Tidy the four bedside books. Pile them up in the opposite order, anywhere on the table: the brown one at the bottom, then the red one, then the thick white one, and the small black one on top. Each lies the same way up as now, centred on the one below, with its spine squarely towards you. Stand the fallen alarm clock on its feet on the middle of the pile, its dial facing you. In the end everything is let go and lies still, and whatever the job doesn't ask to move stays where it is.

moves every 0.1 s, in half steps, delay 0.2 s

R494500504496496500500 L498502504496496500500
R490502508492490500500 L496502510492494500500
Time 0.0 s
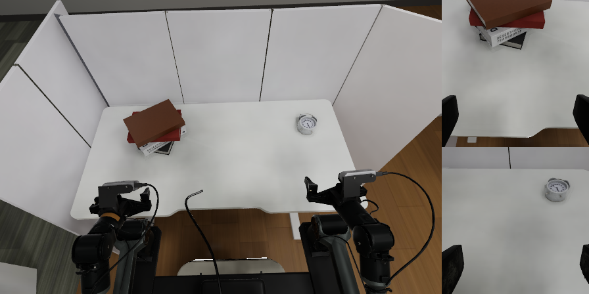C557 R576670335486548586599504514100 L429670325497559581600497506100

R479504517484484497500 L491504518482490499500
R473502525478478497500 L487504525476486499500
R456502540470470495500 L480504539470482497500
R442500551464462492500 L478504551464482494500
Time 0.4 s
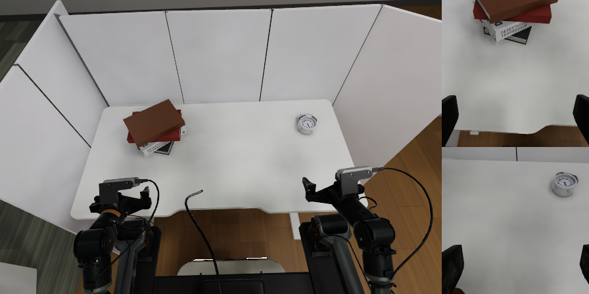C557 R574672336481554582598505520100 L428671326493565576599498511100

R425502569461458488488 L473504569463486488488
R412506578461456488488 L468506581461488484488
R395508595467458488478 L459508596467494480477
R389512607473462487483 L453510608471500479482
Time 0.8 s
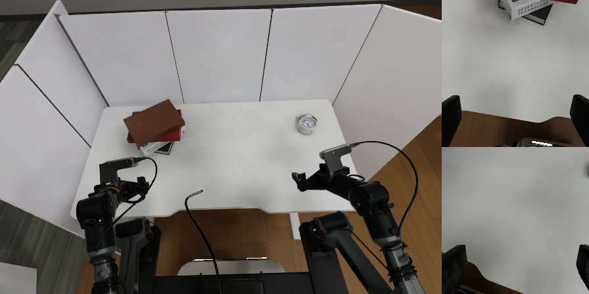C557 R564673344468573561592507540091 L424674334488581557598499522092

R379514612480464491476 L453512616483506479475
R375514614488468495483 L450514620491508480482
R375514614496474500476 L450514620499512482475
R375516614502476502482 L448512620503514486482
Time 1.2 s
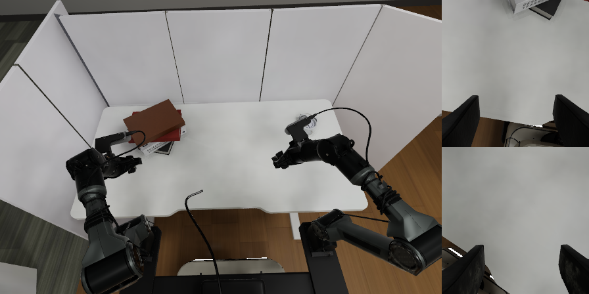C557 R547676361463585538582510557060 L416676350498591541597492523060

R375514614506478504475 L448512620509514488475
R374514616510480506483 L448514618512512491482
R374516616514484509478 L446514620518512493478
R374516616518484511485 L446514620520514495485
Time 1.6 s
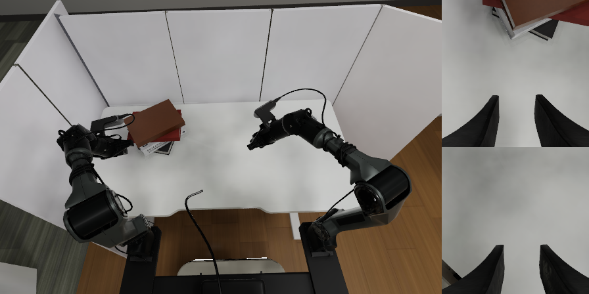C557 R527680379459586531574511567026 L408681369510592538597483515026

R374514616519486513488 L446514620522514499486
R374514616521488513495 L446514620524514501493
R375514614525490515500 L446514620526512503500
R375514614527490517500 L444512620526512503500
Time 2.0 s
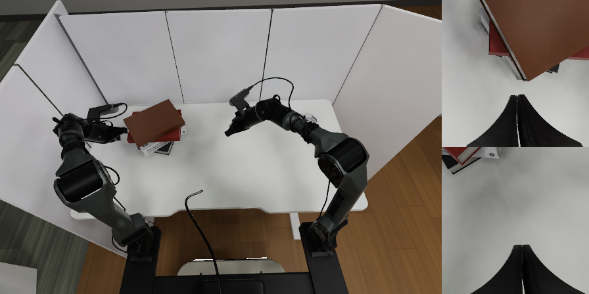C557 R506684399452581533567509574000 L399685388516588545598480505000

R381512611529492517500 L447512614526510505500
R387510607529492519500 L449512608526510507500
R410516584523494515500 L458518586520506505500
R431522563518496511500 L467522567514504503500
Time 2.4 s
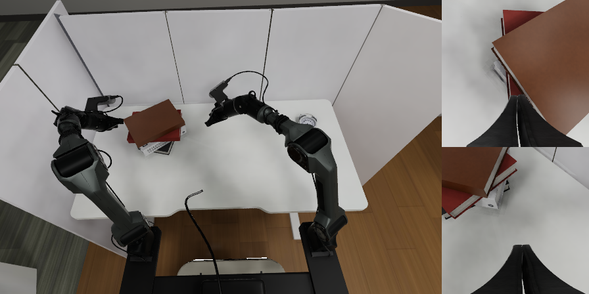C557 R486689417444572541562504578000 L391689406518582555598482495000

R462514536512498507500 L482514539510502500500
R481502519508498504500 L491504522506500500500
R492490510506500502500 L495496512
R494486510 L496492510
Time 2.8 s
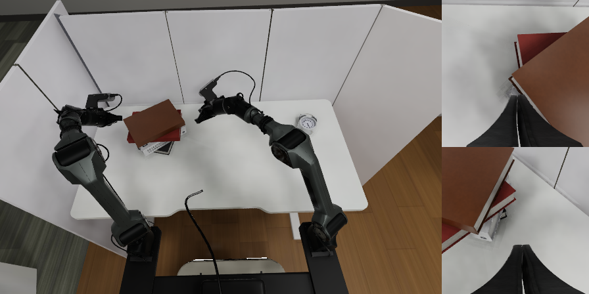C557 R476695426440566545560502580000 L386693415519579559598484490000

R496488508 L496494508
R498492506 L496494508
R498496506 L498496506
R500498504 L498498504
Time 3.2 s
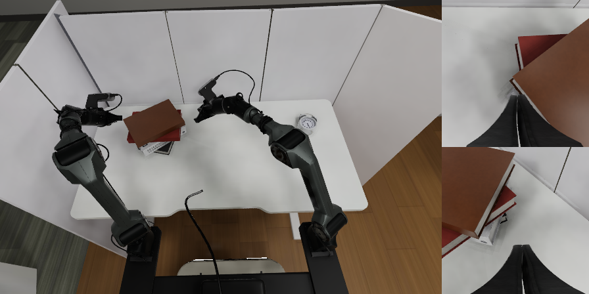C557 R475693427439565545560501580000 L386693416518578559598485490000

hold
hold
hold
hold
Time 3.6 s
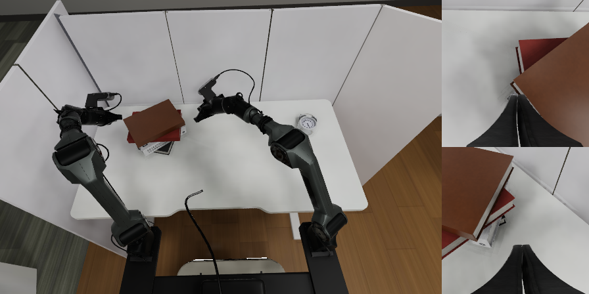C557 R475693427439564546560500580000 L386693416518578560598484490000

L500522504
L504546506
L506566506
L510578504
L508574500498500498500
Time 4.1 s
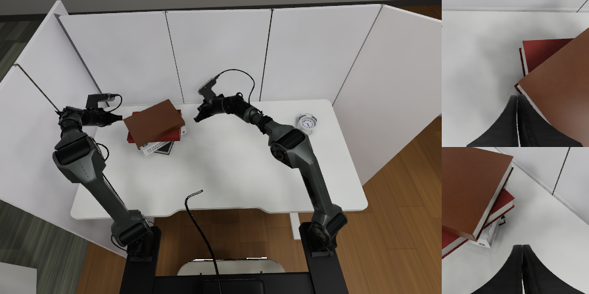C557 R475693427439564546560500580000 L385697417517577561598485491000

L510566500
L518546503
L526532507
L537516522500508500500
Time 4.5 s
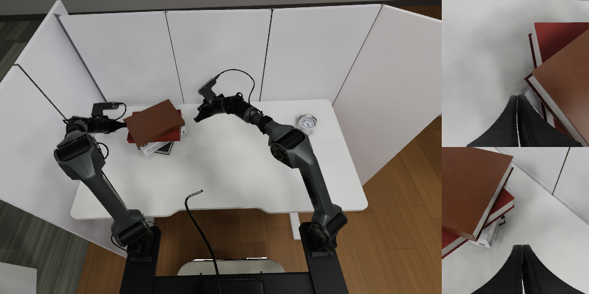C557 R475693427439564546560500580000 L385707418517577561598484492000

L547508532500512502500
L550504544500520504500
L552500550502524506500
L554500551500528508500
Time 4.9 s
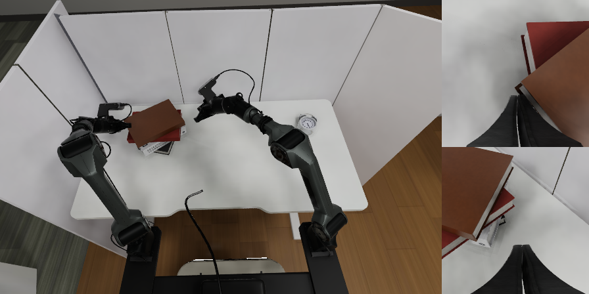C557 R475693427439564546560500580000 L388710422518577561598485489000

L560504547500530508500
L568504543498530506500
L570506541498532506500
L574504538498532506500
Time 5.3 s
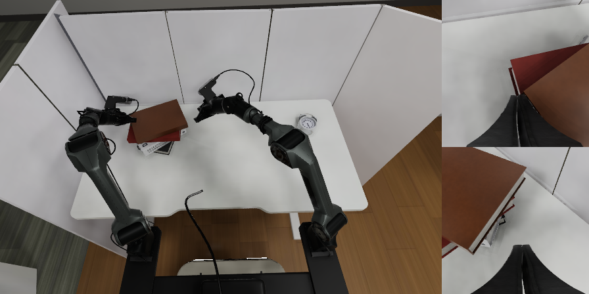C557 R475693427439564546560500580000 L393709431520576562597492477000

L574506536498532506500
L571506529498528506500
L567506523498526504500
L559506515498522504500
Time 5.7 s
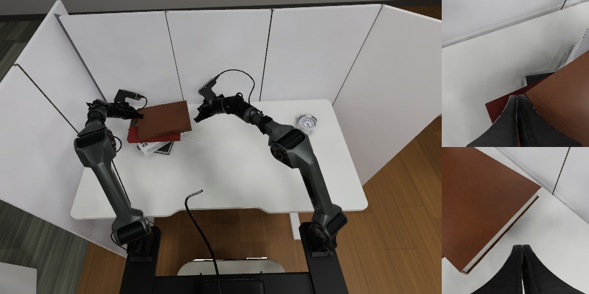C557 R475693427439564546560500580000 L401709439526576560593498463000

L554506511498520502500
L536502506498518502500
L520498501498516502500
L502486496498512502500
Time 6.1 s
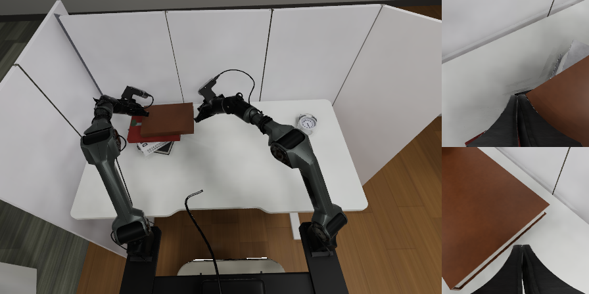C557 R475693427439564546560500580000 L407709443529576558590500456000

L488476493498508502500
R498504500 L489444481500502500500
R498506500 L493418470502496500500
R498512500 L497426434488482493500
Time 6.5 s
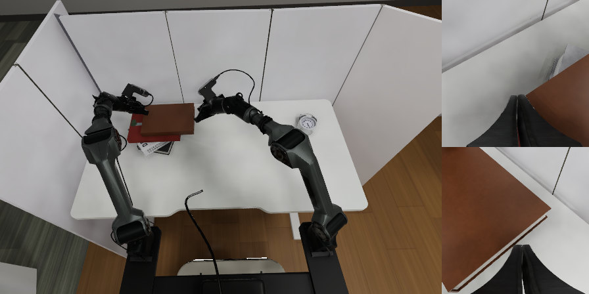C557 R475693427439564546560500580000 L407706444531576557587501451000

R498518498 L501446404475472485500
R498522498 L501484402467470482500
R498524498 L500512414467474484500
R498518498 L501516444478486491500
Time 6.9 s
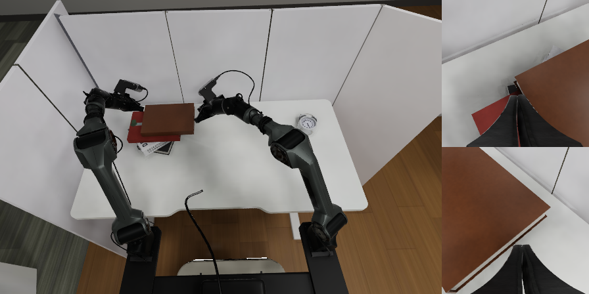C557 R475694427439564547561500579000 L406695435528577556592495460000

R496514498 L502508468488494495500
R496510500 L503500482494498498500
R498508500 L505496488
R498508500 L505496488
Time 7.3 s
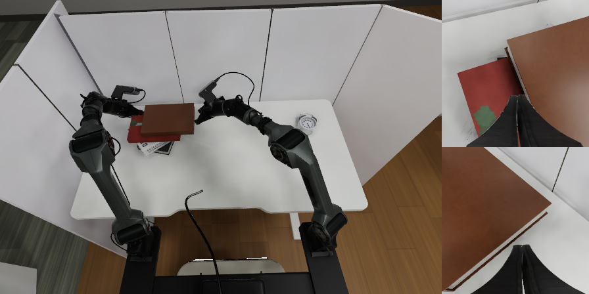C557 R475696427439564547561500579000 L405697428528582550594487470000

R498506500 L505496488
R498506500 L504498490
L502500492
L502500496
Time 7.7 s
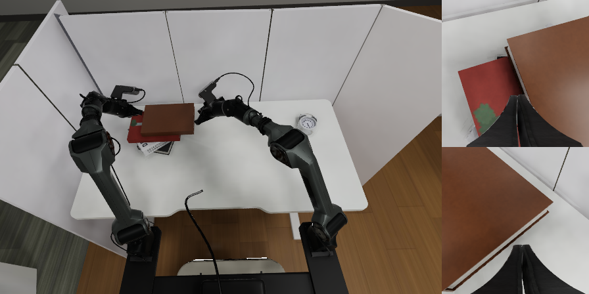C557 R475697427439564546561500580000 L405696427528582550594486470000

hold
hold
hold
hold
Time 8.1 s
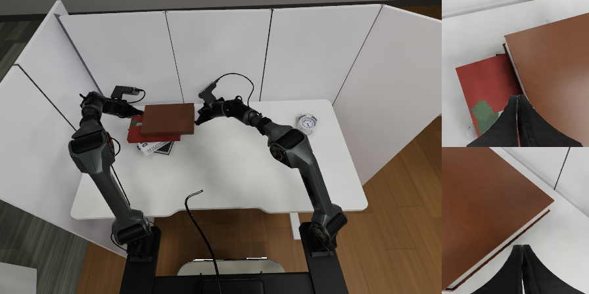C557 R475697427439564546561500580000 L405696426528582549594486470000

R492516506498496500500 L500518492
R483534513 L501536484500496500500
R483552511498492500500 L501554486500494500500
R490566506498492498500 L496558496502492500500
R496560502500492500500 L496552504504492500500
R502550506500494500500 L496552508502492500500
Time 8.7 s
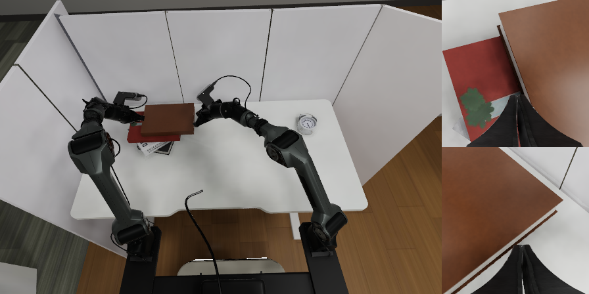C557 R472704428437564544558501582000 L407703423528583548595484472000

R492530506 L510540508
R480516503 L524526507
R468502493500498502500 L544514502498504496500
R461496478500496504500 L560508499496510492500
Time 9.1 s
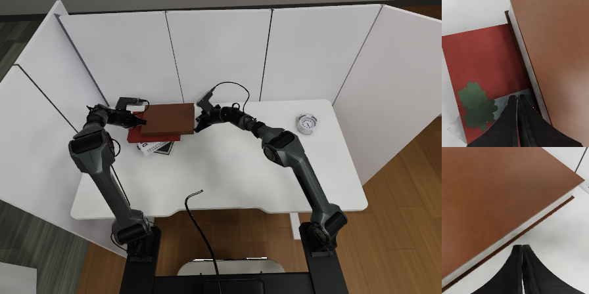C557 R470712429436564542555501583000 L407709422526583549596485475000

R459490470500492504500 L564502493494512490500
R454484466502492504500 L573498489493514488500
R461440468502492504500 L576466494493514488500
R469396471502492504500 L580434496494514490500
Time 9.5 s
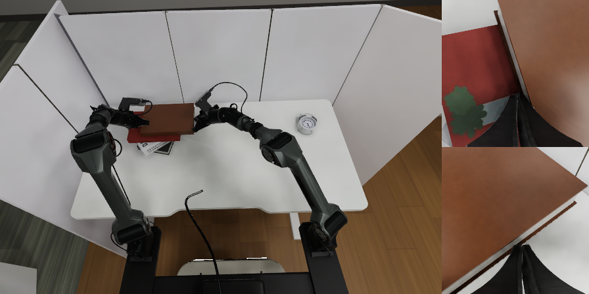C557 R469712429436564542556501583000 L409709423526583549596485475000

R523404477502490498500 L628442504496520492500
R573414485502488494500 L672458512496524492500
R609440491504486490500 L707478518496528492500
R617460491501484488500 L715490518498528494500
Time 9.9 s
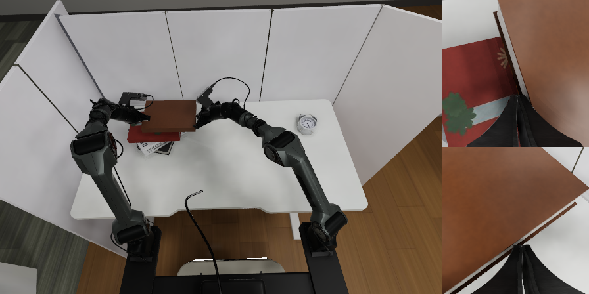C557 R474706430437566541555500583000 L414701424527583549595485474000

R613472489501482488500 L711496518500526496500
R609478485498480490500 L703502522502524496500
R601502483498480492500 L695530523500522496500
R593524482496480492500 L689552521500522496500
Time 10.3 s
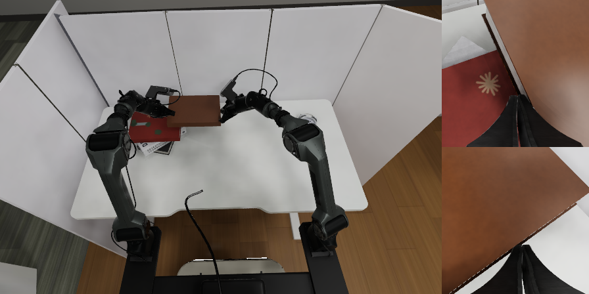C557 R505704435444573539552494585000 L445699428533583545591485462000

R587544482496480492500 L685570521502520496500
R583552484496480492500 L683574521502520496500
R581558484494478494500 L683572521504520496500
R579566486492478494500 L683570519506520496500
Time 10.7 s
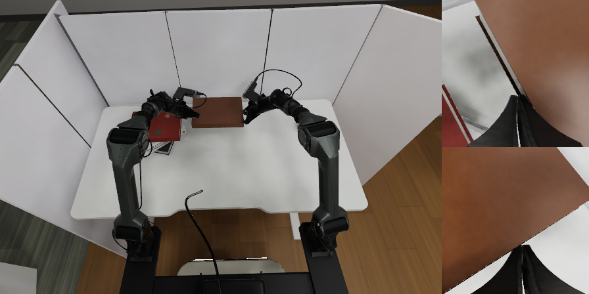C557 R526711437448577538549490587000 L466708432536583542588485455000

R565564481490478496500 L672556514506518494500
R549558478490480498500 L660544511506516494500
R515542475490482502500 L626530508506512494500
R487532475492484506500 L598522503506510494500
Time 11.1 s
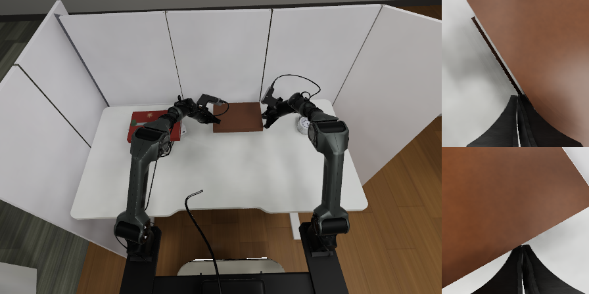C557 R549722440453581536545486588000 L488722435539584539584485448000

R461512474492484508500 L572510495506508494500
R449498474492486510500 L558498495506508494500
R445490475492486510500 L554490493506506494500
R443488475492486510500 L554486493506506494500
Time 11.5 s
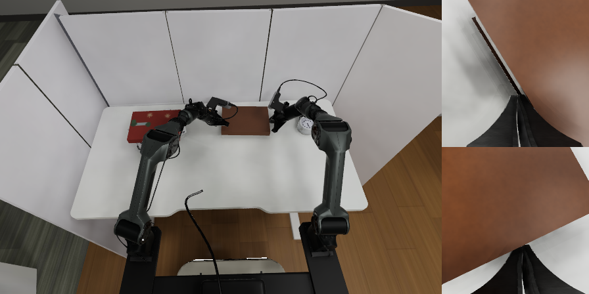C557 R556729440455582534542486589000 L495728437540584538583485447000

R443486475492486510500 L554486493506506494500
R445488473492488510500 L554486493506508494500
R445488473492488510500 L554486493506508494500
R443488473492486510500 L554486493506508494500
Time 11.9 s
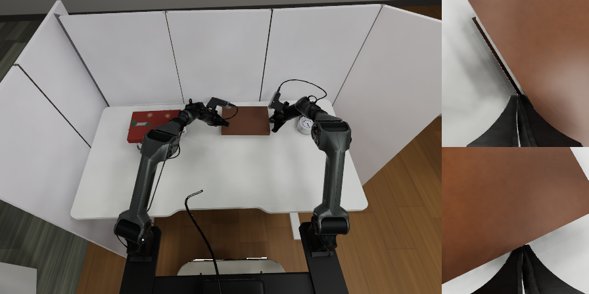C557 R556729440455582534542486590000 L495728437540583539583485447000

R443488473492486510500 L555488491506506494500
R443488473492488510500 L555488491504506494500
R443488473492488510500 L555488491504506494500
R447500473492486510500 L557502491504508496500
R449512476492486510500 L560514491504508496500
R449520476492488510500 L561524489504508496500
R449524478494488510500 L559530487506508494500
R455518484496490510500 L553524488506508494500
R461516486496492508500 L547520490504506496500
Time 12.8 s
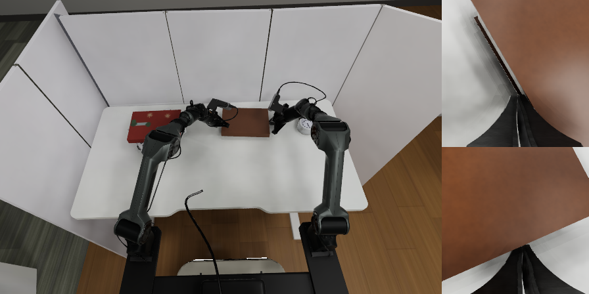C557 R556733440454583533541487590000 L495731438539584538584485447000

R478510491496496506500 L530514491
R494502498500500502500 L512506493500502498500
R510496500 L496500494
R526492501500502500500 L480496495498500500500
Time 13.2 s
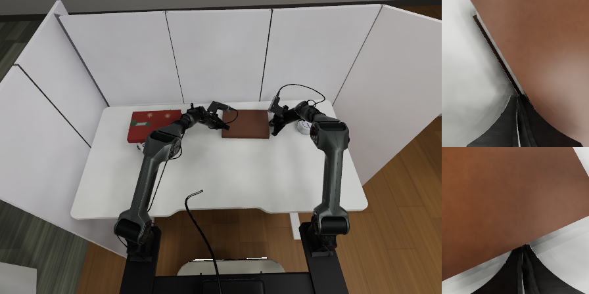C557 R557735440454582534541486590000 L496734438540583539583485447000

R530472497500500500500 L474474497502500500500
R532452498504500500500 L472454501
R484424489504500502500 L448424502506498498500
R437408479504498502500 L428402497508496498500
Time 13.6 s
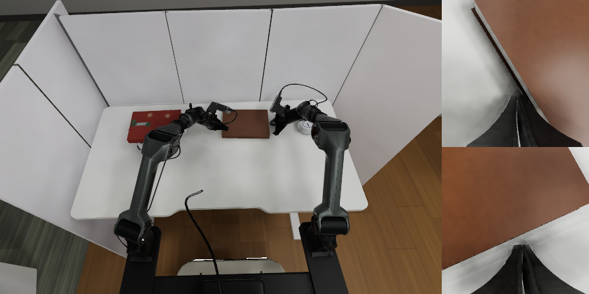C557 R559734441455582535542485589000 L494733436540584538583485446000

R391424469500500504500 L394402491506494500500
R362442463496500506500 L370410488504492500500
R356458463494502506500 L359420483502490500500
R360464463496504508500 L355426481502490502500
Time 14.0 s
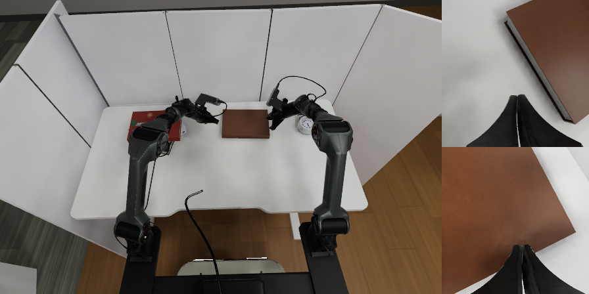C557 R546721439454580538543483589000 L478715435539582542585486448000

R359462465498504508500 L355438479502488502500
R359460467500504510500 L353448479500488502500
R353456469501506512500 L349470477498486500500
R349450473503506516500 L345486477496486500500
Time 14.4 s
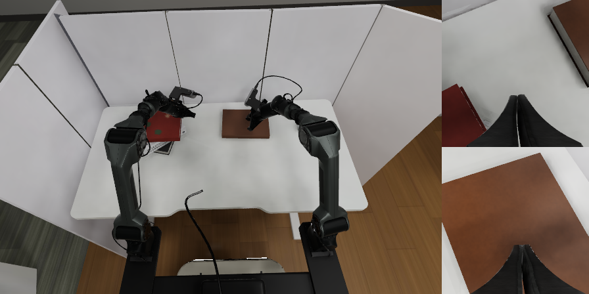C557 R525717434451579537544486589000 L456705432535582545588488454000

R345448475505508520500 L345496475496486500500
R345452475503508522500 L345500475496486500500
R347462473503508524500 L347498475500486498500
R347466473501508524500 L347496477502486498500
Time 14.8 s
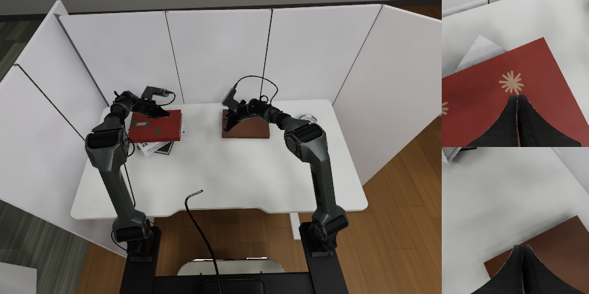C557 R499710429445574540548489587000 L429702429531583546592487463000

R351466475503508528500 L351494481504486500500
R355464475503508530500 L355494483506488500500
R385480481501506524500 L384512489502492498500
R411496486499506520500 L410526490500494496500
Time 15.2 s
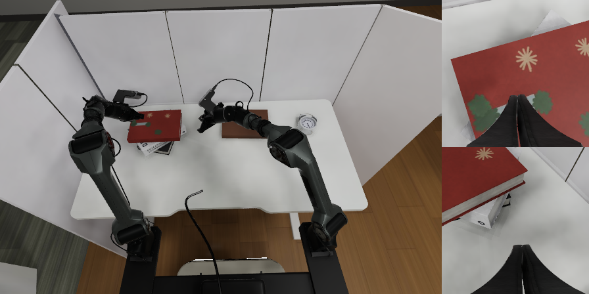C557 R472705424437564543553495585000 L403700424526583550595487472000

R450502494498504510500 L452524496
R482502501 L484516501
R498496506 L500506506
R502494506 L502502508
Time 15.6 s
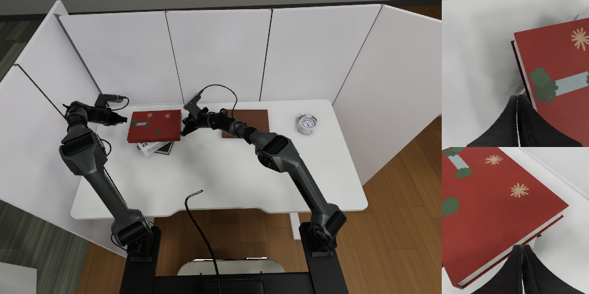C557 R457705420431558544555501584000 L388703422524583551596487477000

R502494504 L502504508
R504498502 L502504508
L502504504
L502504502
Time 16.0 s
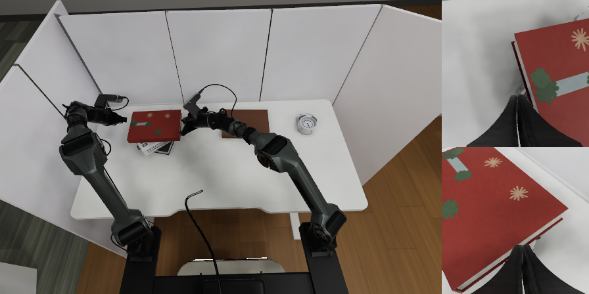C557 R457705421431558545555501583000 L388703422524583551596486476000

hold
hold
hold
hold
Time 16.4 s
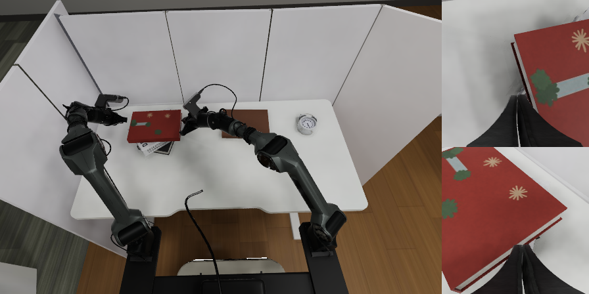C557 R457705421432558545555501583000 L388703422525582551596486476000

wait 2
R498516504 L506520504
R496534508 L514540509498502500500
R496552508 L516560509
R496564506 L514572507496502500500
R496560506500502502500 L508568502
R498554504 L502560500
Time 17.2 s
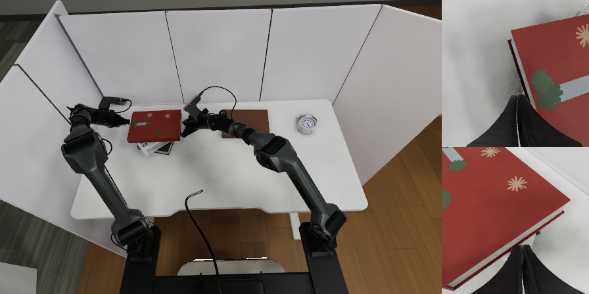C557 R457710422432559544555501584000 L390709423526583550596485475000

R488538503 L514536501
R476522501 L526518503
R466506494502502504500 L550512494494506494500
R461494486504498504500 L569510487491512488500
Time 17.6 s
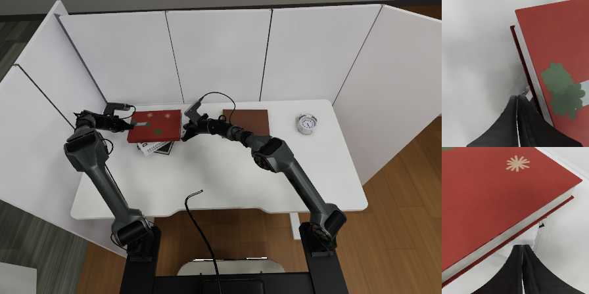C557 R456717422432559544555501583000 L390717424526583550596485475000

R457488476504496504500 L581508480487516483500
R459484476504496506500 L591508474485520481500
R471442479504496506500 L589474476485518483500
R477398479506494506500 L591440478487518485500
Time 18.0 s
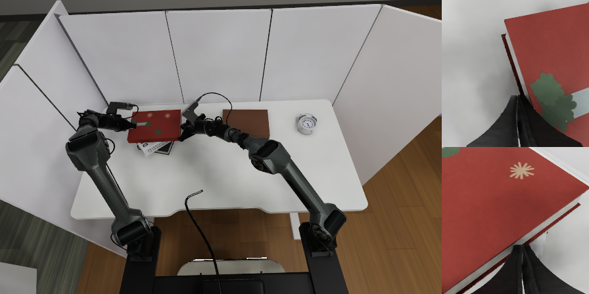C557 R453717423432557545556501583000 L393717425526582551596485475000

R527406485504490498500 L637442486489520487500
R570416491504486494500 L678452500492522490500
R604444497504482490500 L710472508492522492500
R614472497500482490500 L720488506492522492500
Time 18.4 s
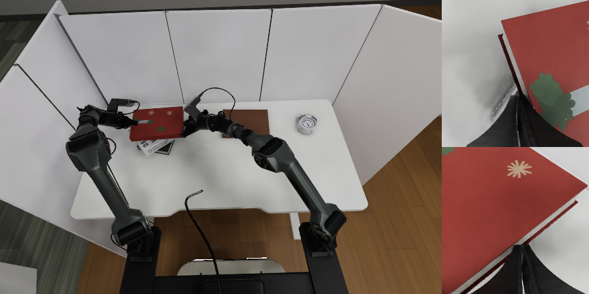C557 R459710424434561544555500583000 L399710424528583548595483474000

R612480493500480490500 L716494506492520494500
R607478489500478490500 L708492506496518496500
R603478487500476490500 L704488510498516498500
R601476489498476490500 L702486509500514498500
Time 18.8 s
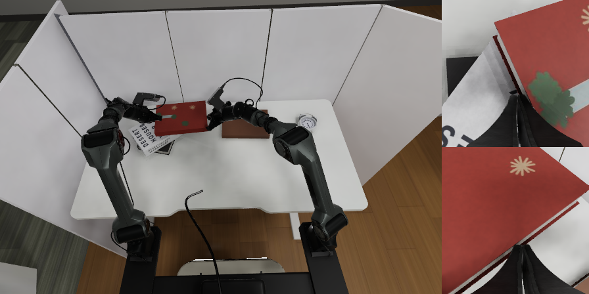C557 R487708429438567540551496586000 L426709429531584545593482468000

R601486491498476490500 L700492513500514498500
R599496489498474490500 L699502515502514498500
R595512488496474490500 L698516515502512498500
R593522488496474490500 L696524515504512498500
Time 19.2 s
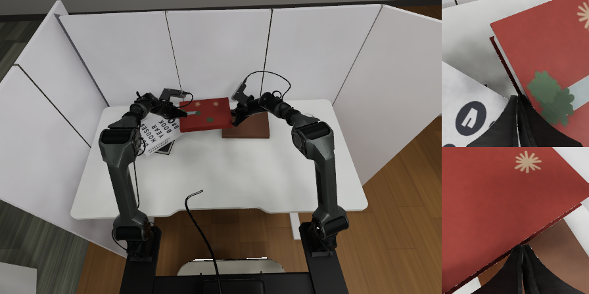C557 R513708434442572537545491589000 L452708433532584544592483464000

R589526490496474490500 L693524517506512496500
R584534492494474490500 L693520517508512496500
R566536491494476492500 L678514514508512494500
R548534492494476496500 L662506510508510494500
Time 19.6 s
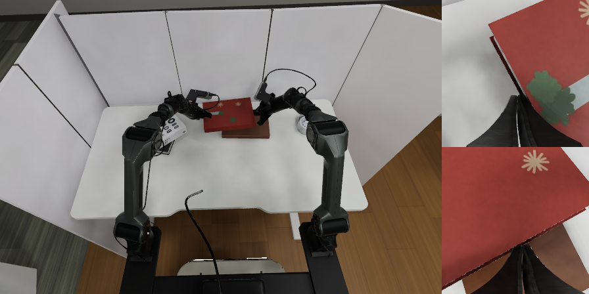C557 R539711437446578533538487592000 L477715437533584542590484460000

R513532489494480500500 L626504500506510494500
R483530485494482504500 L596506495506508496500
R459518480494484506500 L571496489504508496500
R445506479494484508500 L559486489506506496500
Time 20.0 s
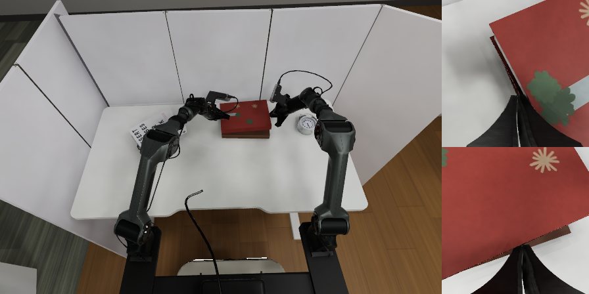C557 R556718439450582530533486593000 L495722441534583543590485458000

R443498481496486508500 L555476489506508494500
R443494481496488510500 L555472489506508494500
R443494481496488510500 L555472489506508494500
R443494481496488510500 L555472487506508494500
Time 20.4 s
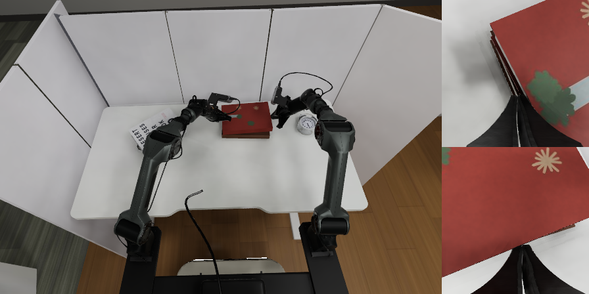C557 R557720439451582528531486594000 L496724441534584543590485458000

R443496481496490510500 L555474487506508494500
R443494481496490510500 L555476487506508494500
R443508483496490510500 L554482495506508494500
R441520485496490510500 L554488503506508494500
R441532485496490510500 L554496505506508494500
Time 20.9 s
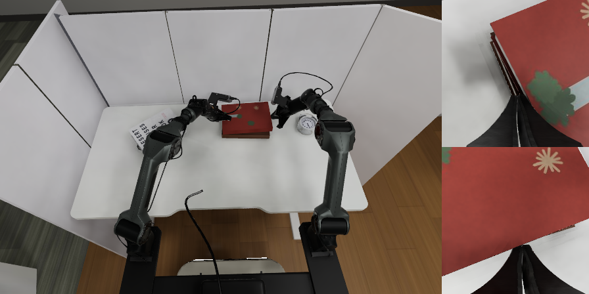C557 R557720439451582528530486594000 L496724441534584543590485458000

R441536485494490510500 L552500500504508496500
R447532485496492510500 L546502496504506496500
R455526488496494508500 L538502492504506496500
R472512495500498506500 L520500493502504498500
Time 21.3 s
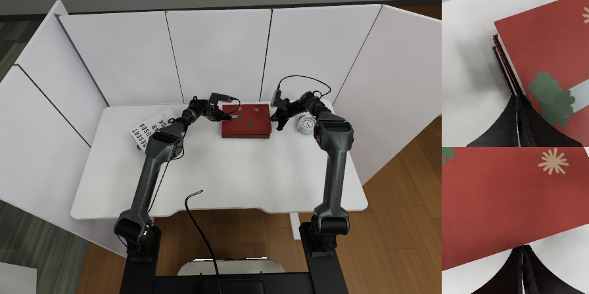C557 R557725439451583527529486595000 L496727444534584543590485458000

R490504500500502504500 L506500498502502500500
R506498502500502502500 L490496498
R520492501500502502500 L476492499500500500500
R524474501502502502500 L468470500502500498500
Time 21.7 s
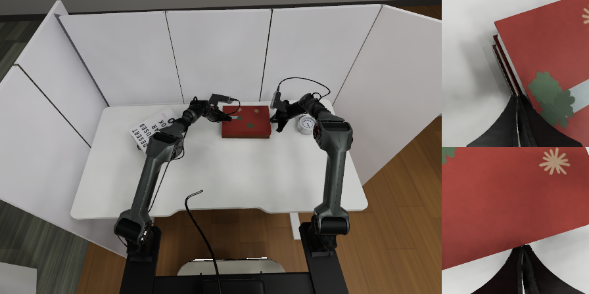C557 R557727439450582527529486595000 L496728443534584543589485458000

R528458501506502502500 L466446504
R486432497508502500500 L438424497508500498500
R446416493508504500500 L412412488508500500500
R400436487502506502500 L377428476506500502500
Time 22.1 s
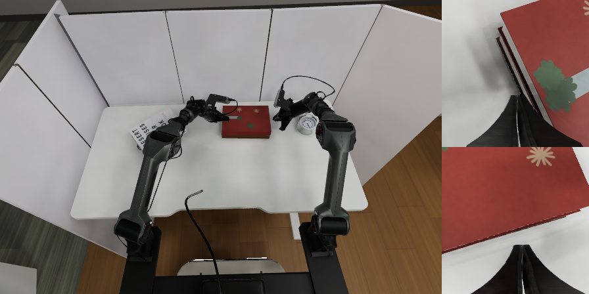C557 R561723440451582530531484594000 L493726442535584541589484457000

R371462484498508504500 L353444471504498504500
R361484483494512506500 L341460467504496504500
R361494485494514508500 L339466464506494504500
R364494488496516508500 L342468463508492504500
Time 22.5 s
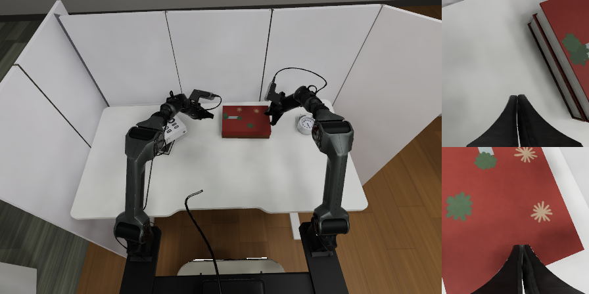C557 R543713438451581532534484593000 L470715436535585540589484457000

R364492492498516510500 L344470463510490504500
R362490494499516512500 L344474463512488505500
R362494496501518514500 L342478463512486505500
R362498494501518516500 L340482460514484507500
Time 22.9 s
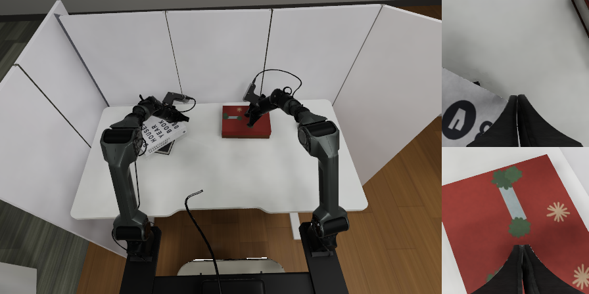C557 R523712435450580534541487590000 L448711429533584543590486460000

R362500494501518518500 L340484460516484507500
R360498493501516522500 L340486460516482509500
R360496495501516524500 L340488458516482511500
R364496496503516526500 L344488459515482513500
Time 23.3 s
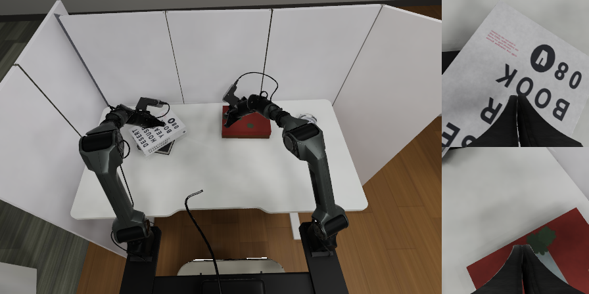C557 R500711433447576538550491586000 L422710422527582551594489467000

R368496494503516526500 L350488459515482515500
R394508495501514522500 L377498466511484513500
R418518496499512518500 L405510472508488508500
R452516500499506512500 L445510481504492506500
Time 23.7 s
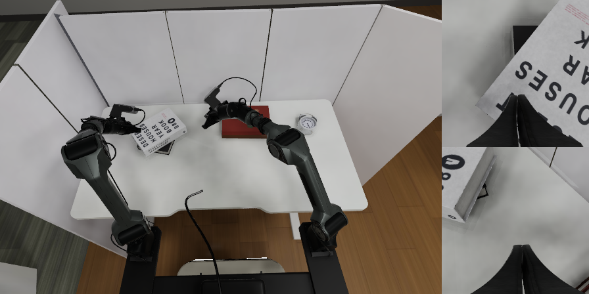C557 R476711431441567544558499581000 L394709415516578560597497477000

R478510503502504506500 L476510489
R492500506 L494508494
R494496506 L496508496
R496496506 L496506496
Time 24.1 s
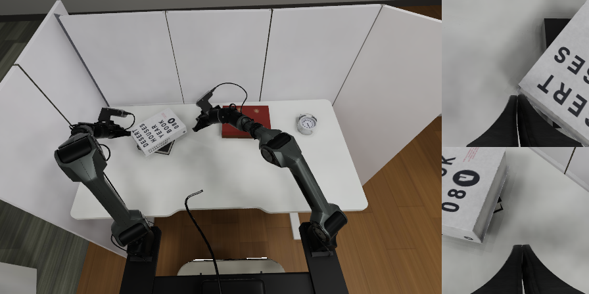C557 R471714431439566544560502580000 L388709414513577563598500479000

R496498504 L498506496
R496498504 L498504496
hold
hold
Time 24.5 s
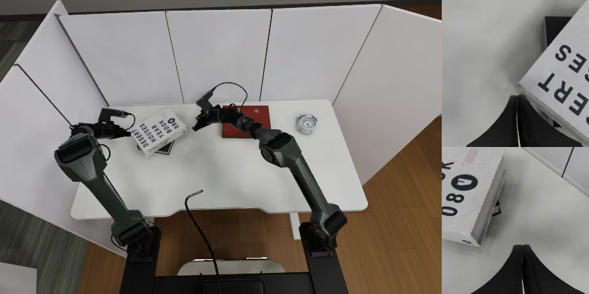C557 R470713431439565546561501579000 L388710413513577562598500480000

hold
hold
hold
hold
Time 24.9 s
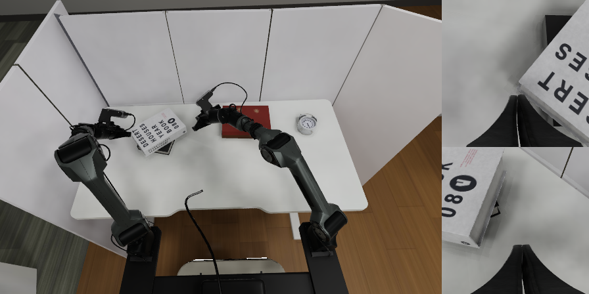C557 R470713432439565546561501579000 L388710413512577562598500480000

L504524502
L508548504
L506566502
L506570502502500502500
L510556506
L514542511
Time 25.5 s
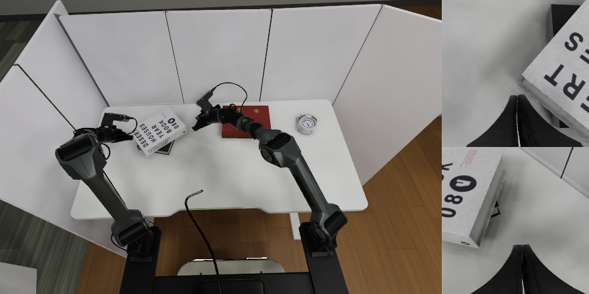C557 R470713432439565546561501579000 L387718413511578562598500482000

L523520521502504500500
L531506529500508500500
L536498542500516500500
L536492552502524500500
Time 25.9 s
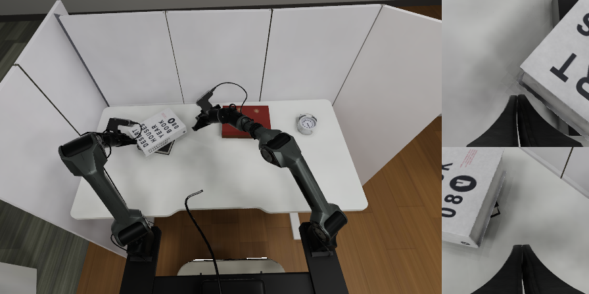C557 R470713432439565546561501579000 L390725415511578562598501481000

L538492554502530498500
L546494552500534496500
L552494550498534496500
L556494547498534496500
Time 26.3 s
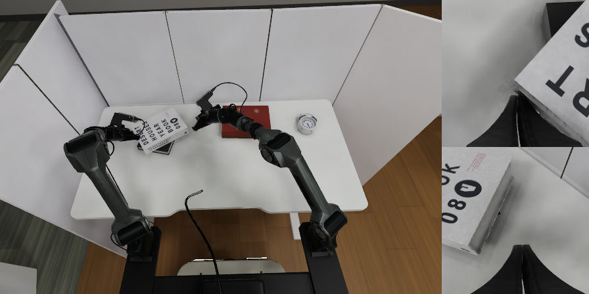C557 R470713432439565546561501579000 L392724422516577562596502472000

L558496543498534498500
L556496541498534498500
L552496534498530498500
L549496528498528498500
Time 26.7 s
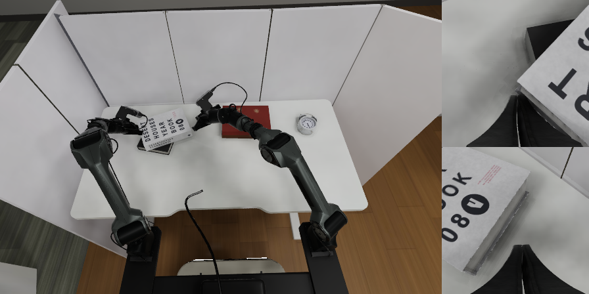C557 R470713432439565546561501579000 L397724430526577558590502457000

L543496522498524498500
L539498518498520496500
L514490505498514496500
L490482494498510498500
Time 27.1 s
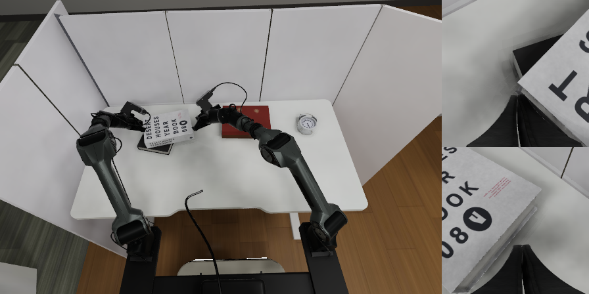C557 R470713432439565546561501579000 L402724435533577555585502447000

L484456489502506500500
R500498500 L486434491506504500500
L493424474503492488500
L502424452499482472500
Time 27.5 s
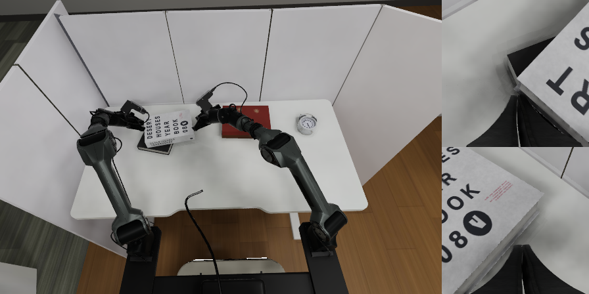C557 R470713432439565546561501579000 L402722435536577552582501443000

L509458446492480466500
L510486452490480465500
L509496472493488476500
L507494486497494486500
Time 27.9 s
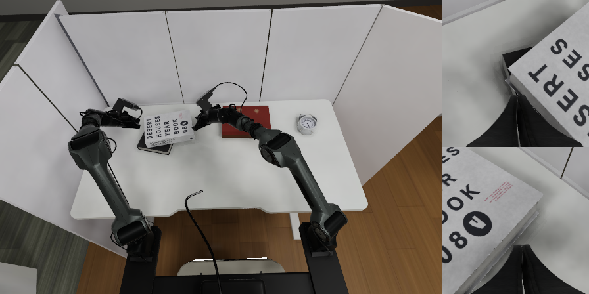C557 R470713432439565546561501579000 L401713428540574555587490451000

L506486496500500494500
L504484498
L504486500
L504486500
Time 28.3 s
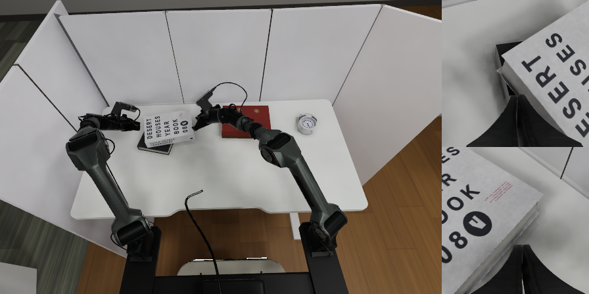C557 R470713432439565546561501579000 L402715426542572554588482455000

L502486500
L500488502
L498492502
L498496502
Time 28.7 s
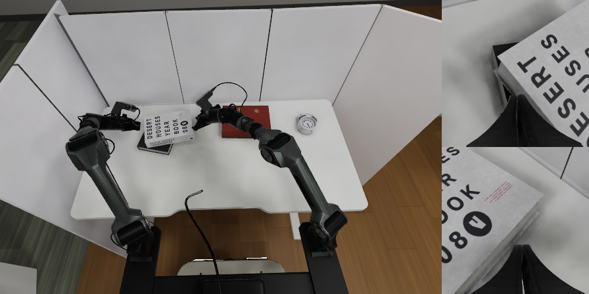C557 R470713432439565546561501579000 L403714426544572554587481455000

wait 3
R495516486 L504518498
R491532474500502500500 L506538494502502500500
R491552474500504500500 L506558492
R493558480502506500500 L504574492500504502500
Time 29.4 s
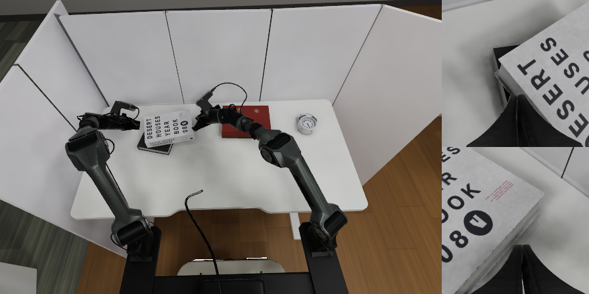C557 R470715431439565546561501579000 L403713426544571555587481455000

R496550492502506502500 L500578492
R502556500502508502500 L498572494498504502500
R492542498 L510552496
R478528495 L524534499
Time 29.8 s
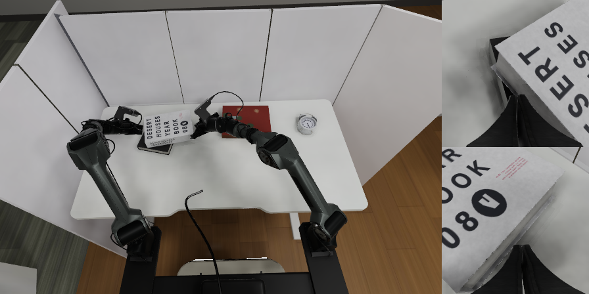C557 R468722427440565547562500578000 L404721425545570555586482452000

R467508488500500502500 L546522494496506496500
R459494486504498504500 L567520489492514492500
R459486482506494504500 L579512484493518488500
R447478473506494508500 L599508479491524484500
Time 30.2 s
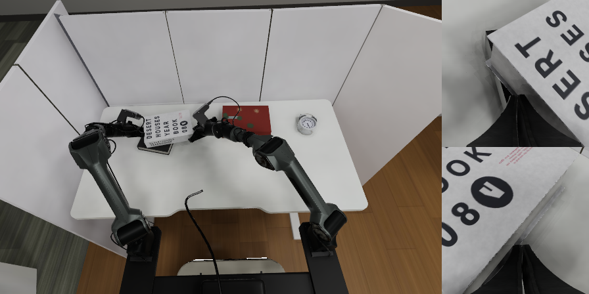C557 R466727426441565549564500577000 L405724425545570555586482452000

R453432474508492508500 L601472481493524484500
R459388476508494510500 L601432481493524486500
R509384480508492504500 L649426487493528486500
R559386489508490500500 L693436493491530488500
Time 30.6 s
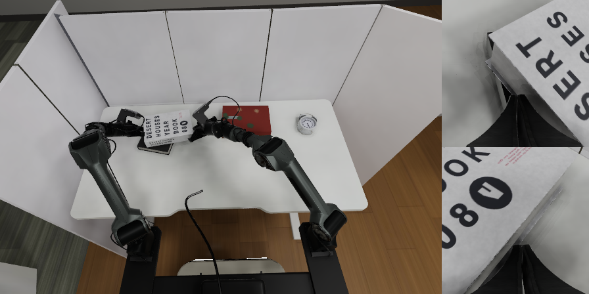C557 R466726427442566548564500577000 L405722426545570556587481454000

R596406497510488496500 L728458497491530488500
R610426499508490494500 L741476493486530489500
R608438495506488496500 L739488489486528489500
R604446493506486496500 L735494487486528491500
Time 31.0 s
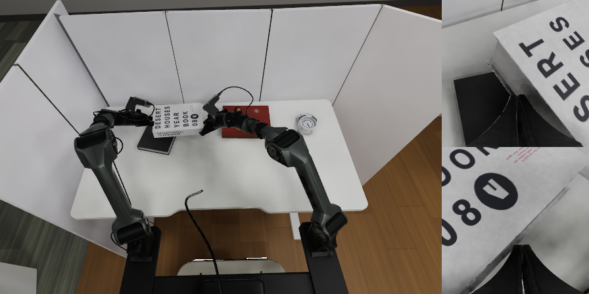C557 R482715428444569546562497578000 L422710430546569555585482451000

R603454491506484496500 L735500489488526493500
R601462489504484496500 L733504489490526496500
R601470489502484496500 L733508491490526498500
R599476487500482496500 L731516489490524498500
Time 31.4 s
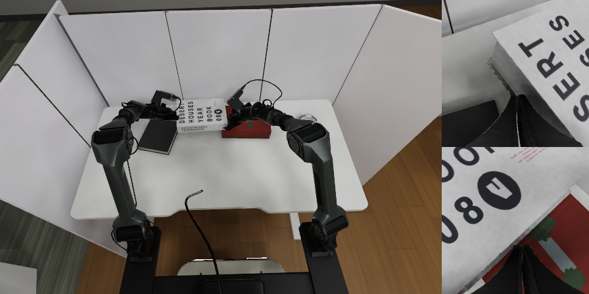C557 R509711431448572546560492580000 L448707435548570553584480449000

R597480487498482496500 L727518489490522500500
R595480486498480496500 L725516489492520500500
R577482486498480498500 L707516486492518500500
R559484483498480500500 L691514483494516500500
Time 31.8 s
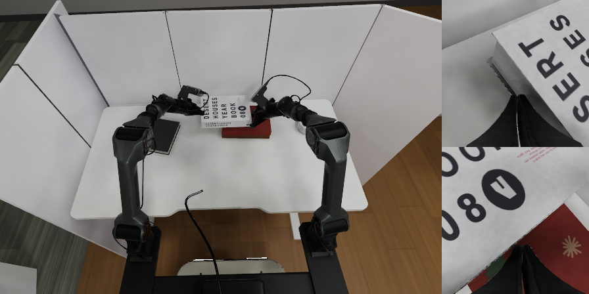C557 R536710434452575546558487580000 L475707441550571551582481446000

R521496479498480502500 L653524475494516500500
R491504478498482504500 L624532468494516500500
R463500478498482506500 L594528462494516500500
R447498475494484510500 L580520460494516500500
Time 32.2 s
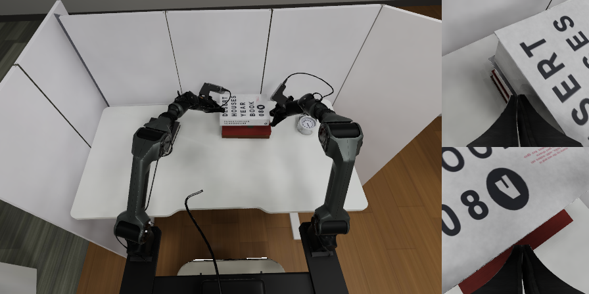C557 R554711436455577546556484582000 L494709445550571550582481446000

R443498475491488512500 L574510459496516500500
R443498475493488512500 L574502459498516498500
R445496477493488512500 L574500459498516498500
R443496477494488510500 L574500459498516498500
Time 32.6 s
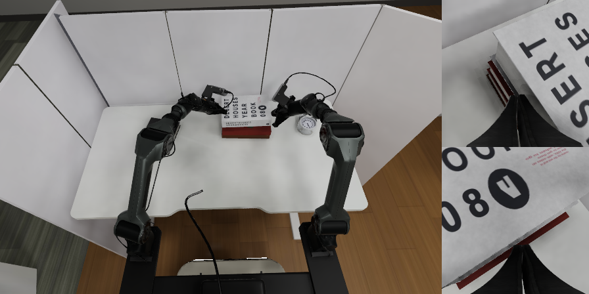C557 R556711436455577545553483583000 L495712445549572549582480446000

R443498477493490512500 L574500459498516498500
R445498477493490512500 L574500459498516498500
R447510475494490510500 L578508462498516498500
R451522474494490510500 L582518462498516498500
R451532474494490510500 L582526462498516498500
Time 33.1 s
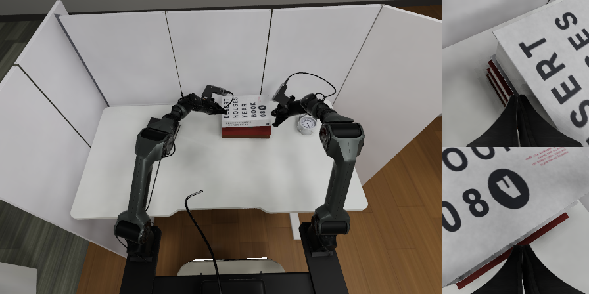C557 R556711436455577546553482583000 L495712445549572549582480446000

R453538478494490510500 L582528462500516498500
R453538480494490510500 L580526462500516498500
R453536480494490510500 L578524462500516498500
R467524484496494508500 L555516473500512498500
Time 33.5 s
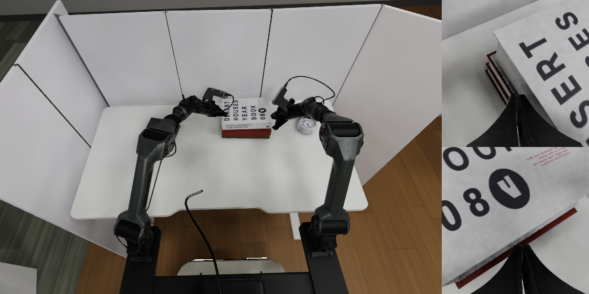C557 R556716435454577545553483583000 L496716444549573548582480446000

R482512491498496504500 L533508482500506498500
R498502496498498502500 L513506487498504498500
R514500499500502500500 L494504494498500500500
R526488497 L482492493
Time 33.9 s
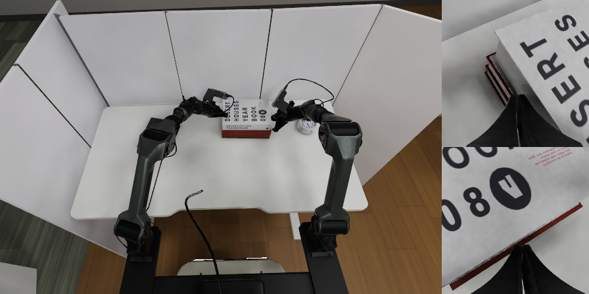C557 R557718435454576545553482583000 L496717445550572549582480446000

R538478496 L468482495
R522440495506500502500 L468450495506504500500
R500406494512500503500 L466424498512502501500
R443404481504500502500 L426446491510504508500
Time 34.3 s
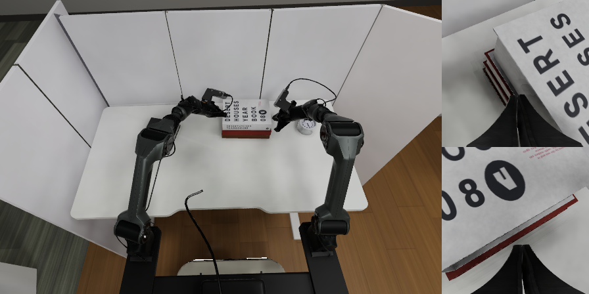C557 R559717435455577546553482583000 L495715443551572547581478445000

R396424465494502504500 L387480483503506516500
R358462453482504505500 L355516475497508522500
R348484453478506503500 L341536473493508524500
R350492455478510503500 L341538471493510522500
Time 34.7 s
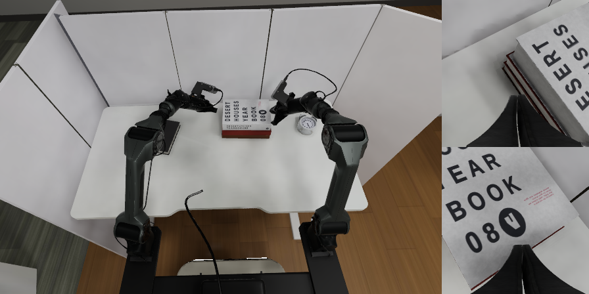C557 R550703432454576547553481583000 L482705442550572549580483443000

R354494459482514501500 L345536469495510520500
R356500461486516503500 L347534469497512518500
R356506463488518503500 L347534467497510518500
R357520465490520504500 L349532467497510516500
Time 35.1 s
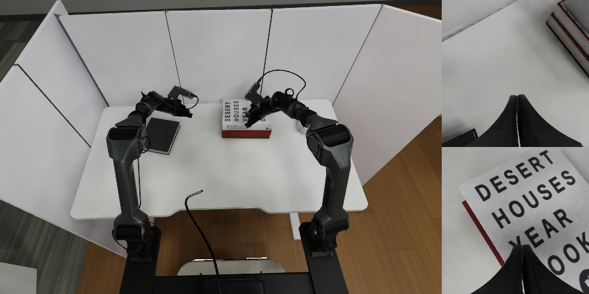C557 R523701424455580539556491582000 L455710438544578545580489441000

R357526465492522506500 L351532467497510514500
R363548468494522506500 L351534467499510512500
R367566470494522506500 L353538467501510512500
R375576472496522506500 L359540469501510512500
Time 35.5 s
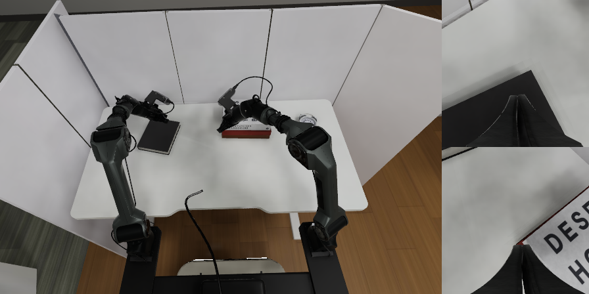C557 R498703417458582539564496577000 L429713434540581543579494438000

R381578474496522506500 L367540472504510510500
R409570482498518506500 L397544479502510508500
R434562489498514506500 L423550482500510506500
R468540495500508502500 L461540488498506502500
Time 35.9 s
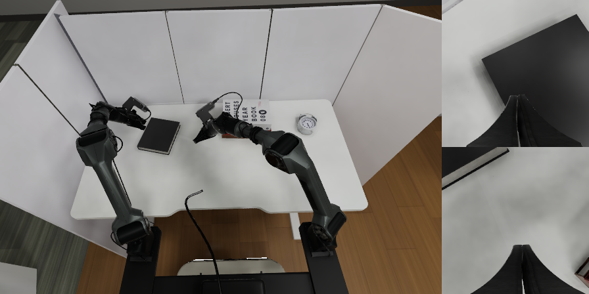C557 R476716411461582541572500569000 L405716430538581544577499436000

R490520504 L490530492496506500500
R498504508 L502518494
R498498508 L504514496
R498500506 L504516496
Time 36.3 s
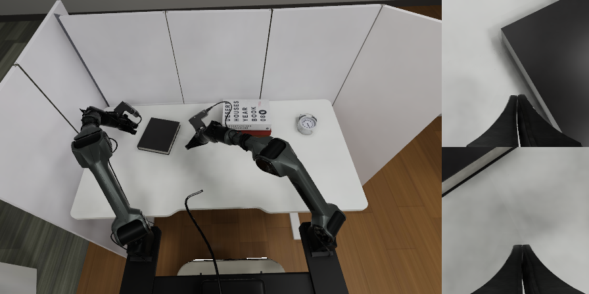C557 R471722409463583542575501566000 L397720428538582544575500434000

R500502506 L504516496
R502504504 L502514498
R500502504 L502510498
L500504498
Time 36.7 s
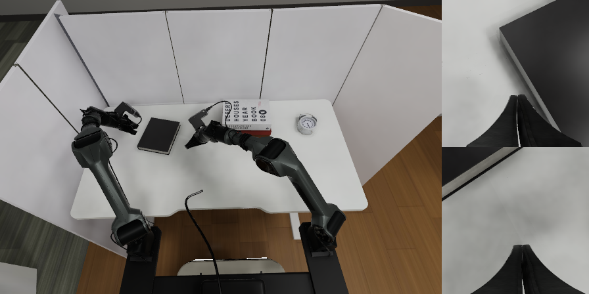C557 R470722409462582543575501566000 L397721428538582543575499434000

L502502500
hold
hold
hold
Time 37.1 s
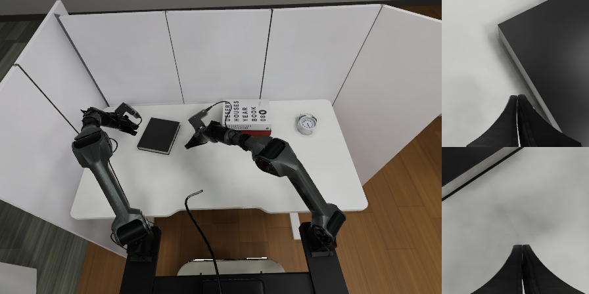C557 R470722409462582543575501566000 L397722428538582542575499434000

L512522501
L522544499
L518562499
L512570501
L508558500
L510546498
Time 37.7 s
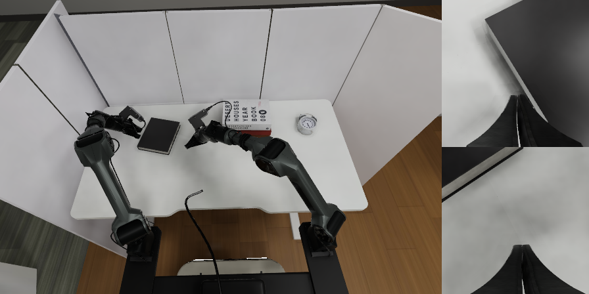C557 R470722410462582543575501566000 L400729427539582541573499432000

L526524497500500498500
L538512494
L557508489500506498500
L571508481498510496500
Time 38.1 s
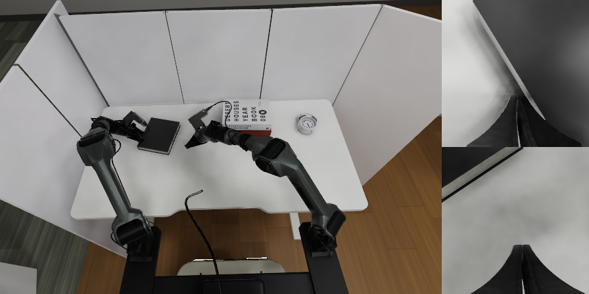C557 R470722410462582543575501566000 L402735427539582542574500432000

L583506478496516496500
L587506476496516496500
L585506476496516496500
L583504476496514498500
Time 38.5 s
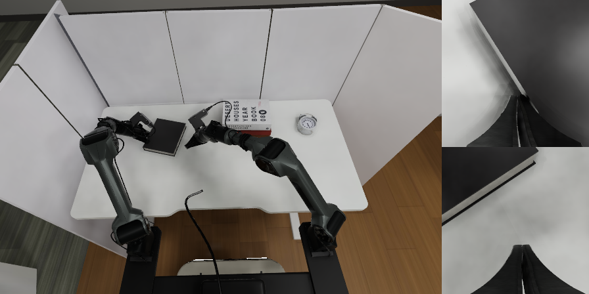C557 R470722410462582543575501566000 L411735425541582540570500429000

L575504477498514498500
L569502479498512498500
L553500484498510498500
L539500488498506498500
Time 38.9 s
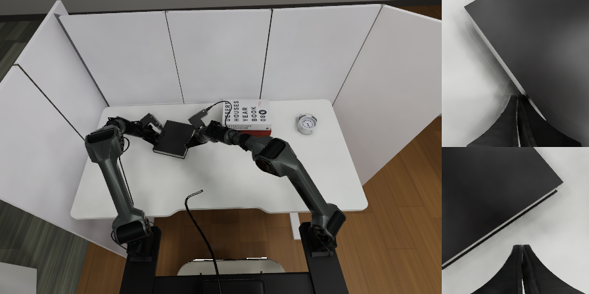C557 R470722410462582543575501566000 L423735423544582536564500423000

L506492494
L480484499
L478454501502500498500
L480426501508498500500
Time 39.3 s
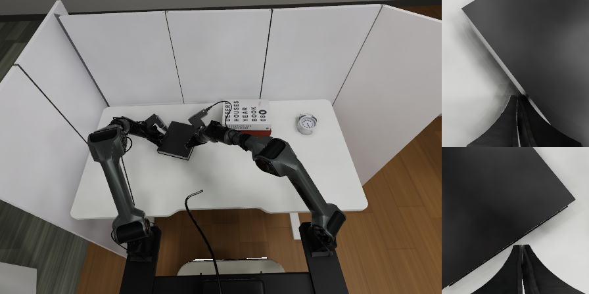C557 R470722410462582543575501566000 L427735422546582534560500420000

L478420505494488500500
L478424507480476497500
L480460503468472497500
L480490501466474498500
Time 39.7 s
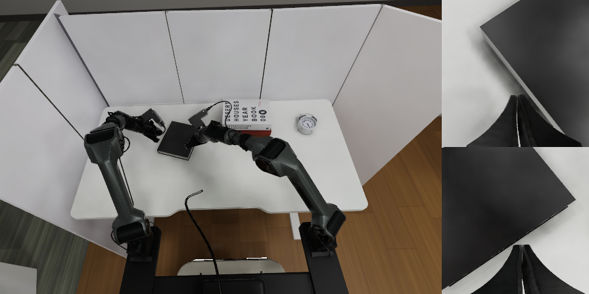C557 R470722410462582543575501566000 L425725423545582535562499421000

L486500499478482499500
L494508496486490499500
L500506496494498500500
hold
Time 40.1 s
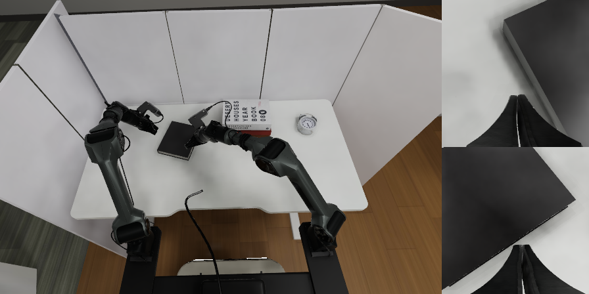C557 R470722410462582543575501566000 L421722424541587528571489431000

hold
hold
hold
R502518490500502502500 L508518500
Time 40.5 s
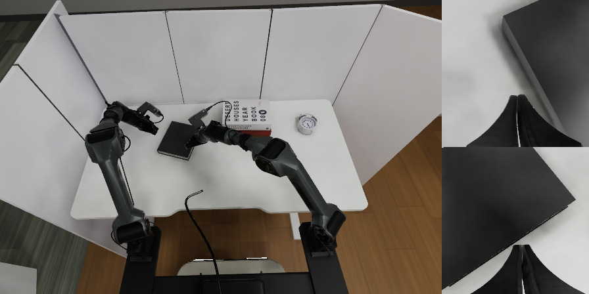C557 R470722410462582543575501566000 L421722424541587527571488431000

R507536482500504502500 L514536501500504500500
R507554482500506502500 L514554501500508500500
R505558488502506502500 L510564500502510500500
R496554492502506502500 L504560500502508500500
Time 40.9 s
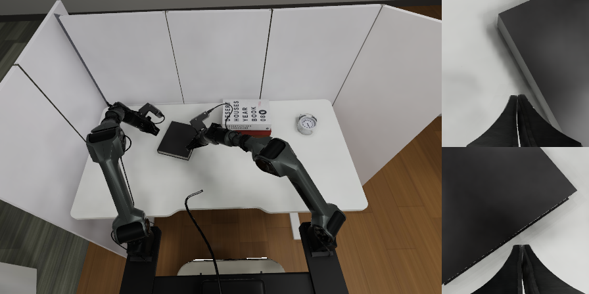C557 R472726409463582543577501564000 L423725423542587525570486430000

R494554492 L500552502504506502500
R482536495 L512532501
R470518499 L524516495
R454494502506496508500 L541510484496504496500
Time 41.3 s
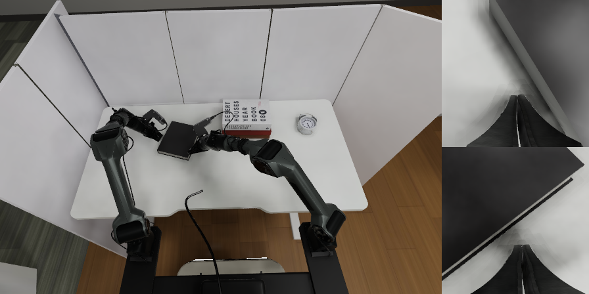C557 R472735408465582545580502560000 L423734423543587523567487427000

R450486498507494512500 L553510470490508492500
R448476498509492514500 L560510463486510489500
R444466501511490519500 L560508457485512487500
R446426497511488519500 L558480455485512487500
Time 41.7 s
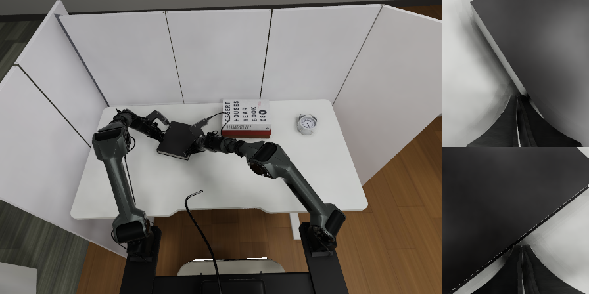C557 R468736409463580546580503560000 L427735423543587524566488426000

R450388496513486519500 L558450455487512487500
R473390479515466515500 L568448415486510489500
R490396465517448513500 L576456381490510492500
R504422456518438511500 L580478364492508494500
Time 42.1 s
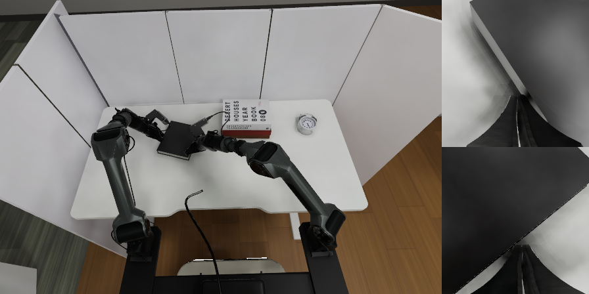C557 R469734409463582545578502562000 L427731421543587523567486427000

R508446454516436509500 L580490366494508496500
R504458448514436509500 L578492378498506496500
R499462444510436506500 L573490389500504496500
R493464440508436508500 L569488395500502496500
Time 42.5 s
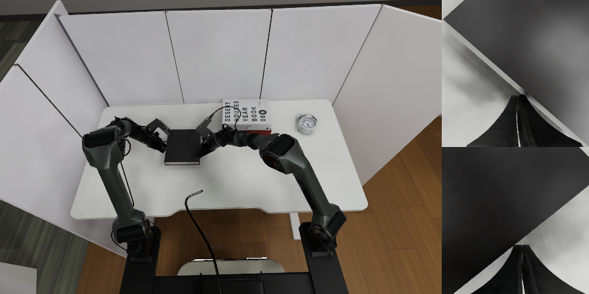C557 R477730401453583529555502584000 L433727401542589520567485427000

R491468432504436508500 L569488397500502496500
R490470421500434508500 L569488399500502498500
R488474413498432506500 L569488401500502498500
R486476407496434506500 L564488409502500498500
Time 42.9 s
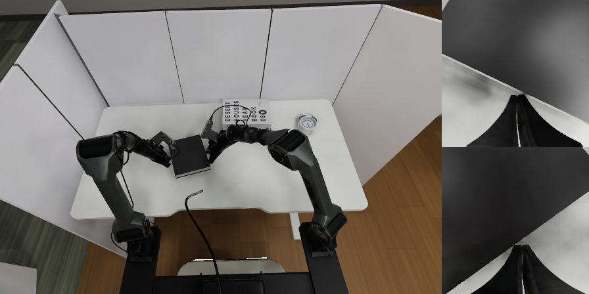C557 R483729396445583513525501597000 L440727384539590521568487428000

R484480405494436506500 L560490421502498498500
R480488411492446506500 L551496444
R476496417490456506500 L542502464504498494500
R471494429490470506500 L529496487506498494500
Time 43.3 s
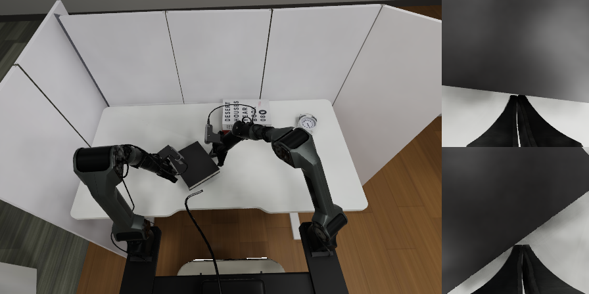C557 R486729391444583498496500600000 L448727368537591519568487428000

R467492436488478505500 L520490503506498494500
R467490440488484505500 L515484513506498494500
R467490440488486505500 L513482515506500494500
R467492438486486505500 L513484513506500496500
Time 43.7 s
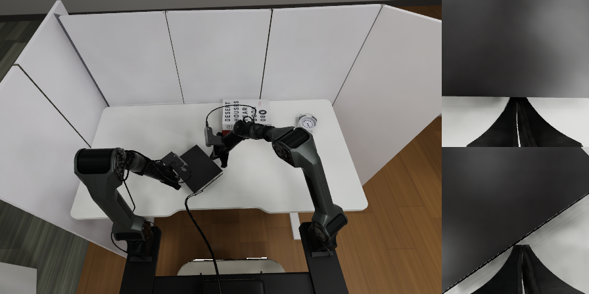C557 R487729389444583493486499599000 L451729363537591519569487429000

R467492438486486505500 L513484513506500494500
R469492438486486505500 L513482513506500494500
R469492438486486505500 L515482513506500494500
R465504436486486503500 L507492516504498494500
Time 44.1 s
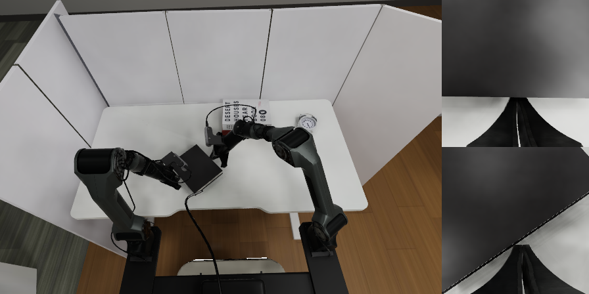C557 R487729389444582493486499599000 L451729363537591519569487428000

R461516432488486503500 L499502518504500494500
R461526432488486503500 L499512518504500494500
R461532436488486505500 L503520518504498494500
R472526451490490504500 L503516514504498496500
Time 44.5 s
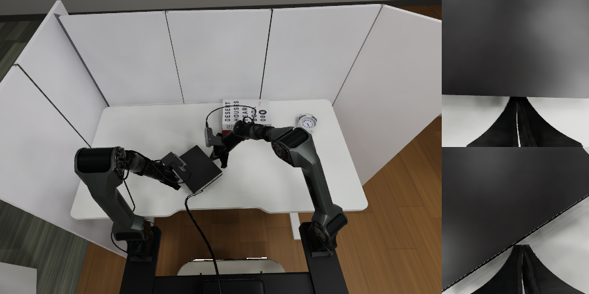C557 R486731389444582492485500599000 L450730363537591519568487428000

R482518465494494502500 L504510508
R493506482498498500500 L502504500500500496500
R502502500500502500500 L498502492
R514492509 L485492481
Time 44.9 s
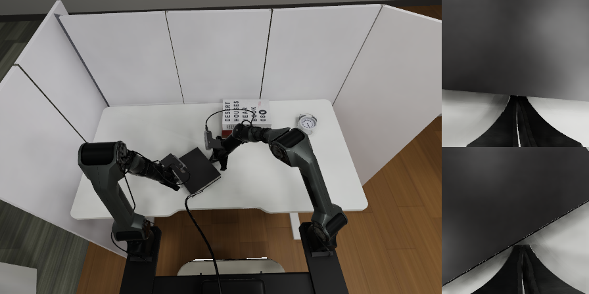C557 R486735389444582492485500599000 L449734364536591521569489428000

R527484517 L475484471
R523456513502500502500 L477458479508502498500
R518426507506502502500 L486436491518504499500
R505424480496516492500 L499434528518508491500
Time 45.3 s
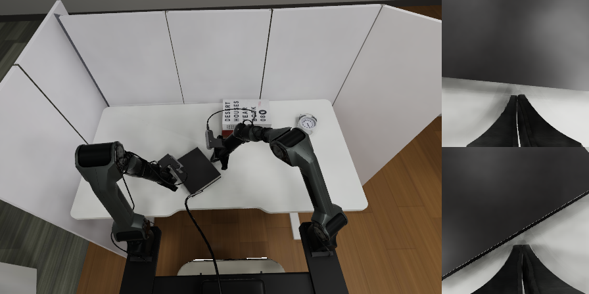C557 R488735390444582492486500599000 L447732363538590521568488428000

R502440454483530479500 L505442556515514485500
R501464436477540469500 L509458570509518482500
R501480430476546463500 L509472570505520482500
R503488432482552463500 L507488558499520484500
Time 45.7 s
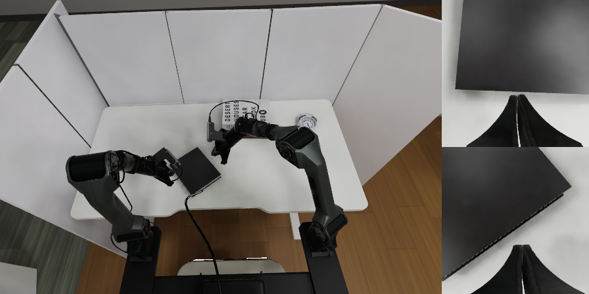C557 R489723388449586497501503600000 L447721371545584529562493422000

R505492436488554465500 L506494552497518486500
R505492442497556470500 L506496546496518490500
R505494442503558470500 L504498542496518492500
R507494442509560474500 L504498538498518492500
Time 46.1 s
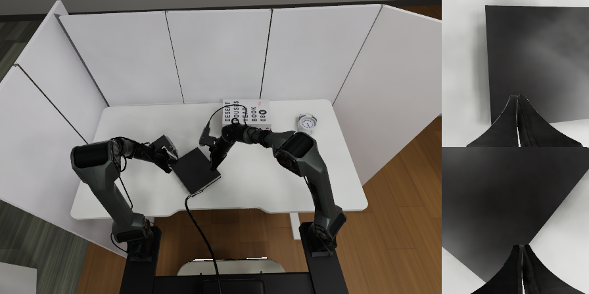C557 R488721379466594501527509596000 L448719381554581524553489416000

R507494442515562479500 L504498536498516492500
R507494444523560487500 L504500532498516494500
R507492446526560493500 L503500530498514496500
R505490446532556502500 L501504526498512496500
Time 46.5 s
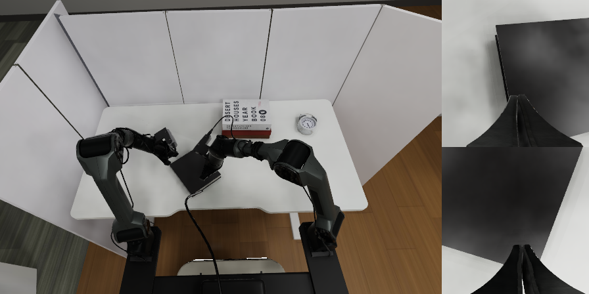C557 R488721369482597516558497582000 L449719388559578518544487411000

R505490446536554508500 L503506522496512496500
R504490448537550516500 L503510514496510496500
R502488452537546522500 L504512508496508498500
R506498462531534519500 L504512502496506498500
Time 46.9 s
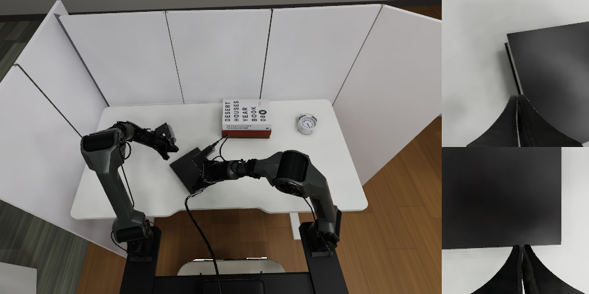C557 R487721359490592537580485558000 L448719394562577514538486409000

R505508470525526517500 L502508502
R507508484516514509500 L502506498
R510508494508508502500 L502502498
R512506499504502496500
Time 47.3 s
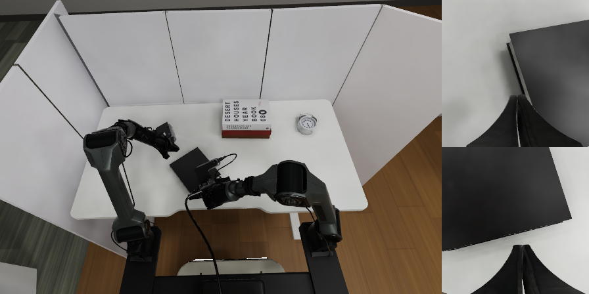C557 R485721352488584554591488539000 L449721395563577511535485408000

R514506501504500494500
R516506501502500492500 L502502496
R516508501502498492500
R512506501502498494500
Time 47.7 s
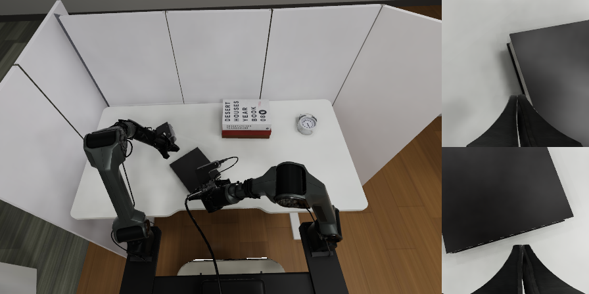C557 R485721352487582555592490537000 L449721395563577511535484408000

R506504500
hold
hold
hold
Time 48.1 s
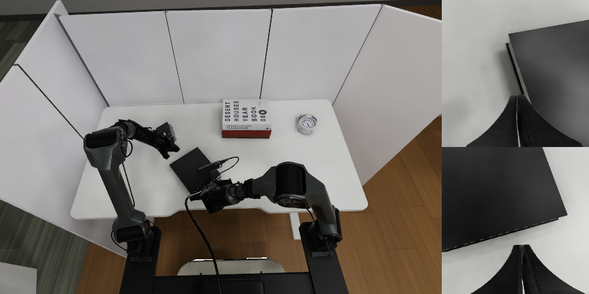C557 R487721352489582556592487537000 L449721395563577511535484408000

R498518502 L506518498
R496536508500502500500 L512536499498502500500
R496554508 L510554498
R492562504498502502500 L506562502
R492556502 L500558504502500500500
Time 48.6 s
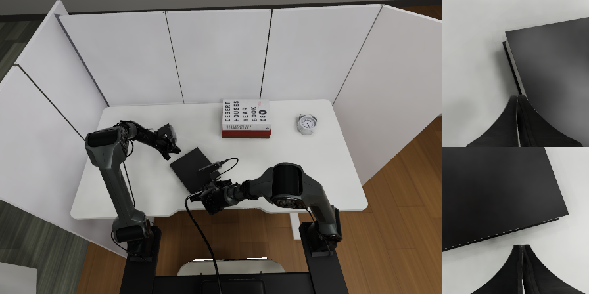C557 R487725352491582557592484537000 L450724394564577508533482407000

R494550502496504504500 L498552504
R485530513496502504500 L506534494
R477514525 L513516485
R469500529500500508500 L523506471498502498500
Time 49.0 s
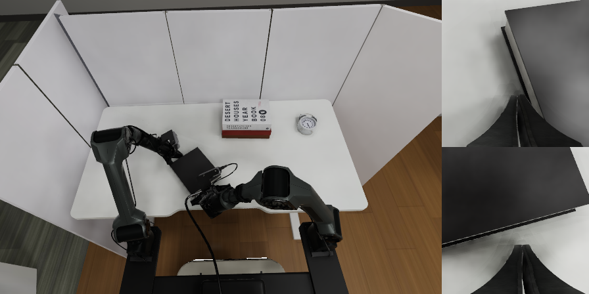C557 R487734352492582557592484536000 L451734393564576507532481407000

R467496524500498510500 L532504459492508494500
R469488519500498510500 L534498454490512492500
R467478520501498512500 L541490446486514489500
R475436529501494512500 L546452456488512489500
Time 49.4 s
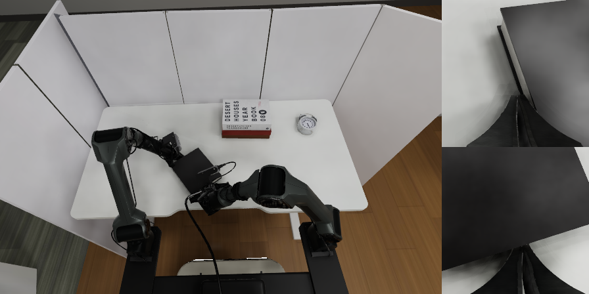C557 R485735355492582557592484536000 L453734392565576507532481407000

R482394537501492514500 L550414464488508489500
R511372571501482516500 L569396485486498491500
R537364600503476518500 L584398504486490491500
R554370621505472518500 L596406512484484493500
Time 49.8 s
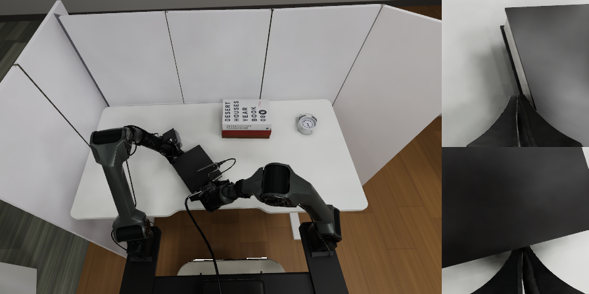C557 R486730357491583555591484539000 L455727394565576510536482408000

R552370627507468520500 L599410515484482493500
R538366624511464523500 L599414515486482495500
R526360621515462525500 L597416515488482495500
R524370623519464525500 L599428517488482497500
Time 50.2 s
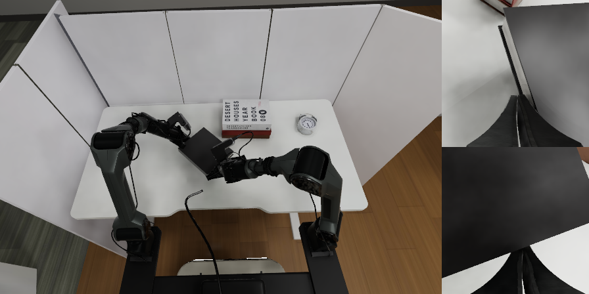C557 R502715374486584553586484548000 L464712404561576521551481416000

R524378627523464525500 L601440519490482498500
R528398631523466523500 L603460527492478498500
R536414638525470519500 L605476531494476498500
R545430640521470517500 L610486539496472498500
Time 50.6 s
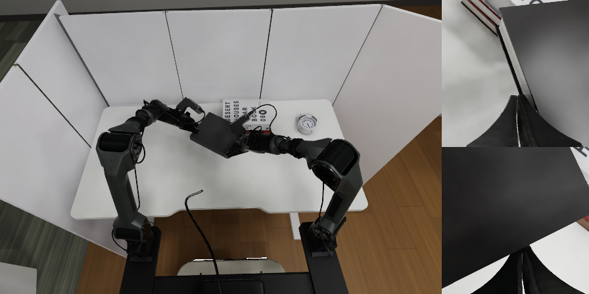C557 R518705392480585549579484559000 L473702413555578530566481427000

R553444645517470513500 L612488549498466498500
R555454651513464513500 L623482562502462494500
R557460653511462513500 L631474570506458492500
R544462638511462513500 L631472566508462490500
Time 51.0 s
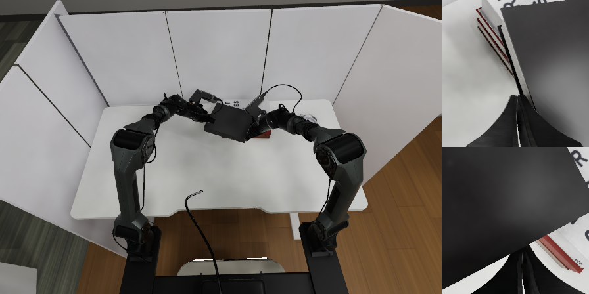C557 R533703411471585543569487571000 L485701424546579541580483443000

R530464622509466512500 L629470558511466488500
R504476584509474512500 L606478537510478490500
R481488553505480512500 L589488518508488490500
R463486524505486512500 L568484503508498490500
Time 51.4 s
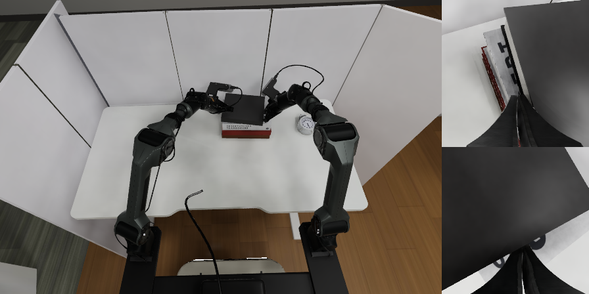C557 R548703434462585538556488582000 L499702437534578552592484463000

R451478510505490512500 L558474497508502490500
R450470504505494512500 L556464493510506490500
R450466504505496512500 L556458495513506489500
R452468504506496510500 L556456495513506489500
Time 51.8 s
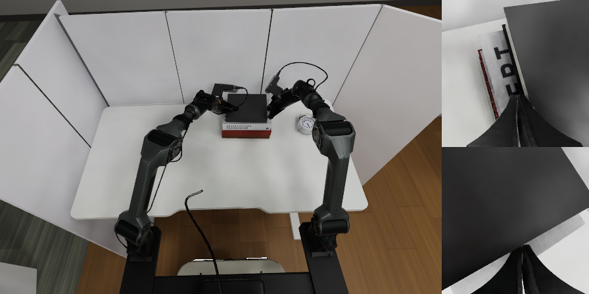C557 R550705438460584536552488585000 L501706439530580553594485469000

R452470504506496510500 L556456495513508489500
R452470502505496512500 L558456493513508489500
R452470502506496510500 L556456495513508489500
R452470502506496510500 L556456495513508489500
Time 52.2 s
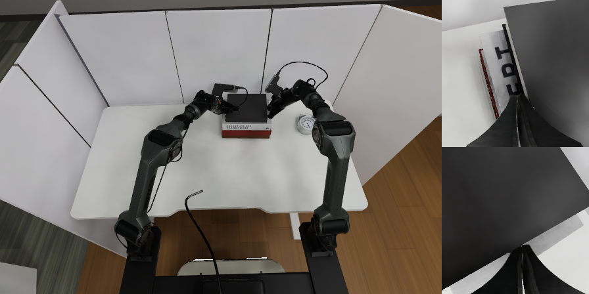C557 R550705439460584536552488585000 L501706439529580553594485470000

R453478512505496512500 L558462499513508489500
R455486522506496510500 L560468503513508489500
R455496524506496510500 L560476501513508489500
R453502518503496512500 L558478499513508489500
R459504510504496510500 L550480498512506491500
R466502506504496508500 L542480500510506490500
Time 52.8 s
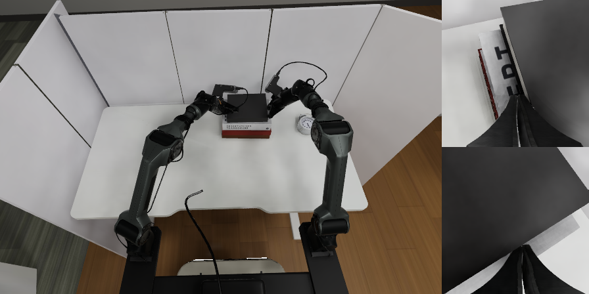C557 R551708441460584536552488585000 L502708439529580552594485470000

R480496505504498506500 L524488501506504492500
R494500504502500502500 L508498500504502496500
R510496504 L492494502502500498500
R524492503500502502500 L478490503
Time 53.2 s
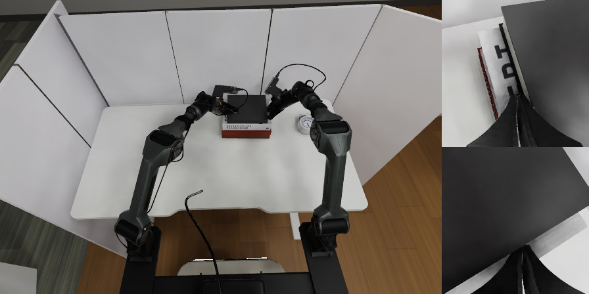C557 R551710441460584535551489585000 L502709440529580552594485469000

R530470503504502502500 L472480503
R534450506508504502500 L468470504
R536412506514510503514 L474452507508498496500
R532374507520516503514 L480434509512498495500
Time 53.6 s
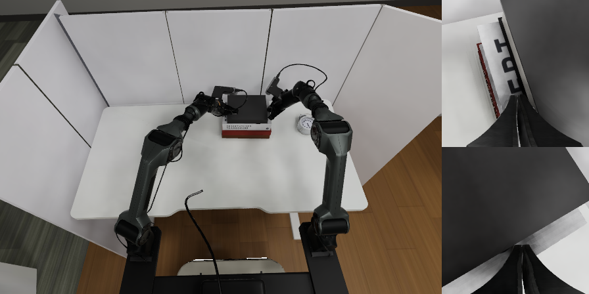C557 R553710441459585534550489586000 L501709438530581551594485468000

R544402504506530504528 L480428505512498495500
R558448499490546508520 L476430503510496494500
R572492493478556509527 L468448497506494496500
R576506494476558507519 L464462492504494496500
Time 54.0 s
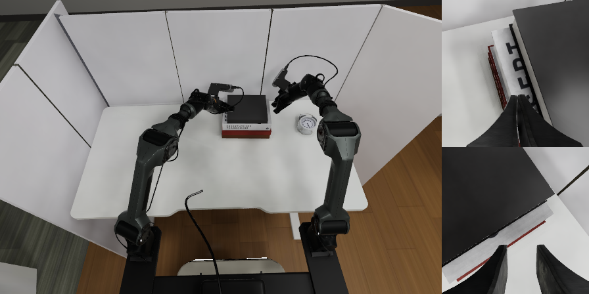C557 R558698440462584540558488581028 L497703438530580552594485468000

R576508494478560507526 L458474492502494498500
R574512493478560505519 L456476492502494498500
R572514493478562503526 L458474494502494498500
R572518493480562503519 L460472494504494498500
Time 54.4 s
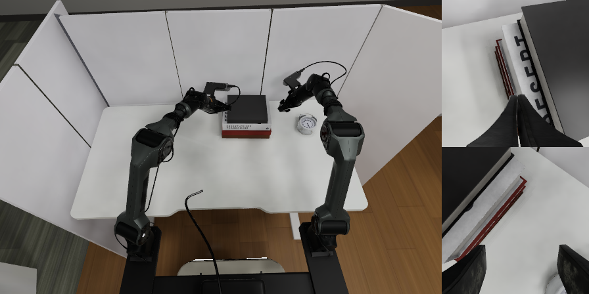C557 R569701437473589536580501560065 L493701434529581551594485470000

R572518495482564501521 L462472494504492498500
R574516497484564501514 L462472492504492498500
R574516497486564499506 L460474492504492498500
R574516497488564497500 L458474494504492498500
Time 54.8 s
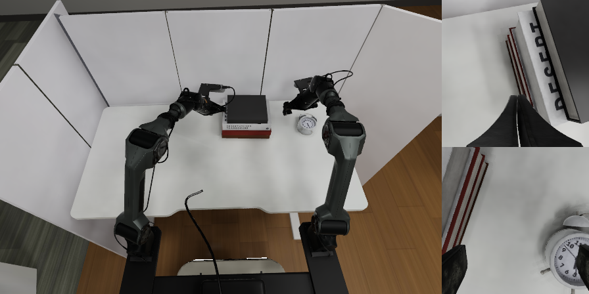C557 R580706433484594529595507529097 L487700431527582550595485473000

R570516497490564498500 L460478496504492498500
R568516499490562496500 L464482498504494500500
R558520501492552496500 L472488501504494500500
R550526502494542496500 L476492503504496498500
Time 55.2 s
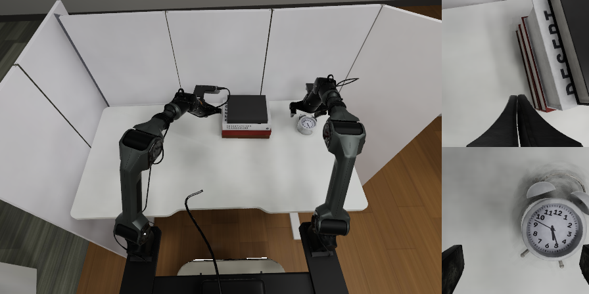C557 R590710431496597522600505494099 L482700428525584548596486476000

R532514505498526498500 L482488507504496498500
R518502509502514500500 L485482511506496498500
R509490512506506500500 L491478514508498498500
R507486512508504500500 L493478512508498498500
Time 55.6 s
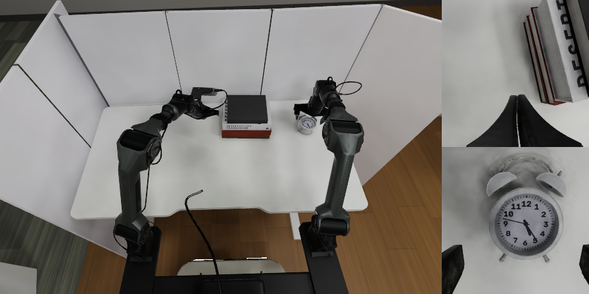C557 R596716429503599516596501473099 L479701427523585547596486478000

R507486512508502500500 L493478512508498498500
R507486514508502500500 L493478512508498498500
R505486512508502500500 L493480512508498498500
R503486512506502500500 L496484510506498498500
R502488510 L498490508
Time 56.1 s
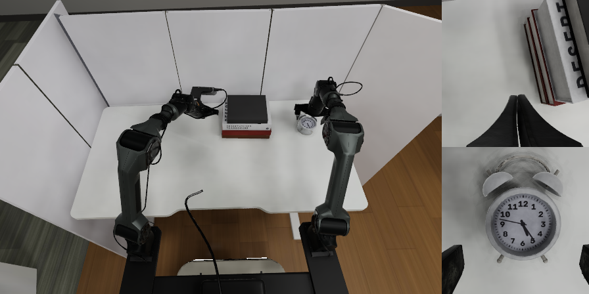C557 R597716429503599516596501472099 L479700427523585548596486478000

R500490506 L498496504
R500496502
hold
hold
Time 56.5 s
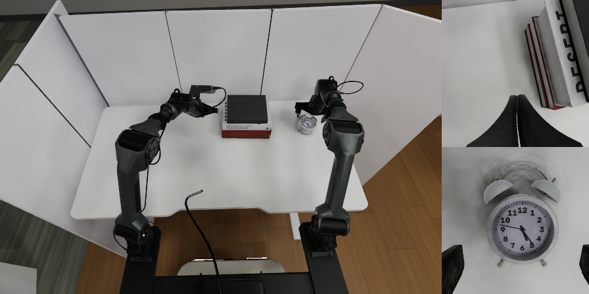C557 R597715431504598518596502471099 L479699428524584550597486478000

hold
R502522504
R506546508
R506566510
R504584506494500500500
R502586502492500500500
R502578500492500500500
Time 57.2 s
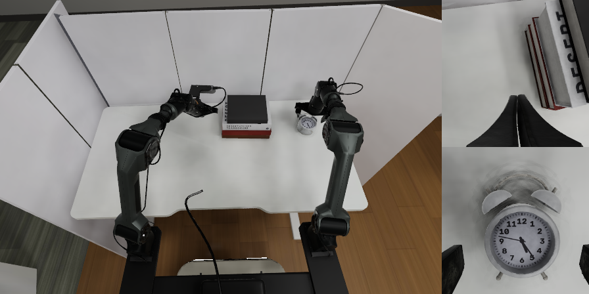C557 R598719433504598520596502471099 L479699428524584550597486478000

R502558500
R502544500
R502528500498498500467
R502522498498498500467
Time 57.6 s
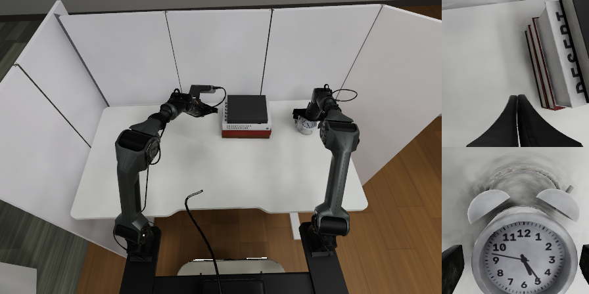C557 R598728433503598518596502471099 L479699428524583550597486478000

R502520496498498500481
R500518496498498500486
R500518496498498500486
R500520494496498500486
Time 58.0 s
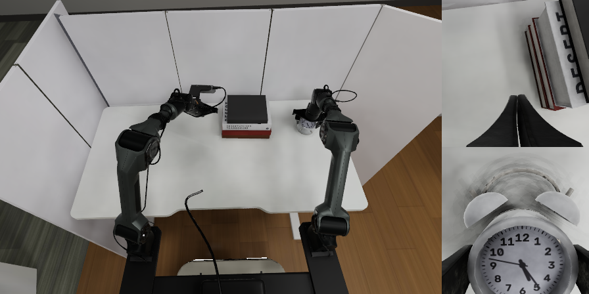C557 R598729434503598518596502470081 L479699428524583550597486478000

R500494494500498500490
R500470496504498498490
R478434499520494503490
R454396502534490506490
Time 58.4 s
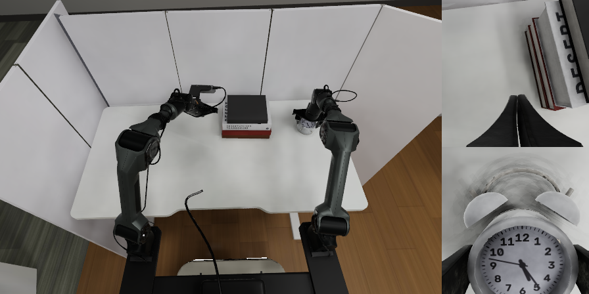C557 R598729434504598519596502471081 L479699428524583550597486478000

R425372515554482509490
R403364525564478511490
R389370527570478511490
R385374525570480509490
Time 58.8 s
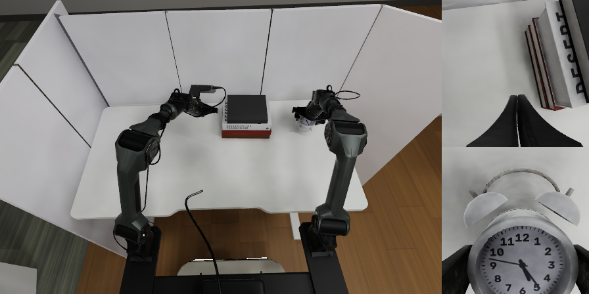C557 R593718432499594534597509477081 L479699428524583550597486478000

R387374523570484505490
R389370523572486503490
R385368523574488501490
R385368521576490500490
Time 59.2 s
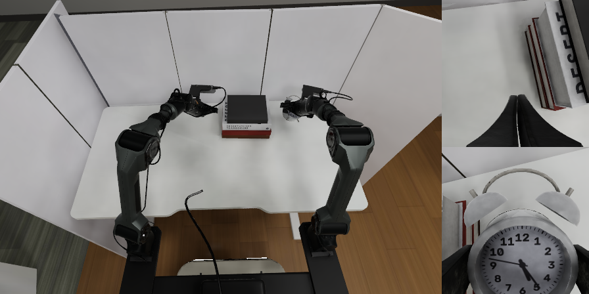C557 R575703435490577563598519493081 L479699428524583550597486478000

R373384520576496498490
R367400518574500491490
R363424516571510487490
R359446513569514483490
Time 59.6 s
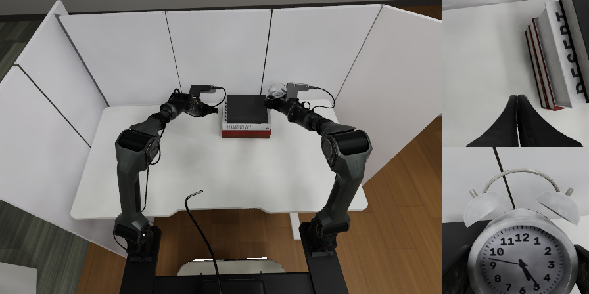C557 R554689438485547587598519507081 L479699428524583550597486478000

R379476510557520481490
R399486509549522482490
R442494507533516488490
R476502505518512491490
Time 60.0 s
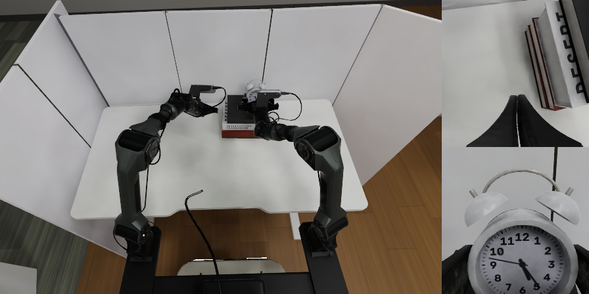C557 R531688440493519598600505506081 L479699428524583550597486478000

R496492506510506496490
R498478504508504500490
R494468504510500502490
R494466504510500502490
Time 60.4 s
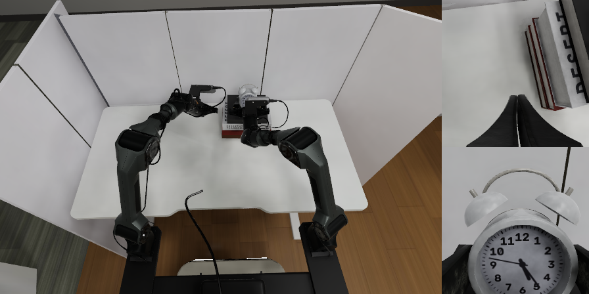C557 R526693440499512599600498501081 L479699428524583550597486478000

R494466504510500504490
R492468504510500504490
R494472504508500502490
R496478502
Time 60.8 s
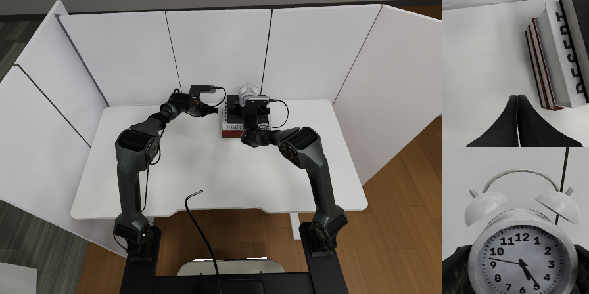C557 R527692440500511599600498500081 L479699428524583550597486478000

R496486500
R496490500
R496492500
R496492500
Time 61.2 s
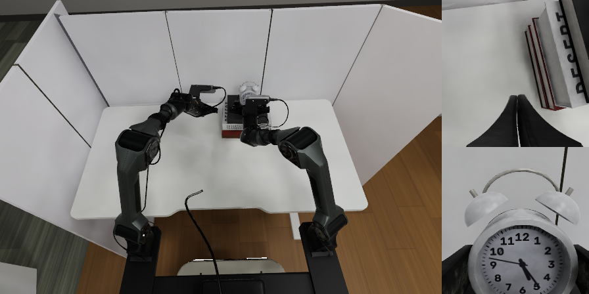C557 R527690441501509600600499499081 L479699428524583550597486478000

R498494498
R498494500
R500498500
hold
hold
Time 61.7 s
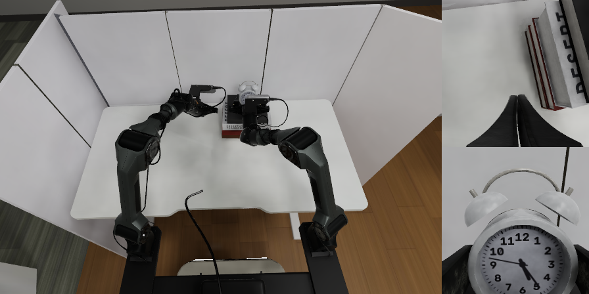C557 R526689441500508600600499500081 L479699428524583550597486478000

hold
R502510492
R503518486498500502490
R503528486
R502534490
R502534494
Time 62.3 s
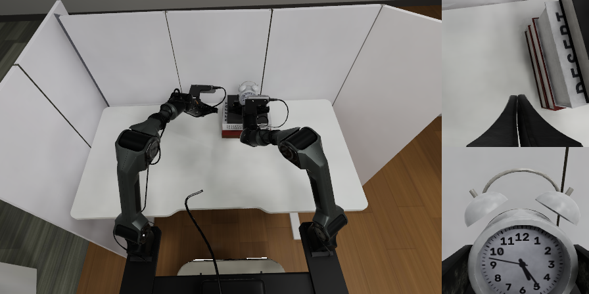C557 R526689440500508600600500500081 L479699428524583550597486478000

R502540496
R502540496
R502536496494500496490
R502530496494500496520
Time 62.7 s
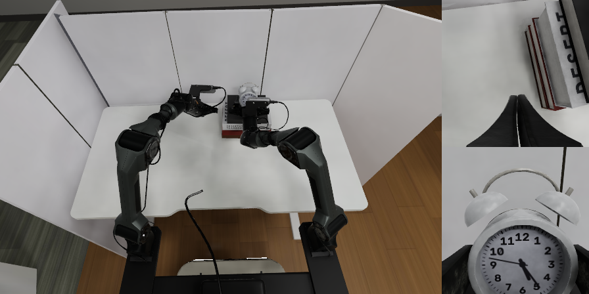C557 R526691440500506600600502500081 L479699428524583550597486478000

R502526496496500496520
R502528496496500496513
R500532496492498498500
R500534496492498498500
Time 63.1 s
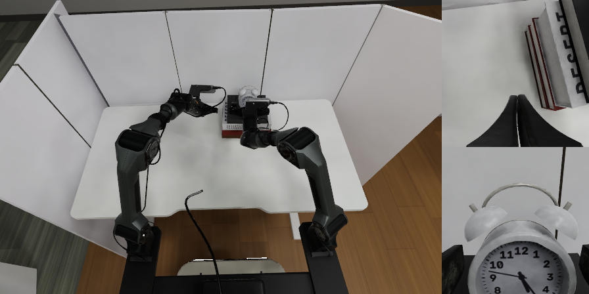C557 R526690440500505600600501500099 L479699428524583550597486478000

R500532496492500498500
R499522480492500498500
R500508464
R501492446
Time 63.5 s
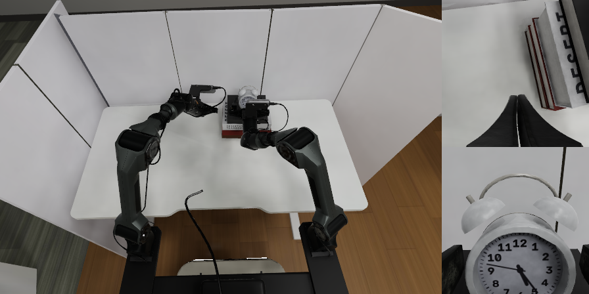C557 R526693439500506600600500500099 L479699428524583550597486478000

R503472436
R505452432506502504500
R505442428506504504500
R507440434506504504500
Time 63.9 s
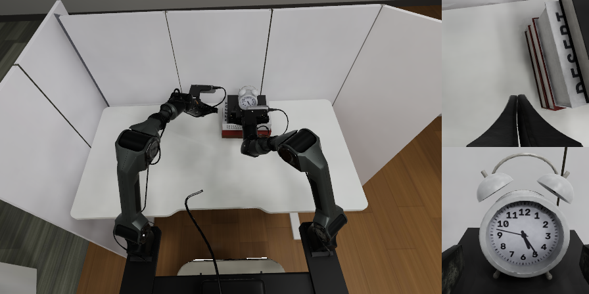C557 R525694429498510599600497502099 L479699428524583550597486478000

R509442440504504504500
R510458462
R511474482
R510484494
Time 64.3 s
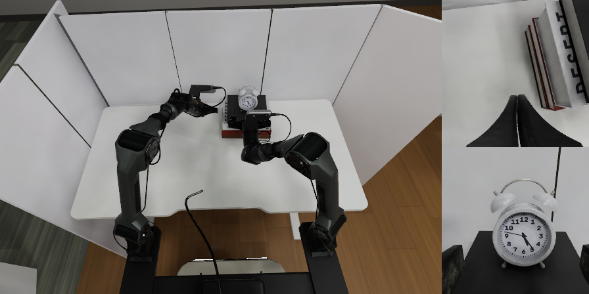C557 R525687419498509600600499502099 L479699428524583550597486478000

R510486498
R508486498
R508486498
R506488500
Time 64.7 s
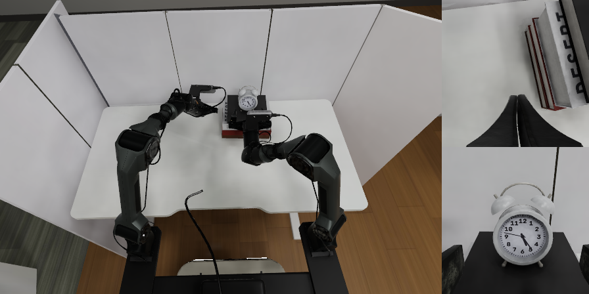C557 R525686418498509600600499502099 L479699428524583550597486478000

R504492500
hold
hold
hold
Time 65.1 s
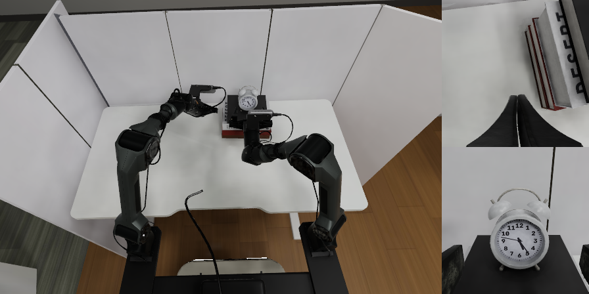C557 R526684418499508600600500501099 L479699428524583550597486478000

hold
L500500500500500500540
L500500500500500500540
L500502500500500500540
L500500500500500500540
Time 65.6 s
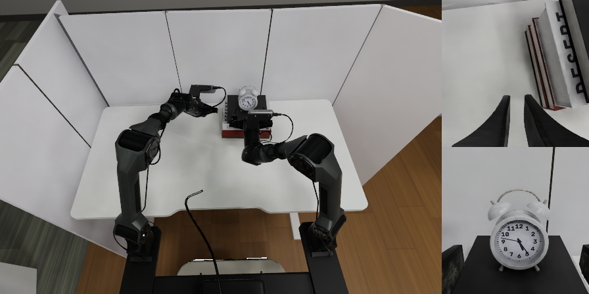C557 R526684418500508600600500501099 L479698428524583550597486478021

L502500500500500500540
L500500500500500500538
L500500500500500500522
L500500500500500500508
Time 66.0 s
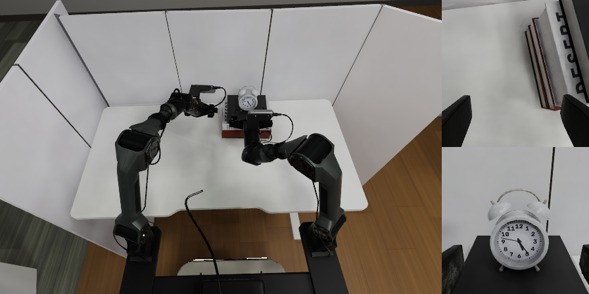C557 R526684418500508600600500501099 L479698428524583550597486478084

hold
hold
hold
hold
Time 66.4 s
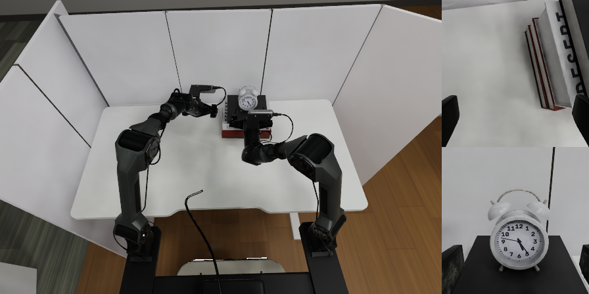C557 R526684418500508600600500501099 L479698428524583550597486478099

hold
hold
hold
hold
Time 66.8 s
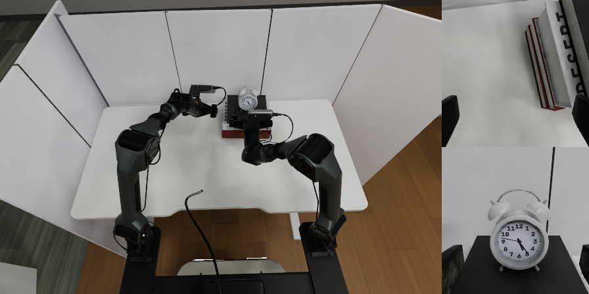C557 R526684418500508600600500501099 L479698428524583550597486478099

hold
hold
hold
hold
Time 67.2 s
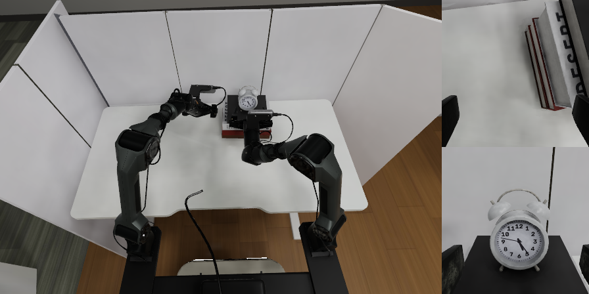C557 R526684418500508600600500501099 L479698428524583550597486478099

hold
hold
hold
hold
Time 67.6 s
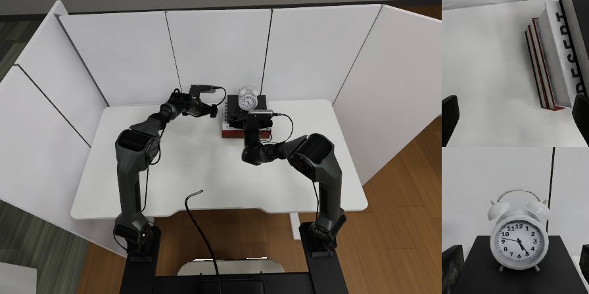C557 R526684418500508600600500501099 L479698428524583550597486478099

done
